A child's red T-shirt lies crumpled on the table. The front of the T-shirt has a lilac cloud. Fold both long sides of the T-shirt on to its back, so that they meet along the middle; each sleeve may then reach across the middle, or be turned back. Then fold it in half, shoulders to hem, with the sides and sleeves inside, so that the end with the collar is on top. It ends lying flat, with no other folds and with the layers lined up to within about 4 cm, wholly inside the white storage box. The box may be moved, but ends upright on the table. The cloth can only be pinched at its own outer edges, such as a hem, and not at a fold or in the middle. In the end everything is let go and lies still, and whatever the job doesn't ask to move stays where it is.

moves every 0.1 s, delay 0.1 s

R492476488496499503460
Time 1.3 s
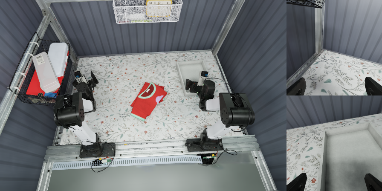C560 R582708396487536593598518507089 L409692400469507595594486532090

R484452476493498507460
R465441474487500509467
R451450477480503510487
R439499488465509508494
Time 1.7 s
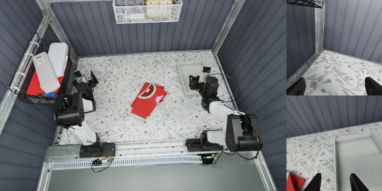C560 R570684392479532592596526513038 L409692400469507595594486532090

R440537495455517504500
R444554503454524499500
R449552508458528495500
R453541510467530493500
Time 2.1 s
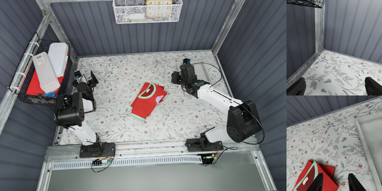C560 R542694395485569571595529493038 L409692400469507595594486532090

R453534513474530491500
R458536509481528488500
R463539504485526485500
R474542499490524482500
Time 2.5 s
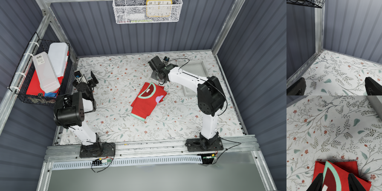C560 R519705402504583556592518467038 L409692400469507595594486532090

R481541499494522480500
R499527496496516483500
R512511494498511487500
R521497492499507490500
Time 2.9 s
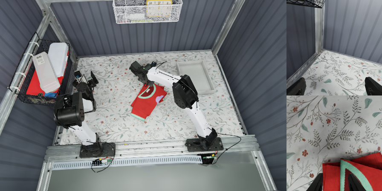C560 R509718403520585549588506454038 L409692400469507595594486532090

R518491497501505493500
R513491499501504495500
R512491500501503495500
R509492501501502496500
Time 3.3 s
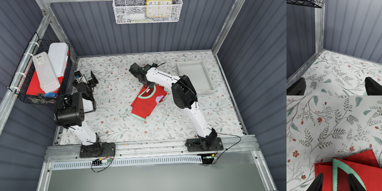C560 R512717402525584548587502450038 L409692400469507595594486532090

R506494501
R504497501
R502499501
hold
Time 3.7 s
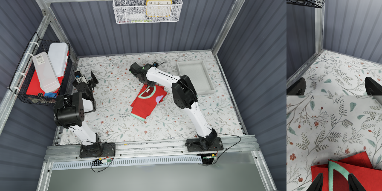C560 R514716402528583549586500449038 L409692400469507595594486532090

hold
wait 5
R497509500500498501500
R495519500
R496527499500497500500
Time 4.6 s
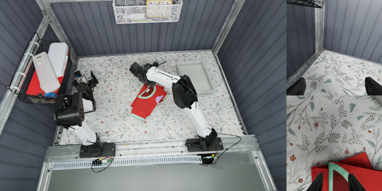C560 R514717403528582550586502449038 L409692400469507595594486532090

R497532498
R497530497499497499500
R497525498
R497524497
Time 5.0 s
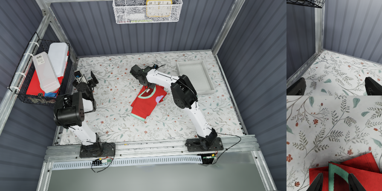C560 R513721403526582551587503450038 L409692400469507595594486532090

R499524496498498498500
R500523495497499498500
R501522494496499497500
R501521494496499497500
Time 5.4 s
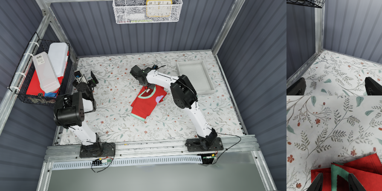C560 R513723404526582552587504451038 L409692400469507595594486532090

R501519494496499497500
R500517494497499498500
R500516495497499498500
R500515495497499498462
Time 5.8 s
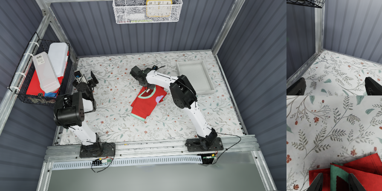C560 R513725403526582551587503451038 L409692400469507595594486532090

R501512496498499498462
R501508496498499499485
R502505497498499499489
R501504497498499500489
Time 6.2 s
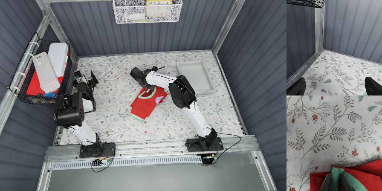C560 R513727403527582551587502451011 L409692400469507595594486532090

R501503497498500500489
R500503497
R500502497
R501502497
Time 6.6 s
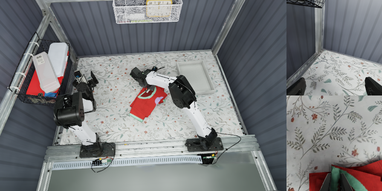C560 R513727403527582551587502451011 L409692400469507595594486532090

R501502497
R501502497
R501502497
R501501498
R501501498
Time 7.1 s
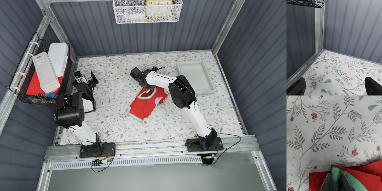C560 R513727403527582550587502451011 L409692400469507595594486532090

hold
hold
hold
hold
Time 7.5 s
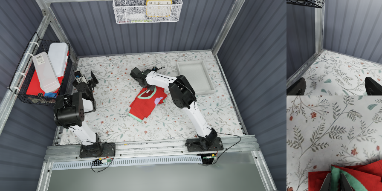C560 R513727403527583550587501451011 L409692400469507595594486532090

R498489516502500498490
R496478533504500497490
R484478544505490498490
R478480547506481498490
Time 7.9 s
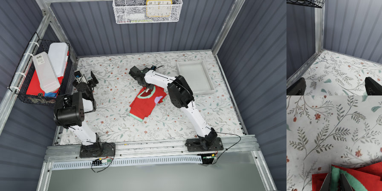C560 R510726408526583550588500453011 L409692400469507595594486532090

R470482537505471498490
R458483532506464500490
R448482527507459502490
R442481524508457504490
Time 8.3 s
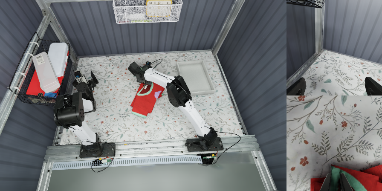C560 R503727413513584552598497481011 L409692400469507595594486532090

R438480516508456504490
R432478510508455505490
R429478499508454506490
R427478491508454506490
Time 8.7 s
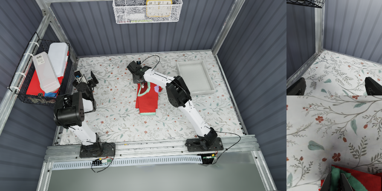C560 R490728412490586551597498522011 L409692400469507595594486532090

R444478496509467506490
R463479502509479506490
R477479510509490506490
R485480513509495505490
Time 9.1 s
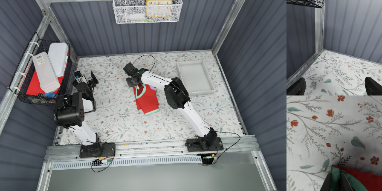C560 R479727407475586545588501547011 L409692400469507595594486532090

R487479513509497505490
R488479514509499506490
R489480514508499506490
R491482512507500505490
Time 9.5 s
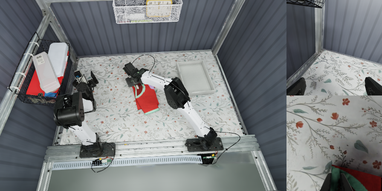C560 R478726408472584547587501550011 L409692400469507595594486532090

R494485508505500503490
R496487505504501502490
R498489504503501502490
R499490504
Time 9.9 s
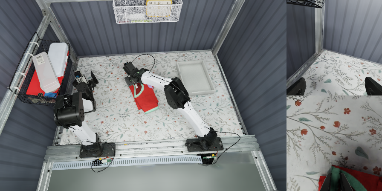C560 R476725410470582549587501550011 L409692400469507595594486532090

R500491502
R501492501
R501492501
R501493501
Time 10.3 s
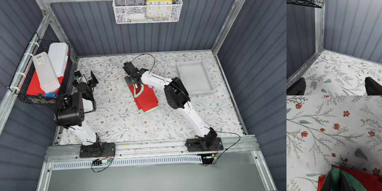C560 R476725410470581550587501550011 L409692400469507595594486532090

R500493500
R500494500
R501497500
hold
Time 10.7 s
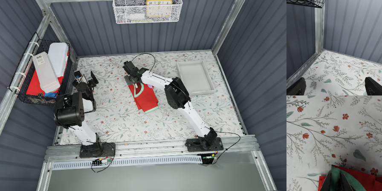C560 R476722411469580551587501550011 L409692400469507595594486532090

R501503499
R501503499
R501504499
R501503499
R501503499
R488503485499488499490
R476503473499475499490
R468502458499464499490
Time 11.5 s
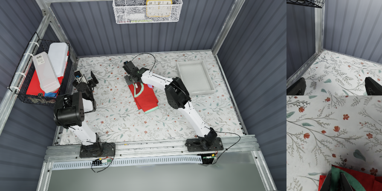C560 R476723409468581549584500555011 L409692400469507595594486532090

R463498449500458501490
R465495443500455503490
R469493442501454503490
R478494442501453504490
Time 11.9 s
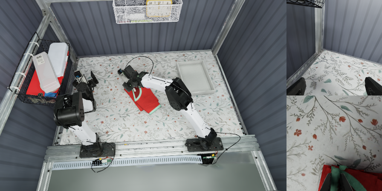C560 R469724393453582531556501583011 L409692400469507595594486532090

R484495441501453504490
R492497439500453503490
R496497438500452503490
R506492437499453504490
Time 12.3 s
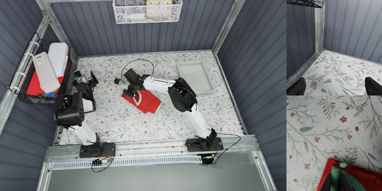C560 R469722378443582510518501598011 L409692400469507595594486532090

R515487435498454505490
R515466446497466507490
R512446460496478509490
R506434467496489509490
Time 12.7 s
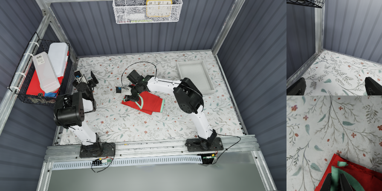C560 R473714365439578491484499599011 L409692400469507595594486532090

R504432467495496508490
R504453452494497504490
R504474437492497500490
R504506428492495496490
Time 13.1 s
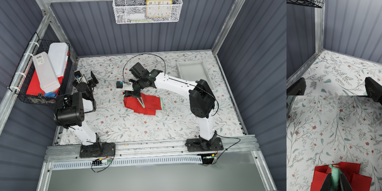C560 R475692355432572491481495598011 L409692400469507595594486532090

R504526432493496494490
R505542447495497493490
R503546458497499495490
R499544469499499497490
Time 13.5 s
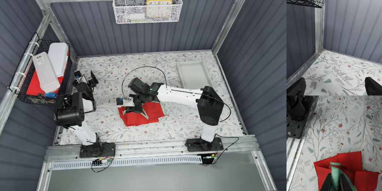C560 R478702334439577483475502597011 L409692400469507595594486532090

R498541475500500498490
R495537481501500499490
R495540484500500499490
R496546487499499497490
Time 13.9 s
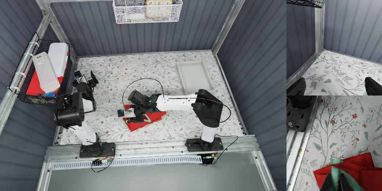C560 R479713326440578484474500597011 L409692400469507595594486532090

R497553488499499495490
R499544491498499495490
R500530493498500496490
R500517496498500498490
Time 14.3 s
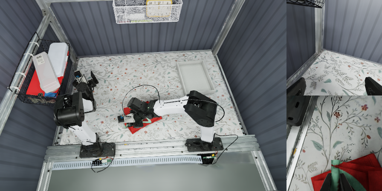C560 R478722324442580484473500596011 L409692400469507595594486532090

R500514496497500498490
R502515494497500497490
R503516494496499496490
R503515494497499496490
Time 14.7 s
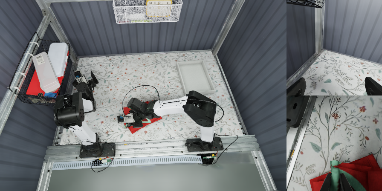C560 R477723325441580485474499597011 L409692400469507595594486532090

R503512495497499497490
R502505495
R502502496
R502502497
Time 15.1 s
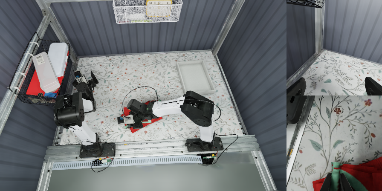C560 R478726324443581483474501596011 L409692400469507595594486532090

R501501498
R501501499
hold
hold
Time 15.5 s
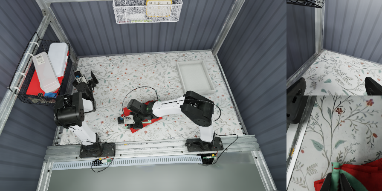C560 R478726324443580482473502596011 L409692400469507595594486532090

hold
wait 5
R500482507500501502490 L521500497497506502460
R499463513499501505490 L541500494494511503460
R497443522501502508490 L557500488491517505467
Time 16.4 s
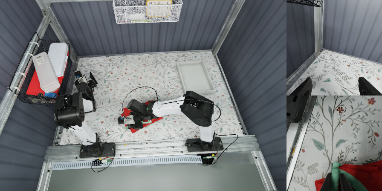C560 R479726323445581480473505596011 L414693400473510596595487528050

R494424531503503511490 L561498484489519507487
R492414536507503514490 L558503478486522510493
R495415535509502513490 L557509474482524512500
R502419523510500510490 L552517466478527514500
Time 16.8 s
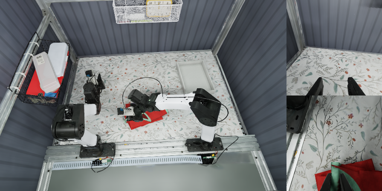C560 R477707333437576485477500597011 L433688395493516598600495508038

R506419513510499509490 L549523460475529515500
R512419498510497508490 L544530454472530516500
R517420489510497507490 L543536451470531517500
R520427482510497506490 L540537449469531517500
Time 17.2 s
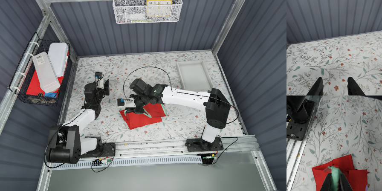C560 R480688334433573489476493597011 L446691383515536592598508481038

R521434477510498505490 L538532448470531516500
R520444469509498504490 L536529446472532516500
R519449466507499504490 L534529444472532515500
R513461479506500504490 L534532444473533513500
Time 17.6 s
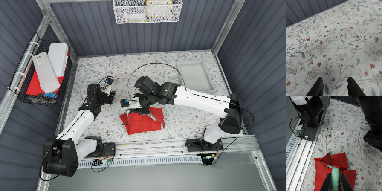C560 R486674324432573489471487595011 L457699369532562571586512450038

R508470493505502504490 L533533444474533511500
R503477504504504504490 L531540449476532508500
R501479506504504505490 L529546454478531505500
R499477507504503506490 L520531469486522502500
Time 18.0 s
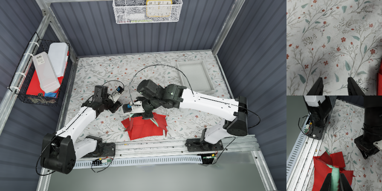C560 R488672320434574489470487595011 L467711355542581541566504425038

R498476507504503506490 L512515481493514500500
R498477505504502506490 L506503489497508498500
R499482503503502505490 L505501492498505498500
R500491501502501503490 L504501492498504498500
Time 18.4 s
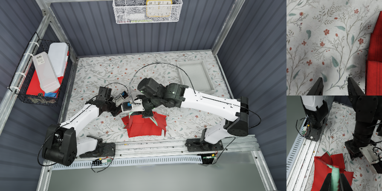C560 R488667321431572493473483595011 L469714352545583534558501419038

R499498501 L503501492497503499500
R498501501 L502502493498502499500
R498501501 L502501495
R498501501 L501501497
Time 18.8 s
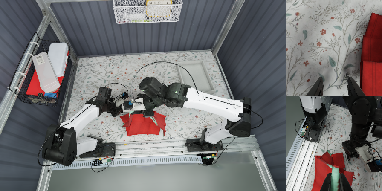C560 R488666322430571494474482595011 L470715351547583531557499418038

R498501500
R498502500
R498502500
R499502500
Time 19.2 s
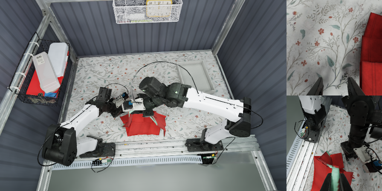C560 R488666322429570494474481595011 L470715350547583530556498417038

R500503500
R500503500
R500503500
R500503500
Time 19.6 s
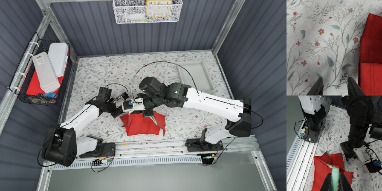C560 R488666322430571494474482595011 L470715350547583531556499417038

R500503499
R500503499
R500503499
R500502500
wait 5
L496496499489499496500
L492493498479498491500
L490490498471498487500
L490487495468499485500
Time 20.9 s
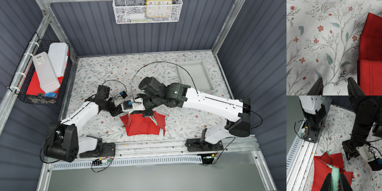C560 R488666322430571494474482595011 L467714352551584521559484421038

L493487488465500483500
L494486483463500482500
L494485482462500481500
L494483481462500481500
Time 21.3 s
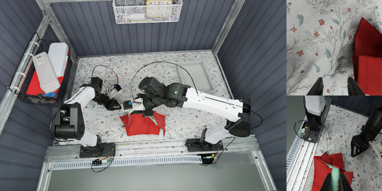C560 R488666322430571494474482595011 L463712353562578497557452433038

L494481481462499481500
L494479481462498480500
L497480483471499485500
L501482485481499489500
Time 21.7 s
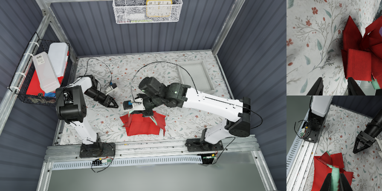C560 R488666322430571494474482595011 L459710352573564475549426454038

L503484487489500493500
L503486492492499494500
L502489495494499495500
L501490496494499496500
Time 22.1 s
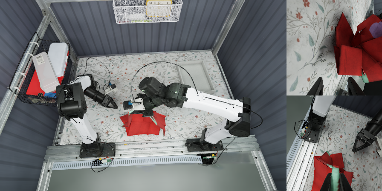C560 R488666322430571494474482595011 L460708350575559471546422457038

L501493497495499497500
L500496497495499498500
L500498497496499499500
hold
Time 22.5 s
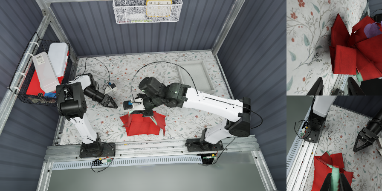C560 R488666322430571494474482595011 L460706349577556470544419461038

hold
hold
hold
hold
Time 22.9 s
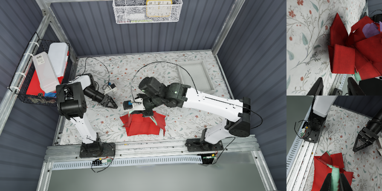C560 R488666322430571494474482595011 L460706349577556469544418462038

R502504500502500489490
R504508501504500479490
R507514503505500471490
R514521503505501466490
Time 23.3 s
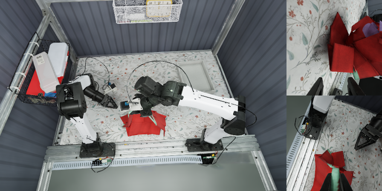C560 R486667322440579494470484594011 L460706349577556469544418462038

R523533504503502466490
R528539504501502468490
R530542505500502473490
R526538505499501478490
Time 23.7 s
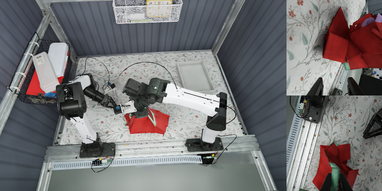C560 R490678323466594495468493594011 L460706349577556469544418462038

R518524505500501486490
R513515503501500491490
R511508503501500494490
R509505503502500495490
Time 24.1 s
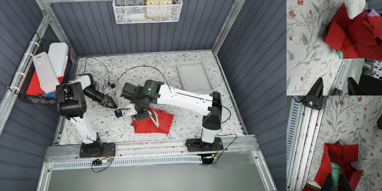C560 R492682323473596494467497594011 L460706349577556469544418462038

R509505503501500495490
R509505503501500495490
R507504503501500496490
R505504503501501497490
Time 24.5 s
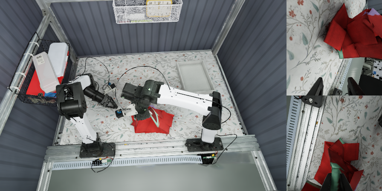C560 R493683323476597495467497594011 L460706349577556469544418462038

R503503502
R501502501
hold
hold
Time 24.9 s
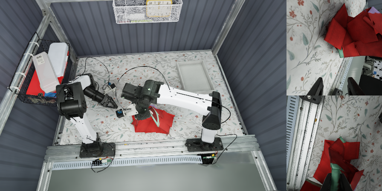C560 R494683324477597496467496594011 L460706349577556470544419462038

hold
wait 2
R501482505510498504490
R502464510520496508490
R503446516529494512490
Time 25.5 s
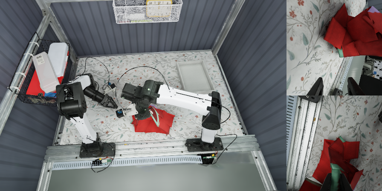C560 R494683326478598501467492594011 L460706349577556470544419462038

R503430519535492516490
R503422525538492516490
R503421531539493515490
R502420537540494514490
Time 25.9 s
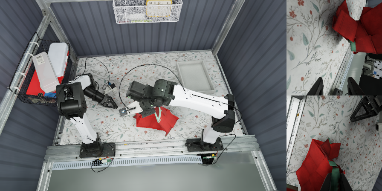C560 R497666331466590528463460584011 L460706349577556470544419462038

R501416541541494515490
R503410546542494515490
R504405550543495516490
R503424538532497514490
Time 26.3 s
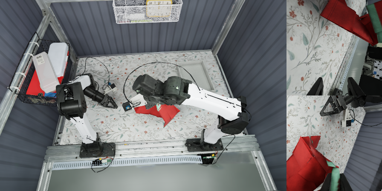C560 R498649343455572553461431561011 L460706349577556470544419462038

R501444523522499511490
R497463509513499508490
R497472504508499507490
R497474503507500508490
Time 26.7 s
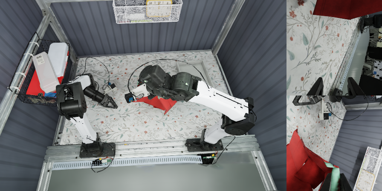C560 R499641349452563562463422550011 L460706349577556470544419462038

R497474502506500508490
R498476501505500508490
R500480501503500507490
R501486500502500505490
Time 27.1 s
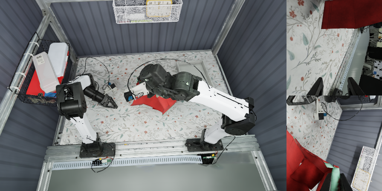C560 R498637350450558564466418547011 L460706349577556470544419462038

R501492499501500503490
R500498499
R499502499
R499503499
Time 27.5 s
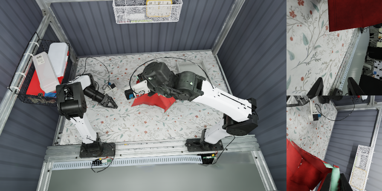C560 R498635350448555565469417546011 L460706349577556470544419462038

R499503499
R499503499
R499503499
R499503499
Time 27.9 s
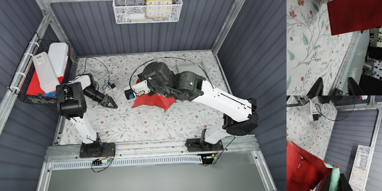C560 R498635350448555565469417546011 L460706349577556469544419462038

R499503499
R499503500
R500503500
R500503500
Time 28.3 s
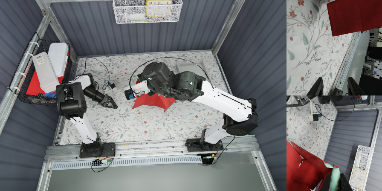C560 R498635350448555565469417546011 L460706349577556469544419462038

R500503500
R500502500
R500502500
R500502500
R499491524503496499490
R499479549507492498490
R498471571511489498490
R494469578515486499490
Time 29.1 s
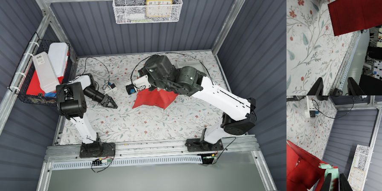C560 R500631363448553567468415543011 L460706349577556469544419462038

R488479571516483499490
R484486566516482500490
R483491561515484502490
R484490558516486504490
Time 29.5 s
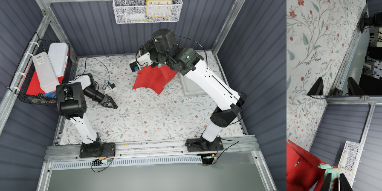C560 R499629387443547567463412530011 L460706349577556469544419462038

R486488556517487506490
R487485557518489508490
R489489551516491508490
R490495544513493508490
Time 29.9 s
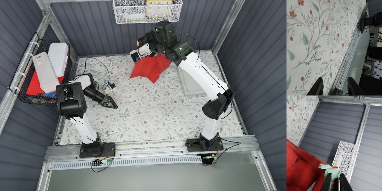C560 R497631406436537568465408518011 L460706349577556469544419462038

R492507514501497505490
R494517489489501502490
R496528472481504499490
R499535462475506498490
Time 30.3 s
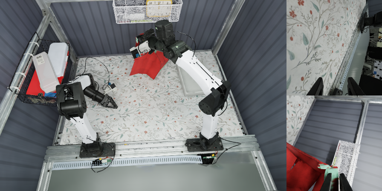C560 R495637409436539566468408523011 L460706349577556469544419462038

R504541453474508497490
R509543449475509498490
R511546444477510499490
R510546442479509500490
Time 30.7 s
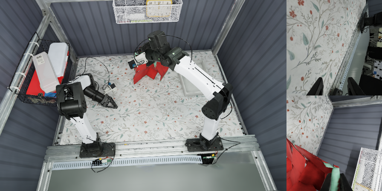C560 R495651393441557557465418546011 L460706349577556469544419462038

R508547441481509502490
R507548441483509503490
R505547442485509505490
R503545444487509507490
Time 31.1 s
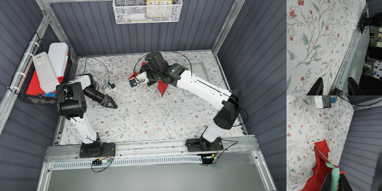C560 R498670371446570547466431564011 L460706349577556469544419462038

R501543446489508508490
R500543448490508509490
R499543450490508509490
R499544451490508509490
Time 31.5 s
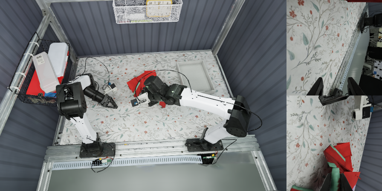C560 R500688350447575540470440574011 L460706349577556469544419462038

R498544454490508509490
R498545457490508509490
R497541462490508510490
R497538466491508510490
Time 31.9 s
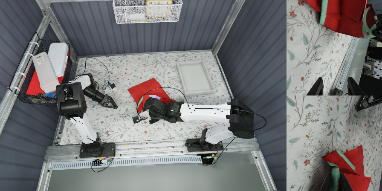C560 R501706333446578533474448581011 L460706349577556469544419462038

R495534470492508510490
R495534471492507509490
R495524483494506507490
R497512494496505505490
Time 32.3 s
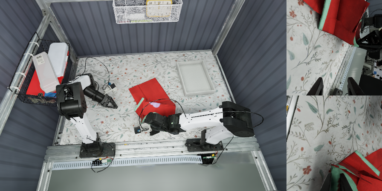C560 R501717322443577529480453586011 L460706349577556469544419462038

R496501502499504504490
R498500502500502502490
R500503501
R502505500
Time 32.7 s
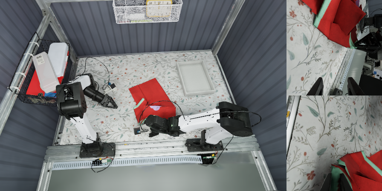C560 R500717322440574530485453587011 L460706349577556469544419462038

R502505500
R502505500
R502504500
R502503500
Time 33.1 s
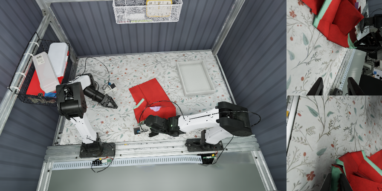C560 R500717323441575530485453587011 L460706349577556469544419462038

R502502500
hold
hold
hold
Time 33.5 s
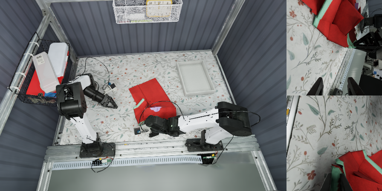C560 R500718322441575530485453587011 L460706349577556469544419462038

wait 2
L508497509500501511500
L516493518499501523500
L523490526500500533500
L526489529501497537500
L523493530501491540500
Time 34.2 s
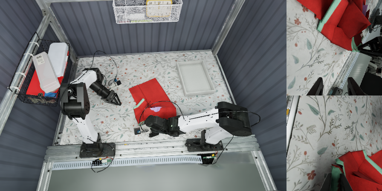C560 R500718322441575530485453587011 L468703356559573466560432458038

L521497531501487541500
L524501533501483541500
L526507535500480541500
L529513534501474538500
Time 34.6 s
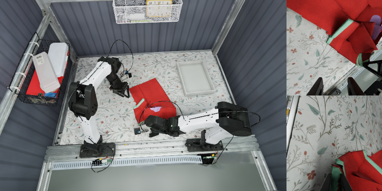C560 R500718322441575530485453587011 L479700367531591474583461461038

L530515533503470535500
L526519528509466529500
L522521525514464524500
L518524522519463519500
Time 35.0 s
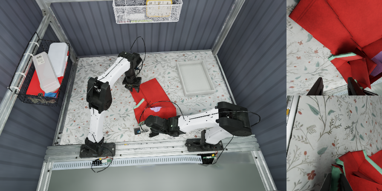C560 R500718322441575530484453587011 L490705375509598484598489483038

L520526526524464515500
L520531527526464512500
L520531527529465510500
L520530528531465507500
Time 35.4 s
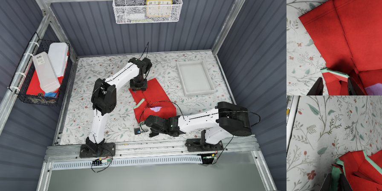C560 R500718322441575530484453587011 L496712379496600504599504513038

L520530528533465505500
L514521524526474502500
L508514520518483501500
L502507517512490500500
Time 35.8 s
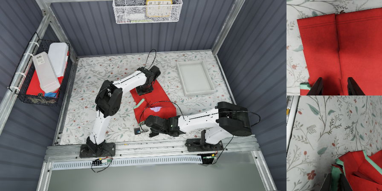C560 R500718322441575530484453587011 L501718382488597523593503537038

L500505513509493501500
L499506509506495502500
L498506507504497502500
L499506504503498502500
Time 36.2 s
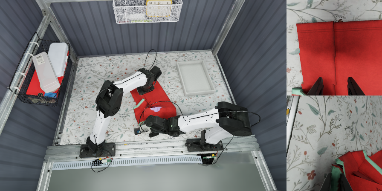C560 R500718322441575530484453587011 L501718385487595528591500542038

L499505502
L500503501
hold
hold
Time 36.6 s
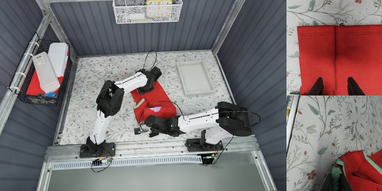C560 R500718322441575530484453587011 L501719386485594530590501543038

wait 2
L497508496499499500500
L495516493500497500500
L494523492
L496522494
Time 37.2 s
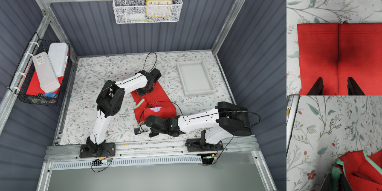C560 R500718322441575530484453587011 L499725383483595527590503544038

L502513500502498498500
L504508503502499498500
L504506503
L503508501
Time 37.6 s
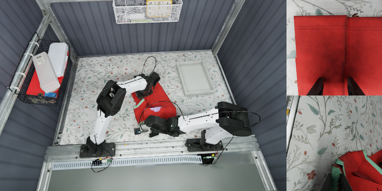C560 R500718322441575530484453587011 L499728383484594529589501546038

L501507500
L501505499
L501505499
L500505499
L500505499
L500505499
L500505499500500500462
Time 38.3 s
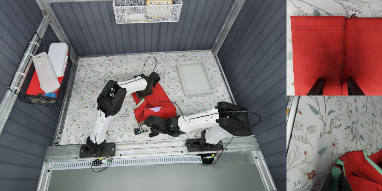C560 R500718322441575530484453587011 L499729384484594529589501546038

L500504499500500499462
L501505497499500499484
L499505494497500500489
L498504494497500500489
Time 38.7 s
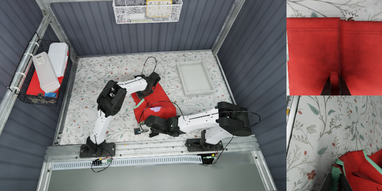C560 R500718322441575530484453587011 L499729385484594532589499546011

L499504494497500500489
L499504494497500500490
L498504494497500500490
L499504494497500500490
L499504494497501500490
L499504494497501500490
L499504494497501500490
L499504494497501500490
L499504494497501500490
L496481493497501500490
L494458491497501500490
L486437490497501500490
L479418489
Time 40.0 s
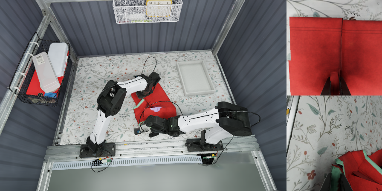C560 R500718322441575530484453587011 L498726383482594529589503546011

L468413487502501495490
L456420484503501492490
L445450479506501486490
L442477476508502480490
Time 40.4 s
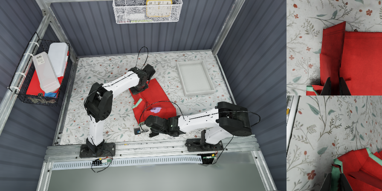C560 R500718322441575530484453587011 L486705379487594532588496548011

L453500481512503474490
L471506495517505469490
L493507511521506468490
L507508520522507470490
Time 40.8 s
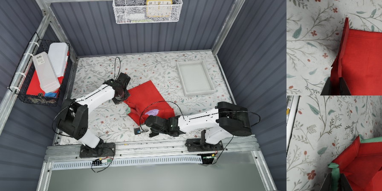C560 R500718322441575530484453587011 L465714368505593536582475551011

L515498522518507478490
L515493515511507487490
L512490507506506494490
L508489506505505496490
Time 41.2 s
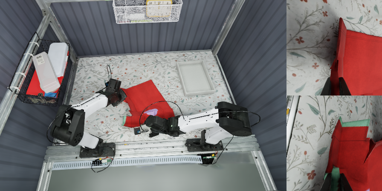C560 R500718322441575530484453587011 L467716372520586547578457545011

L506490505504504497490
L506490504504504497490
L504491504503503498490
L503491504503502498490
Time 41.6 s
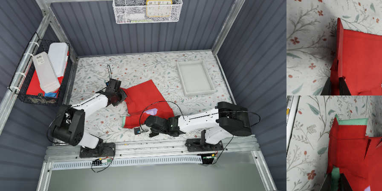C560 R500718322441575530484453587011 L469716372523585547579456542011

L501492504503501498490
L501492504503500499490
L501493503
L500495502
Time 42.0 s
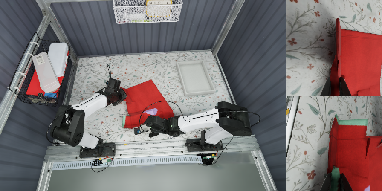C560 R500718322441575530484453587011 L469714372524584548579454541011

L500497502
L501498501
hold
hold
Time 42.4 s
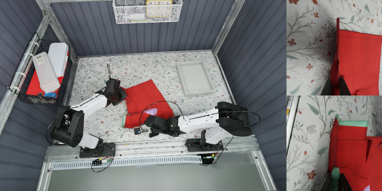C560 R500718322441575530484453587011 L469714373524584549579454540011

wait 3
R499508498494500505490
R499517496489500509490
R499525494485500513490
R496526494483500516490
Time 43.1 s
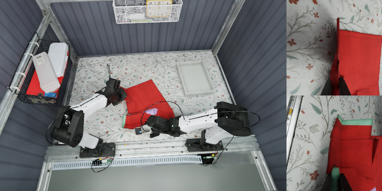C560 R502723321439575525486459590011 L469714373524584549579454540011

R491513495488499514527 L499499501500499500527
R486498497493499513527 L499499501500499500527
R485489499497499511520 L499500501500499500520
R490492499498500507500
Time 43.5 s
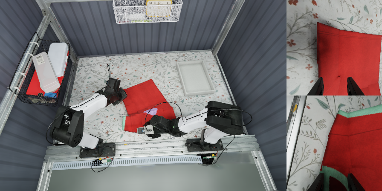C560 R501727320432572517488466593037 L469713373524584549579453540037

R495497500498501504500
R497499500498501503500
R501480498 L490486499500497501500
R505462496500499501500 L479471499500495502500
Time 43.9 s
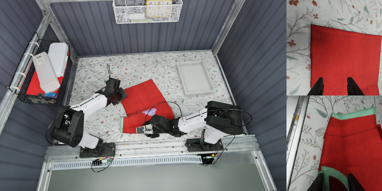C560 R500726320430570516490467594037 L469713373524584549579453541037

R507443516501501499500 L481477504500506508500
R506434536501504496500 L485493507498518515500
R511459564498503491500 L492515505495531521500
R520490576494500486500 L495527502492537523500
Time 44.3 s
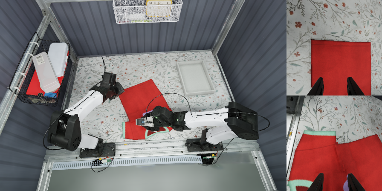C560 R498704332427564523498465594037 L465704378521583552585458532037

R525515579490495483500 L497527503493541522500
R521522574488491483500 L499522505495543520500
R514513570488487487500 L501520506496545517500
R511507571488486490500 L501520506496546516500
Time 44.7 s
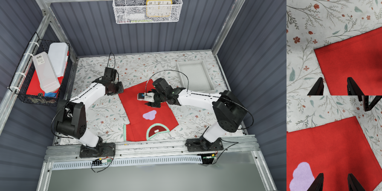C560 R505708366439577520499474597037 L464709383520588542598479499037

R512508571488486491500 L501521506496547513500
R514512569486487490500 L502522505496547511500
R515519560485487492500 L502522504496548509500
R515523553484487493500 L503522503496548508500
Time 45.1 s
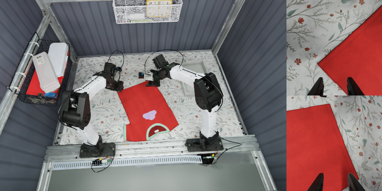C560 R506709399443581512492480598037 L463712388523591533591492459037

R514535535483486496500 L504521503497549507500
R513545523483486499500 L504521501497549506500
R510537497484488499500 L503521500497549505500
R506522481486490499500 L503522499496548504500
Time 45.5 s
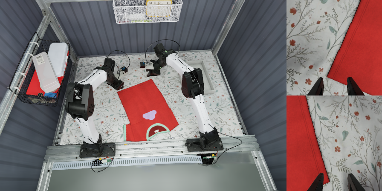C560 R509721419443582502484487598037 L463716394527593524566501425037

R502504473489493499500 L503519493495536502500
R498493480494494501500 L504515487494523500500
R497493485495496501500 L504512482493513498500
R497493486496496501500 L504510485493508497500
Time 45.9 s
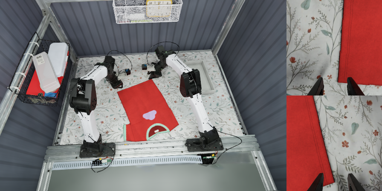C560 R511723416444583495481493598037 L463718395527595518544504410037

R498493489497497500500 L504510487494505496500
R498496491497498500500 L504510488494504496500
R498496494 L503510490494502497500
R499498497 L501509492495501498500
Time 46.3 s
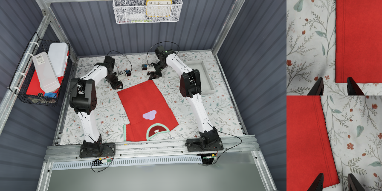C560 R511722413444582491479496598037 L464719394530594514540501408037

L501507494496500499500
L500503497
hold
hold
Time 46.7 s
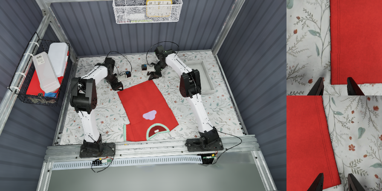C560 R511722413444582490478497598037 L464720392531594511539498408037

hold
R501510501504498500500 L499510500
R501518500507496501500 L499520500
R502523500507496501500 L499527500
R499516506510496502500 L500528501
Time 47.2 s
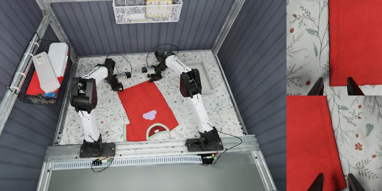C560 R512730409445583487476499597037 L464725391531595509539496408037

R497504512511498503500 L500519505
R498502512509499502500 L501511507504500500500
R498505512507499501500 L501507508504500500500
R498508511507500501500 L500508506503500500500
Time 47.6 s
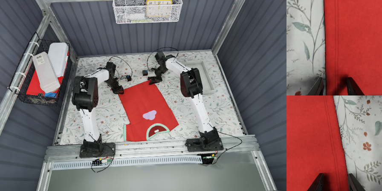C560 R512731409444582489474495596037 L464730391531595509539496408037

R499508511506500500500 L500507504
R500508510505500500500 L500506503
R500508510505500500500 L500506503
R500508509505500500500 L500506503
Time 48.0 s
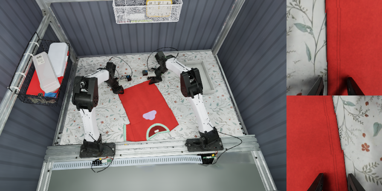C560 R511731410443581489474494596037 L464730391531594510539496408037

R500508509505500499500 L500505503
R500508509505500499500 L500505502
R500508509505500499463 L500505502502500501463
R500508508504501499463 L500505502502500501463
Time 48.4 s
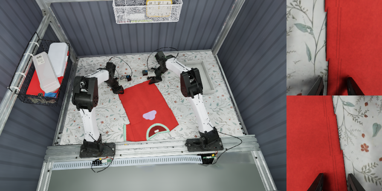C560 R511731411442581491474492596015 L464729392533594510540496408018

R501507506503501499485 L499507502502500502482
R504509498498501497488 L498507497499500502489
R506509493496501496488 L498507495498500502489
R506509491495501496488 L498507494497500502489
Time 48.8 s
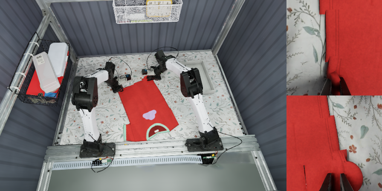C560 R510730415440580497474484595013 L464730394533593514540499408011

R505508492495500497490 L499507494497500502490
R505508492495500497490 L499507494497500502490
R505508492495500497490 L498506494497500502490
R504507492496500498490 L498506494497500502490
R504507493496500498490 L498506494497500502490
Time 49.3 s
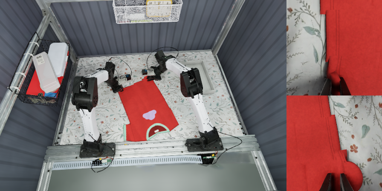C560 R510731414441580496474485595013 L464730394533593514540500408011

R504507493496500498490 L498506494497500502490
R504507493496500498490 L498506494497500502490
R504507494496500498490 L499506494497500502490
R504507494496500498490 L498506494497500502490
R503507494496500498490 L499506494497500502490
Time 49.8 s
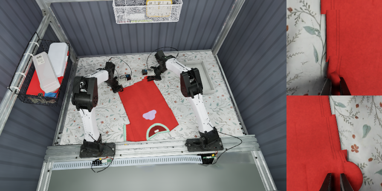C560 R510731414441581496474486596012 L463730394533593514540500408011

R503506495497500498490 L499506494497500502490
R503506495497500498490 L499506494497500502490
R503506496497500498490 L499506494497500502490
R504482496497503498490 L497481494503500504490
R505458496497505498490 L495457493509500507490
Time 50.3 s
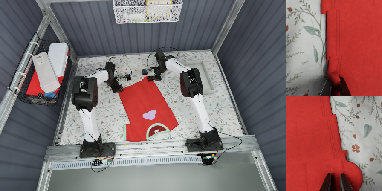C560 R510731413441581495474487596012 L463730394532594514540500408011

R510436486501506500490 L499434485513501508490
R514413478506507503490 L505413483518503508490
R515392469513508507490 L512401483521505506490
R513380472520509511490 L514402480520506506490
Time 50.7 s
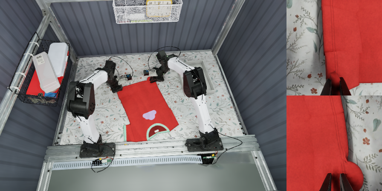C560 R517719403447584495478492597012 L465712388526593525536515408011

R512381480525510513490 L513405482520507506490
R512386487526510513490 L512403487521507507490
R510390502529511513490 L510395504527508507490
R510391512531512513490 L508390515532509507490
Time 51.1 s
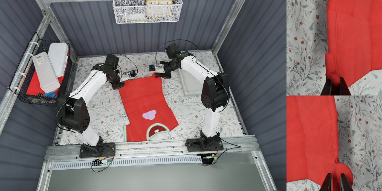C560 R522688396441578519488468594012 L471688384523589539525533409011

R509396525532512513490 L504394531533510506490
R510399533533512512490 L502399543533510506490
R510401541533512511490 L503404553533510505490
R510395545535511510490 L505413559532510505490
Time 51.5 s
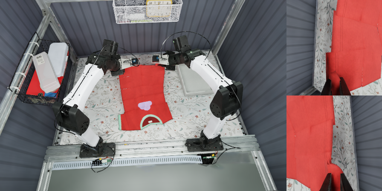C560 R525668404440567544500445583012 L475660396525575562512560421011

R512389548540509511490 L505417562534508505490
R514391551542507510490 L506411564539507503490
R516400557543505508490 L509405565543506502490
R516403561545503507490 L511400567547505501490
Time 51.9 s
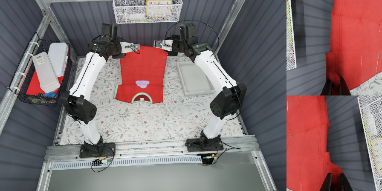C560 R528645420442544568511421561012 L478645417527558577502579439011

R516404561548502506490 L512399566550504500490
R516401557551501505490 L511401564551503499490
R510415534541499505490 L505417540540502498490
R504428510530497504490 L499430516529501497490
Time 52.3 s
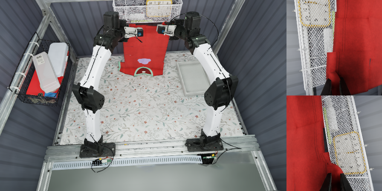C560 R533632443445517582515406530012 L483632440529528591497596472011

R499441491521496504490 L495441496520501497490
R497444487517495504490 L495441490517501496490
R498449487515496504490 L494445489515501495490
R498452486513496504490 L494447489514500495490
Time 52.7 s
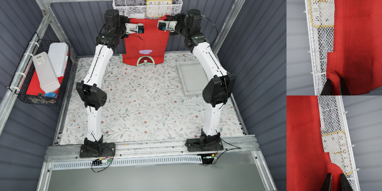C560 R533628444445511583515404523012 L483628442530522593496597478011

R499458488512497503490 L494454490512500496490
R500468489509498502490 L495464490509500497490
R501477491505499502490 L496475491506500498490
R502484493503500501490 L497484493503500498490
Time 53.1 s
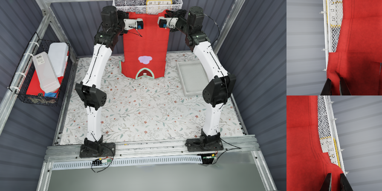C560 R532620443442502581517403515012 L482619441531512594499599487011

R502489495 L498493496
R502496497 L500503500
R502501500 L501507502
R501505502 L500508502
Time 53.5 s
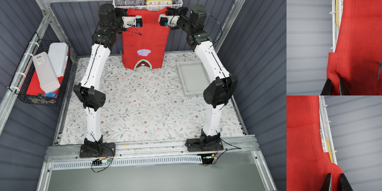C560 R533616441442499581518402512012 L482615439531509595500600490011

R501506503 L501507502
R501506503 L501508502
R501506502 L500507502
R500506502 L501507502
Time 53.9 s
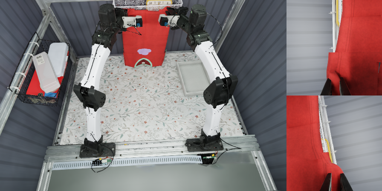C560 R533616441442499581518402512012 L482615439531509595500600490011

R500506502 L501507502
R500505502 L501507502
R500505502 L500507502
R500505502 L501506502
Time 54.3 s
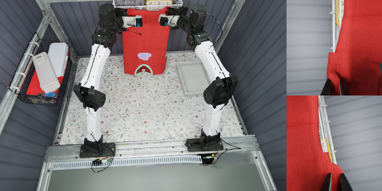C560 R533616441442499581518402512012 L482615439531510595500599490011

R500505502 L501506502
R500505502 L500504501
R500505502 L500503501
R500504502 L500503501
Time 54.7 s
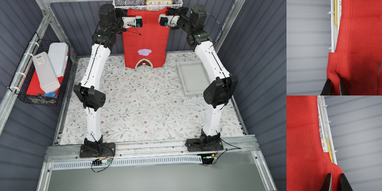C560 R533616441442500581518402512012 L482616439531511594500599489011

R500504502 L500502501
R500503502
R500503501
R500503502
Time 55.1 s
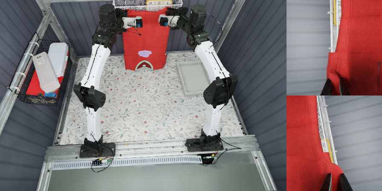C560 R533617441442500581518402513012 L482617439531511594500599488011

R500503501
R500503501
R500503501
R500503501
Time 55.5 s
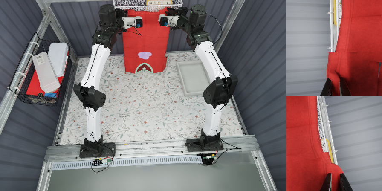C560 R533617441442500581518402513012 L482617439531511594500599488011

R500502501
hold
hold
hold
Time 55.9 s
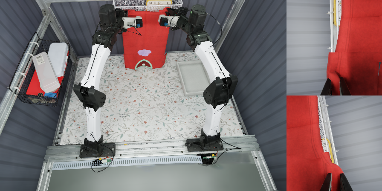C560 R533617441442500581518402513012 L482617439531511594500599488011

hold
hold
hold
hold
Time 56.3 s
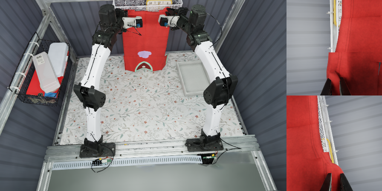C560 R533617441442500581518402513012 L482617439531511594500599488011

hold
hold
hold
hold
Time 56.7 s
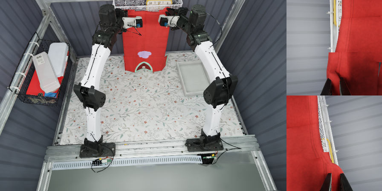C560 R533617441442500581518402513012 L482617439531511594500599488011

hold
hold
hold
hold
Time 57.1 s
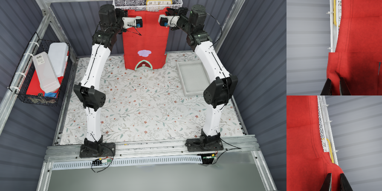C560 R533617441442500581518402513012 L482617439531511594500599488011

hold
hold
hold
hold
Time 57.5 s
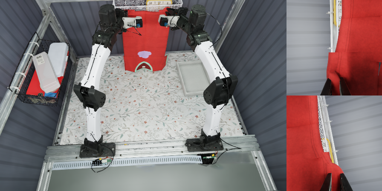C560 R533617441442500581518402513012 L482617439531511594500599488011

hold
hold
hold
hold
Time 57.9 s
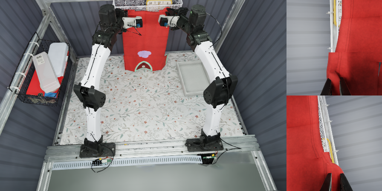C560 R533617441442500581518402513012 L482617439531511594500599488011

hold
hold
hold
hold
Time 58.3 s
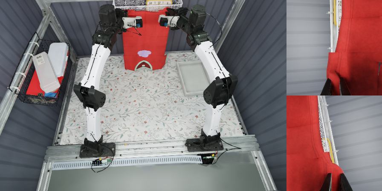C560 R533617441442500581518402513012 L482617439531511594500599488011

hold
hold
hold
hold
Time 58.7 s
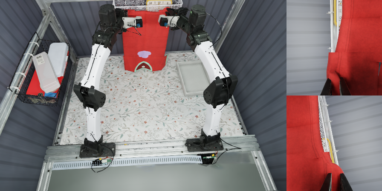C560 R533617441442501581518402513011 L482617439531511594500599488011

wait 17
R493510484493500500490 L494508483493500500490
R487520468485500500490 L488516466486500500490
R485524450480500500490 L485522449481500500490
R484512435481499501490 L484510435482500498490
R491504429483499501490 L489504430484500497490
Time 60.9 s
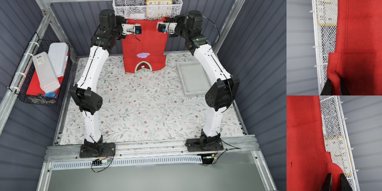C560 R530629432443517580516406531011 L479627430530529591498595470011

R498507431483500501490 L495509431483500497490
R502522433481500501490 L500526432480500498490
R501537433478500500490 L504541431478500498490
R500548433478500500490 L504553431477500499490
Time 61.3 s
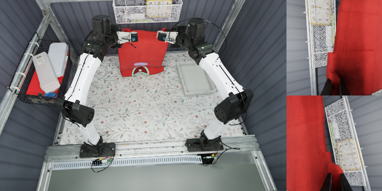C560 R530633412443529576517413546011 L477630410531542585500590456011

R500550433480500500490 L502554431479499499490
R501552431483500500490 L501553431483499498490
R501550431486500500490 L500553430486499498490
R501549432489500501490 L500553430489499498490
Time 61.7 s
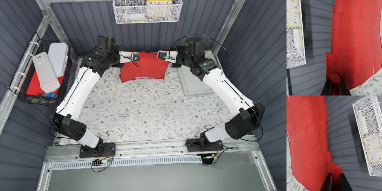C560 R531652391444545569515423562011 L478649389530560574499578438011

R501548433490500501490 L501549433492498497490
R501549437493500502490 L501548437495498497490
R501547440496501502490 L501549441497497497490
R501548442497501503490 L500551443497497497490
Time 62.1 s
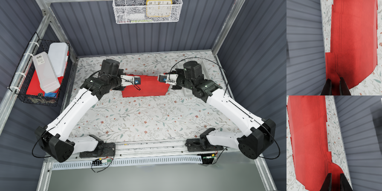C560 R532671369444554563513430571011 L479668366531567567498571430011

R501547445496502503490 L500552445496497496490
R502545448497503503490 L499551448497496496490
R502545451498503503490 L499550450498496496490
R503543454499504503490 L499548452499495497490
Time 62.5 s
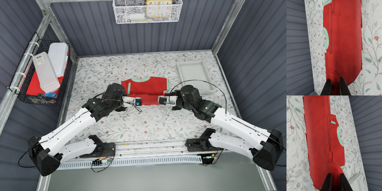C560 R532689349443557558510434575011 L480686347532570563496568426011

R504541458500505503490 L497547456500494497490
R505536464500505503490 L496543462500493497490
R505533469499506504490 L494540467499493497490
R506532473496507504490 L494538470497492496490
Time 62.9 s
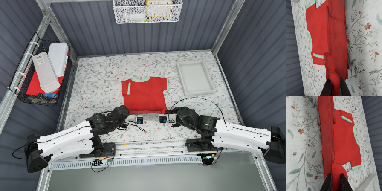C560 R533704334442559556508435576011 L481701332533572561495566425011

R505532473494507504490 L494538470495493496490
R505535473492507503490 L494541470492493497490
R505537472490506503490 L494542470490493497490
R504525483493506503490 L494530481493493497490
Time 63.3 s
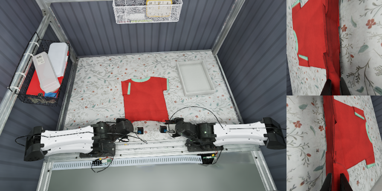C560 R533716323443563553509441580011 L482712322533576556498560420011

R503511494496506504490 L493519490496494498490
R506509498497504501490 L494507498499495498490
R508510498498502498490 L495504500500497498490
R508510497498500497490 L494504500
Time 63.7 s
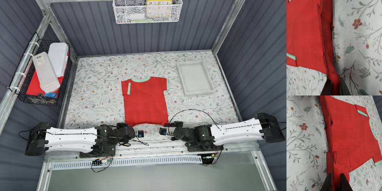C560 R532716322442561554517444581011 L481716319532578554501557418011

R507510497498499496490 L494505500
R507510496498499496490 L494504500
R506510496498499496490 L495504500
R506510497499499496490 L497502500
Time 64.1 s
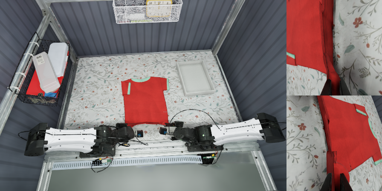C560 R533716322442560555519444581011 L480716319532577555503557418011

R506509497499498496490 L498501500
R506509497499498496490
R505509497498498495490
R505509497498498495490
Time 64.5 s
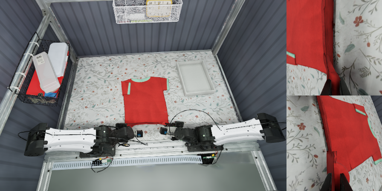C560 R533716323442560555519444581011 L480716319532577555503557418011

R504508497499498495490
R503507496499498496490
R503507497499498496490
R503507497499498496490
R503507498499499496490
R503507498499499496490
R503507498499499496527 L500501499500500501527
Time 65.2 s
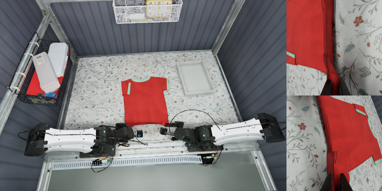C560 R533716322442560555519444581011 L480717319532577555503557418011

R504507497498498496527 L500501499500500501527
R503506498499499497520 L500501500500500501520
R494491502501500504500
R489484504502501507500
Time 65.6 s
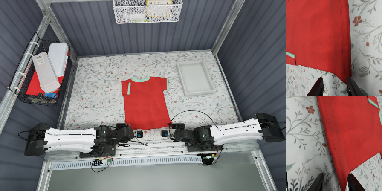C560 R537723321447568551510445583037 L480717319532577555502557418037

R489484504502501507500
R489469499502500508500 L501484495500503500500
R490455493501498508500 L501469489500507500500
R495462513496510507500 L501470509496495496500
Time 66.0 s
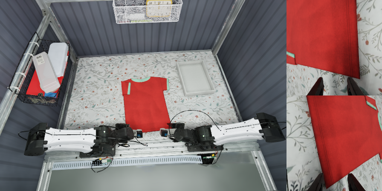C560 R534716319442564550512446583037 L479715318531578554499557418037

R504482536489523504500 L501478532492481491500
R512506554483533499500 L497494549489470492500
R509511552480534500500 L502500550487470491500
R499502548480532506500 L512495550489470486500
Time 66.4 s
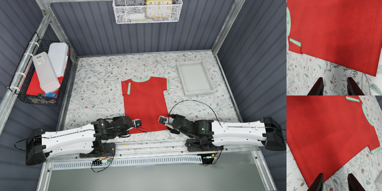C560 R536713334460571558539456581037 L475712331517582555525551417037

R493495550482533511500 L517489553491468481500
R494496552482534512500 L518488556492467480500
R496497553483535512500 L516489558492465480500
R498500553482535510500 L514491560492464481500
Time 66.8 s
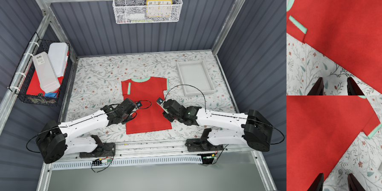C560 R534712352476579556570473567037 L476711348505586551559539429037

R501503551480536509500 L512493560492464482500
R503510550479536508500 L509494562492463482500
R506516548478536508500 L506496561491463483500
R507532542477533508500 L504503559489464483500
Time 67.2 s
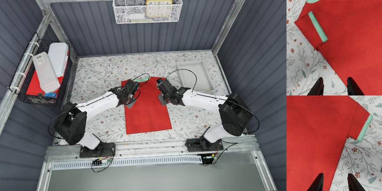C560 R531712372488587549592491539037 L478710370498589546586524456037

R508544536476531509500 L503509557488465483500
R507537517481521506500 L502525549488469483500
R505522502487512504500 L502538542489473482500
R502506493493505502500 L503531523491483486500
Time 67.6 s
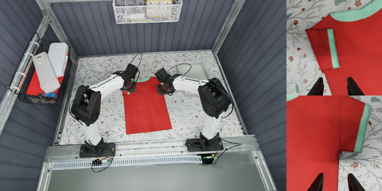C560 R533722383494594535599501514037 L477716390497593536599509486037

R500501494496502501500 L506516511495490490500
R501500496 L510499507500496492500
R501500497 L510493508502498494500
R502500498 L508494507502499495500
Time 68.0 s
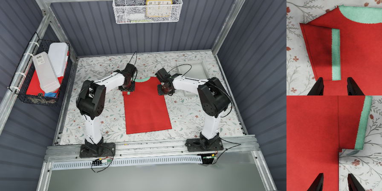C560 R533722382493594532599503512037 L476721391498595531600503494037

R502500498 L507494507502500496500
R502501498 L506496506501500496500
R501502499 L504498504
L502500502
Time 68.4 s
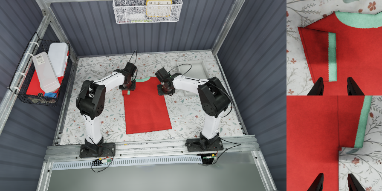C560 R533722382493595531599503512037 L478719392502595532600500495037

hold
L499502500
L499502500
L498502500
L499502500
L499502500
L499501500
hold
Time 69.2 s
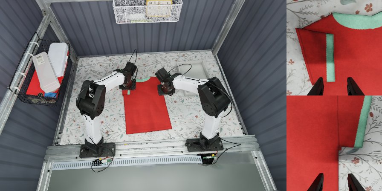C560 R533722382493595531599503512037 L478720392503595532600499494037

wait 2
R498509500 L495509501500499501500
R496517500 L491517501500498501500
R496523500 L490524501
R497525498 L491528498
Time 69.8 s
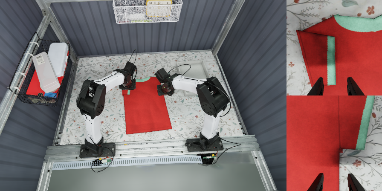C560 R532726383493595531599503512037 L477722394503594533600499496037

R498521497 L494524496
R499515498 L497518496
R499511498 L498513497
R500510498 L498513496
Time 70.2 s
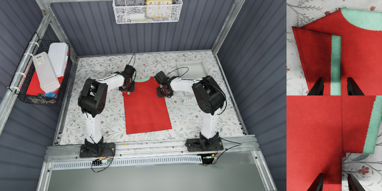C560 R532731382493595531599503513037 L476727394502594533600499497037

R500509497 L498512495
R500508497 L497511494
R500508497 L497508494
R501508496 L497507493
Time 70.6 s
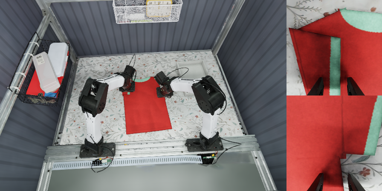C560 R532731383493595532599503513037 L476728395502594533600498497037

R500508496 L497507493
R501508496 L497507493
R501508496500501500463 L497506493498500501463
R501508496500501499463 L497506493498500501463
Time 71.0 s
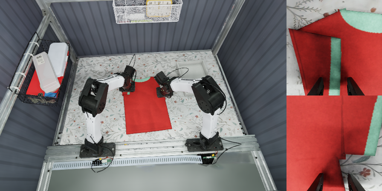C560 R531730383493594533599503513016 L475728395500594535600501498024

R503509495499501499484 L501506491497501499476
R503508495498501499489 L502505491497501499489
R504508493497500498489 L501504491497501500489
R505508492497500497489 L501504491497501500489
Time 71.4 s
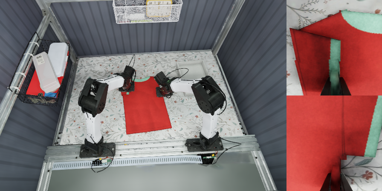C560 R531731384491593535599505512011 L475729395501594535600500498011

R505508492496500497490 L501504491497501500490
R505508491496500497490 L501504491497501500490
R506508491496500497490 L501504492497501500490
R506508491496500497490 L501504492497501500490
R505508491496499497490 L501504491497501500490
R506508491496499497490 L501504492497501500490
R506508491496499497490 L501504491497501500490
R506508491496499497490 L500504492497501500490
R503484491496499497490 L496497491499500489490
R500461490496499497490 L491489491501499479490
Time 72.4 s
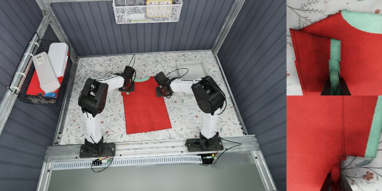C560 R530731384491593535599505512011 L475729395502593536600498498011

R488441491497500498490 L487482490503499470490
R475424495 L487475493505499467490
R461422498503500500490 L492468499508500464490
R458431495502501498490 L498461505512500463490
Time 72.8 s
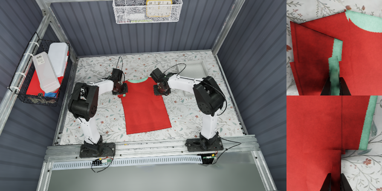C560 R522717382493595531599503514011 L466727390526589536595470505011

R460452491501502493490 L506463510512502471490
R464474490499503488490 L512467512512503481490
R473496489499504482490 L515472513510504489490
R479503491500504480490 L512477510508503493490
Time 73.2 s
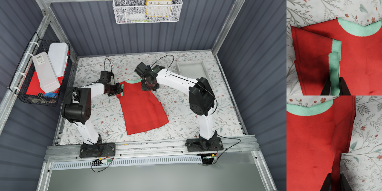C560 R504707380498594533599497515011 L464723390543580541587451504011

R495509495502504479490 L509479508507502495490
R507512498503504479490 L508480508507502496490
R520513501503503481490 L506482507506501497490
R522513504504502483490 L504487505504501498490
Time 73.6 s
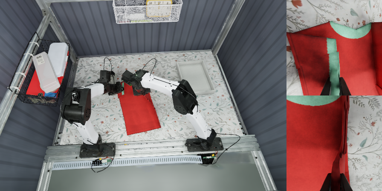C560 R501716378517593534596478514011 L466720391546577544585448501011

R517505503503502489527 L503494503
R512502501501501493527 L502498502
R509500498500501496520 L501499502
R508494499500501497500 L500499502
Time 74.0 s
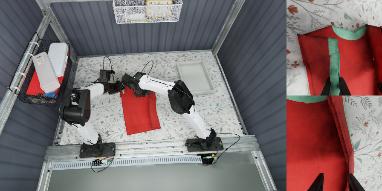C560 R503720379524591535595470512037 L467718392547576545585447500011

R506491500 L500499502
R505490501 L500499502
R514473503500500510500 L502485502500498510490
R522456504500500523500 L504472502500496520490
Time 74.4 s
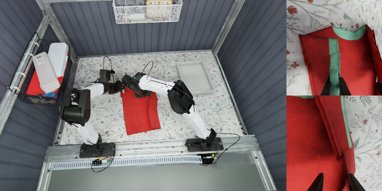C560 R505720378525591534594469512037 L467718392547576545585448500011

R541446505500500525500 L507460501499494526490
R549439514503500524500 L504458498498492528490
R554453517504498518500 L507466495495489526490
R560472512502495511500 L511476491492487525490
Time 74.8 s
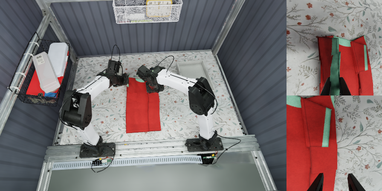C560 R525704380510594533599487507037 L477699396531580551594466497011

R551488517499485508500 L525494491491489527490
R538492525499476508500 L536513494490491530490
R516492533500465510500 L537538494488494528490
R502492533501457510500 L532551494489497525490
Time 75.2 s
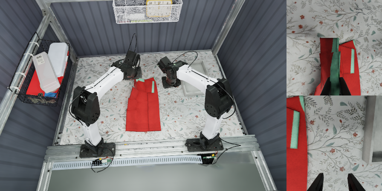C560 R544704386504596528598490518037 L498693397515586549599483499011

R494492533501453510500 L518556495490497520490
R490492536502451510500 L513554499493498515490
R492494539503451510500 L508551501494498511490
R495495537504451509500 L508550501495499509490
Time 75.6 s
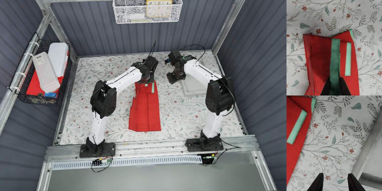C560 R548704395488597523584497555037 L508708397506591542600494498011

R498495534507452509500 L509550502495499507490
R499494531510452509500 L511551502496500506490
R499494528513453510500 L505538502497499505490
R498493528516454511500 L499525501498499504490
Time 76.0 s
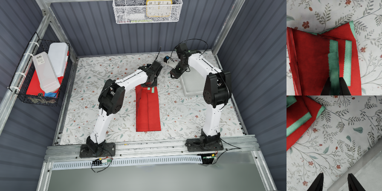C560 R552706405475595519556498583037 L513720397503593537600498497011

R497492528519455512500 L495514501499498503490
R496490530522455513500 L495510501499498503490
R493489523519466511500 L494510500499498504490
R490487516514477509500 L493510500498499504490
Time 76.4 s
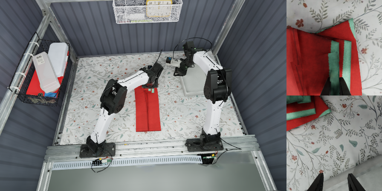C560 R556708413461590518523490597037 L513721397504592538600497497011

R487486509510486508500 L492512499498499504490
R488487508508491507500 L492512498498499504490
R489488507506494507500 L493509497498499504490
R490489507505495506500 L494505498499499503490
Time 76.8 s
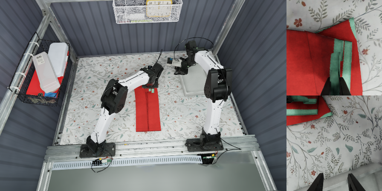C560 R555707414458589519515486598037 L513723397503593537600498497011

R492490506504496506500 L494503498
R494493505503498504500 L496502499
R496497502501499503500 L497502498
L498502498
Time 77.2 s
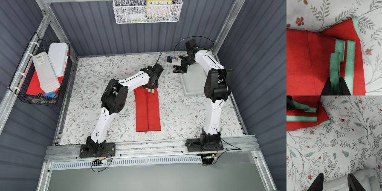C560 R553704415453586521512483598037 L512723397501593537600500498011

L498502498
L498502498
R501502500 L499501499
hold
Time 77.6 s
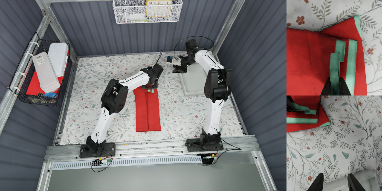C560 R552704415452585521512483598037 L512724397501593536600500498011

hold
hold
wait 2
L500499500500500500527
L500499500500500500527
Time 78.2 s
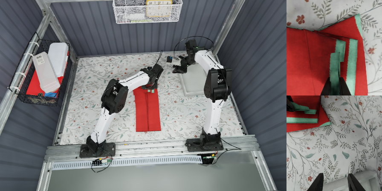C560 R552705415452585520512483598037 L512724397500593536600500498016

L501499500500500500520
L501499501
L501498502
L501498502
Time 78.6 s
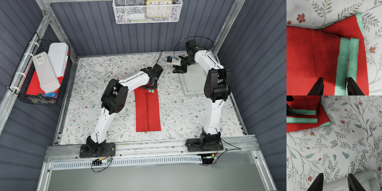C560 R552705415452585520512483598037 L512724396500593536600501498037

R486500500500500499492 L495480500
R471500501499500499492 L488462499502499500500
R460501502499501499495 L475440487501502501500
R452503502 L464417479502505501500
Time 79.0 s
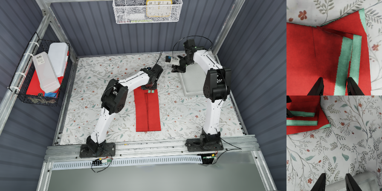C560 R546704416452585520511483598030 L509722394498594533600503498037

R454505502498503500500 L446418464501511501500
R458505505498504499500 L433434450498516502500
R460506506499505499500 L425460439494520504500
R460506505499505499500 L428474437492522504500
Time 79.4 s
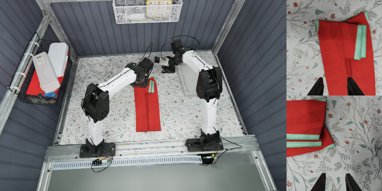C560 R530705415452586518510485598030 L490698381500594535599504489037

R459508504498505499500 L432481436492523502500
R458508505499505500500 L434482436492524500500
R459509505498506500500 L434484435493523499500
R460511503498506499500 L434487434494522498500
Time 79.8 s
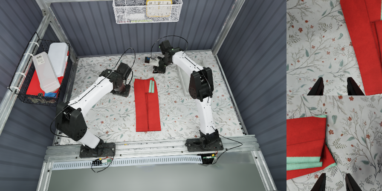C560 R516708416453586518512486598029 L465692362502596528596506473037

R459511504498506499500 L439496434494518497500
R460513502498506499500 L444504436495515497500
R463519500497507499500 L458523446495511496500
R466525500497508498500 L469539456496509495500
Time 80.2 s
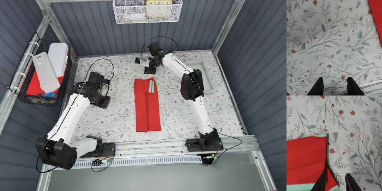C560 R501711417453586519515486598029 L443691343504597525595504468037

R470531501496509498500 L488532473497509495500
R472534502497509498500 L501515490500509495500
R483524501498507499500 L509499504505509495500
R493513500499506499500 L509497506505506495500
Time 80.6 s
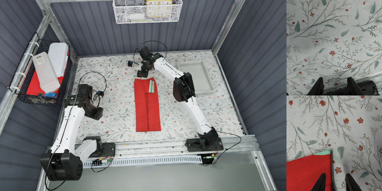C560 R491721416455587519520490597029 L438700335506598519594501465037

R499501503501504500500 L508497505504505495500
R500497505501503500500 L508498504504504496500
R501498504 L506498503503503496500
R501498504 L504499502503501498500
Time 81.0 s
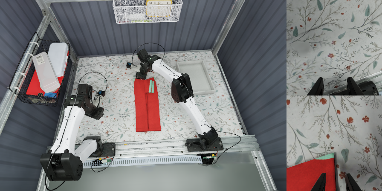C560 R490721416455587520522490597029 L439699336509597521592500461037

R501502501 L502500500
R501502501
hold
hold
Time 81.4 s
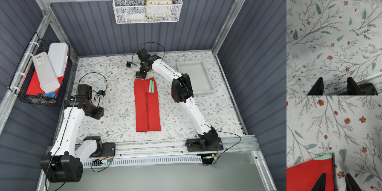C560 R490721417456588520523489597029 L440699336511597523592499461037

hold
R498513497500496500500
R496525494500493500500
R496529494500493500500
R496524496500494501500
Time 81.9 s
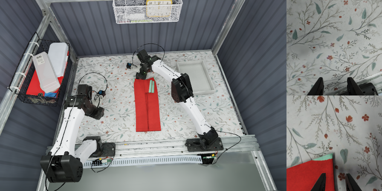C560 R491727415457589519521490597029 L440699336511597523592499461037

R495514500502495502500
R495511500502496503500
R496509498501496502500
R498507498500497501500
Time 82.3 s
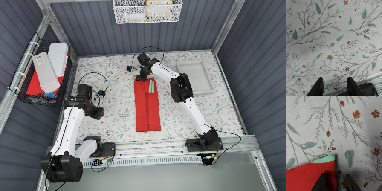C560 R489730416454587520520488597029 L440699336511597523592499461037

R501507495
R501507495
R501507494498498499500
R502507495
R502507495498498499470
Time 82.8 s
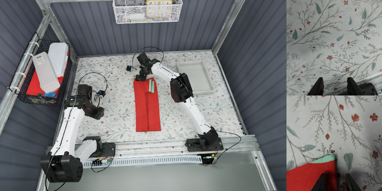C560 R489730417454587520519488597029 L440699336511597523592499461037

R502507495498498499470
R502507495498499499489
R502506495498499499489
R502506495498500499489
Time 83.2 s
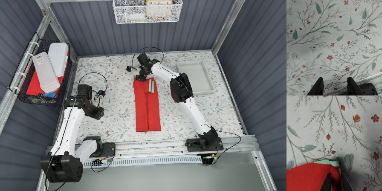C560 R489730417453586520518487598012 L440699336510597523592499461037

R503485492502497504490
R504464490507495509490
R502443488511492514490
R497424492514491519490
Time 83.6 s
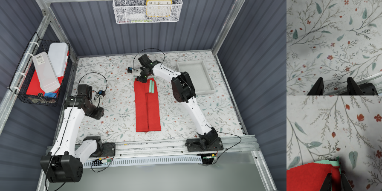C560 R492730411451585517514488598012 L440699336510597523592499461037

R492426505515493518490
R489434513515496516490
R489450515512498512490
R492464511509499508490
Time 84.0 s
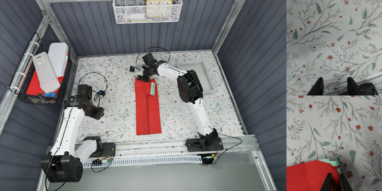C560 R491719410441578520511483598012 L440699336510597523592499461037

R494467510507499506490
R494467510507499506490
R495468509507500506490
R496470509506500505490
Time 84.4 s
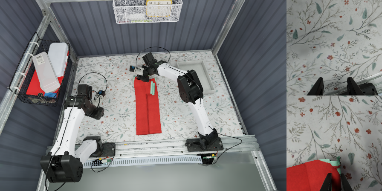C560 R490718410439577521510482598012 L440699336510597523592499461037

R497475508505500504490
R498487505503500502490
R499499502
R501505500
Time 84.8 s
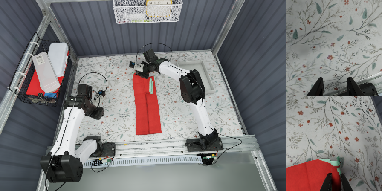C560 R489710412436573524511477597012 L440699336510597523592499461037

R501505499
R501505499
R501505499
R501505499
R501505499
R501505499
R501505499
R500505499
R501505499
R500504499
R501505499
R501504499
R501504499
R500478486499498501490
R500452472499495503490
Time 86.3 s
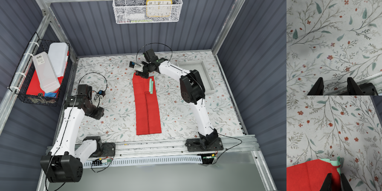C560 R489710412436573524511477597012 L440699336510597523592499461037

R501426460502493504490
R501404454507491505490
R499399448510491505490
R499409442511492504490
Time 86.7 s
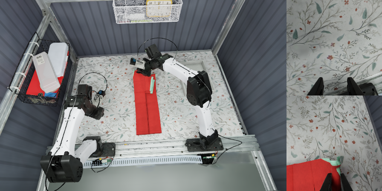C560 R491686403433569526507471596012 L440699336510597523592499461037

R513427440510496501490
R526438441511499499490
R544446447510501499490
R554447452510502499490
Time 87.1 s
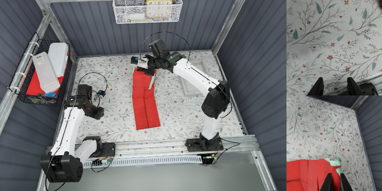C560 R497664384430565530504461592012 L440699336510597523592499461037

R562452455511502500490
R568457459512502499490
R574467465511503499490
R573471468510502499490
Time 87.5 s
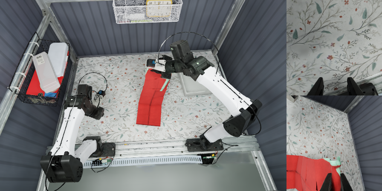C560 R519648371430559541508449585012 L440699336510597523592499461037

R572478470508500499490
R570482470507498499490
R569488472506496499490
R567491472506494500490
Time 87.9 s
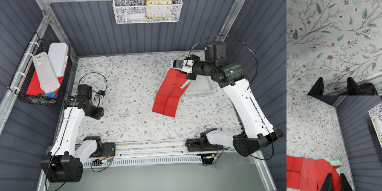C560 R546639367435553554515439578012 L440699336510597523592499461037

R563496477508494500490
R559496481511493501490
R554494487515494502490
R552492493517495502490
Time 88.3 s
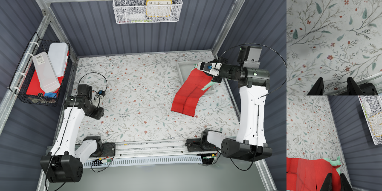C560 R574639365441550564520433571012 L440699336510597523592499461037

R548492504519495503490
R547491513521495502490
R526490533517491502490
R507489551514488502490
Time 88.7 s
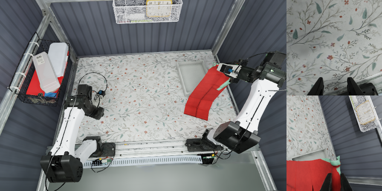C560 R594641371444540572523424561011 L440699336510597523592499461037

R491488565508487501490
R488488571504491501490
R489490573501497501490
R491496573
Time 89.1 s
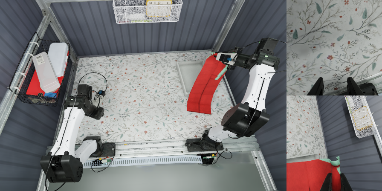C560 R590641393434538565515422560011 L440699336510597523592499461037

R491505572499504501490
R492512572500505501490
R491521569500505501490
R491526567501505500490
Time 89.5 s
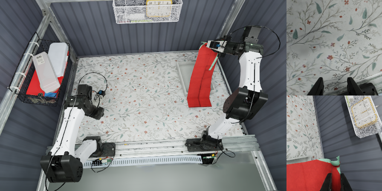C560 R586648415434540564515424563011 L440699336510597523592499461037

R491528565503505500490
R490527563504504500490
R491526561504503500490
R491525560503502500490
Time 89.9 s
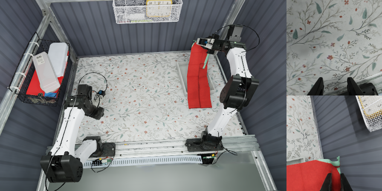C560 R582662434436542565517425564011 L440699336510597523592499461037

R492527557501501500490
R491530554499500500490
R490535551498500501490
R489541548497500501490
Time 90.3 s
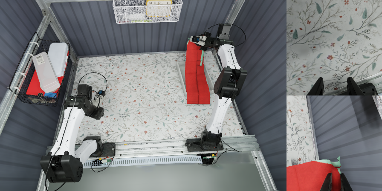C560 R580673452437542565516424563011 L440699336510597523592499461037

R491531529496500502490
R494518513496500502490
R496504501497501502490
R497495500
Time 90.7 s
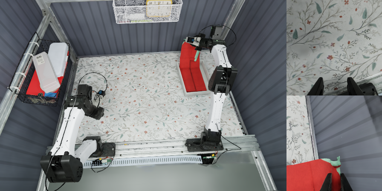C560 R578682459436544564515426566011 L440699336510597523592499461037

R497495500
R497495500
R497495500
R497495500
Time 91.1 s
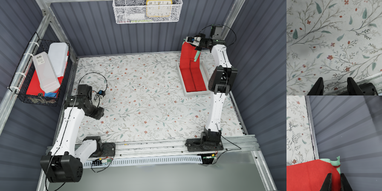C560 R578682459437544564517427567011 L440699336510597523592499461037

R497495500
R498495500
R499495500
R500496500
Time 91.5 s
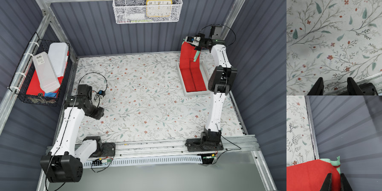C560 R577682459436543564517428567011 L440699336510597523592499461037

R500496500
R500496500
R500496500
R500496500
R500497500
R500496500
R500497500
R500497500
R500497500
R500497500
R500497500
R500498500
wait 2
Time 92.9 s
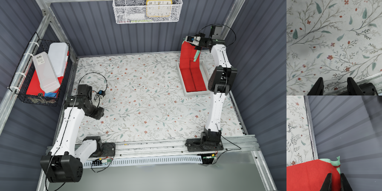C560 R577681460436543564517427566011 L440699336510597523592499461037

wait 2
R501499476497497500490
R501498454495494500490
R502499435495492500490
R504498430497490501490
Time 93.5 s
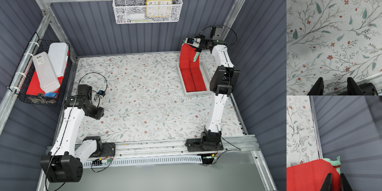C560 R576679448435546560514429569011 L440699336510597523592499461037

R508512431498490501490
R508525433498490501490
R505539436499490501490
R503542439501490501490
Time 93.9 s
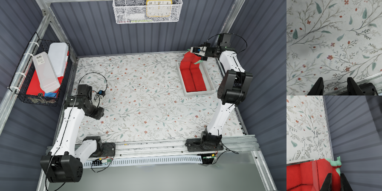C560 R579681426431548555509431571011 L440699336510597523592499461037

R503544444504491501490
R503543449508491501490
R503542456511492501490
R503542461513493501490
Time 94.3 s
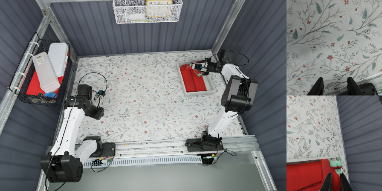C560 R581693409428546552504428569011 L440699336510597523592499461037

R502541467515495501490
R502540470515496501490
R502539474513498500490
R503536477512499499490
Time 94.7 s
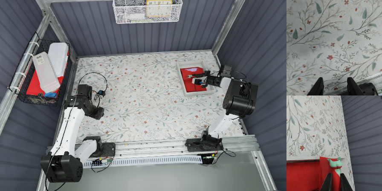C560 R581706398427540555502420561011 L440699336510597523592499461037

R503535478509501499490
R502536479506502499490
R501528484503501500490
R501521490
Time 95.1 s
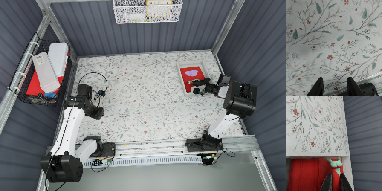C560 R582713393429537560500415552011 L440699336510597523592499461037

R501516493
R500517492497500503490
R499519490495500503490
R499520489494500504490
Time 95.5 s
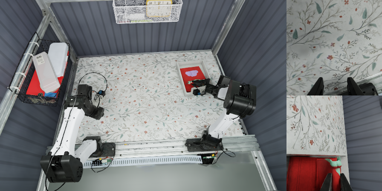C560 R583713394430535562499413549011 L440699336510597523592499461037

R498518490494500504490
R498510493496499503490
R499504497
R499502498
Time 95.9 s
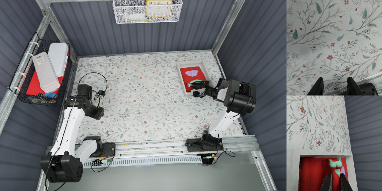C560 R582716392429536561501415552011 L440699336510597523592499461037

R499502498
R499501499
hold
hold
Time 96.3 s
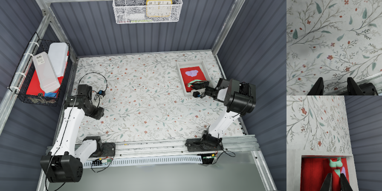C560 R582717392429536560502415553011 L440699336510597523592499461037

hold
hold
hold
hold
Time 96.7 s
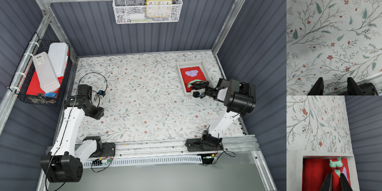C560 R582717391428536560502416554011 L440699336510597523592499461037

hold
R501500501500500500527
R501499501500500500527
R501499501501500499520
R501498502
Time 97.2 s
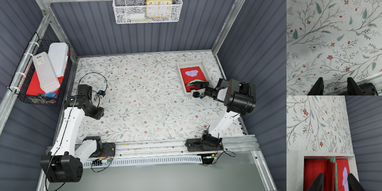C560 R582717391428537559502416554037 L440699336510597523592499461037

R501498502
R501498502
R501484492501502500500
R502470483502503500500
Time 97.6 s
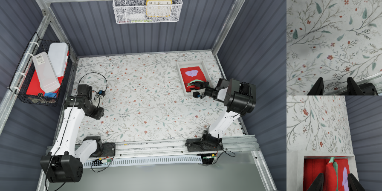C560 R582717391428537559502416554037 L440699336510597523592499461037

R506460469500507500500
R509459458497511501500
R519472452488517500500
R527484452480522499500
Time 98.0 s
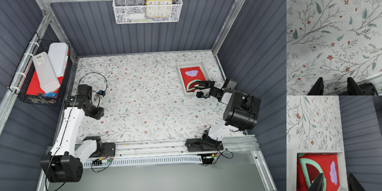C560 R587701382436535569504413549037 L440699336510597523592499461037

R535497457473525497500
R537505460469526496500
R539508465468526495500
R539510465468527494500
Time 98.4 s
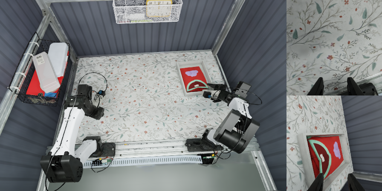C560 R600695372458553574515424563037 L440699336510597523592499461037

R540512466469527494500
R542512466469527493500
R530510474477520496500
R516509482484513498500
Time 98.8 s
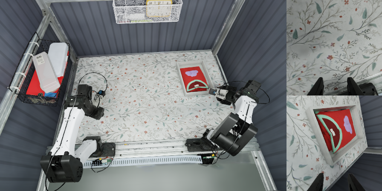C560 R612695365480572566526439575037 L440699336510597523592499461037

R505510487490507500500
R502508491493505501500
R501505494496504500500
R501503496497503500500
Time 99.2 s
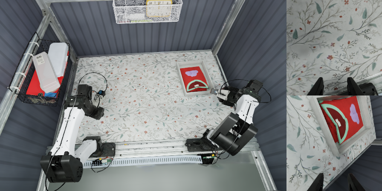C560 R613697362483577561529444578037 L440699336510597523592499461037

R501502497
R500501498
hold
hold
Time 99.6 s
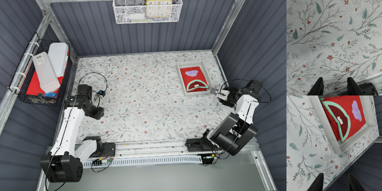C560 R614698362484578560531446578037 L440699336510597523592499461037

hold
hold
hold
hold
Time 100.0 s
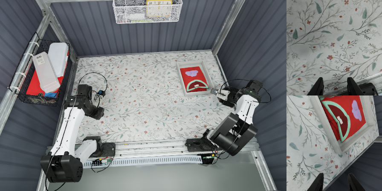C560 R614698362485578560531446578037 L440699336510597523592499461037

hold
hold
hold
hold
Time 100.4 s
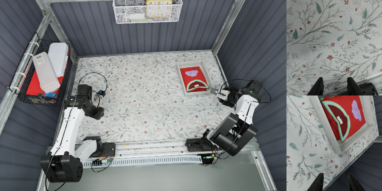C560 R614697362485578560531446578037 L440699336510597523592499461037

hold
hold
hold
hold
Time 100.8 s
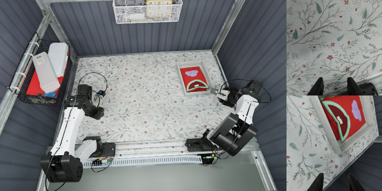C560 R614697362485578560531446578037 L440699336510597523592499461037

hold
hold
hold
hold
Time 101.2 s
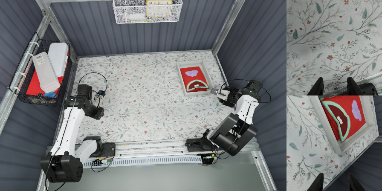C560 R614698362485578560531446578037 L440699336510597523592499461037

done
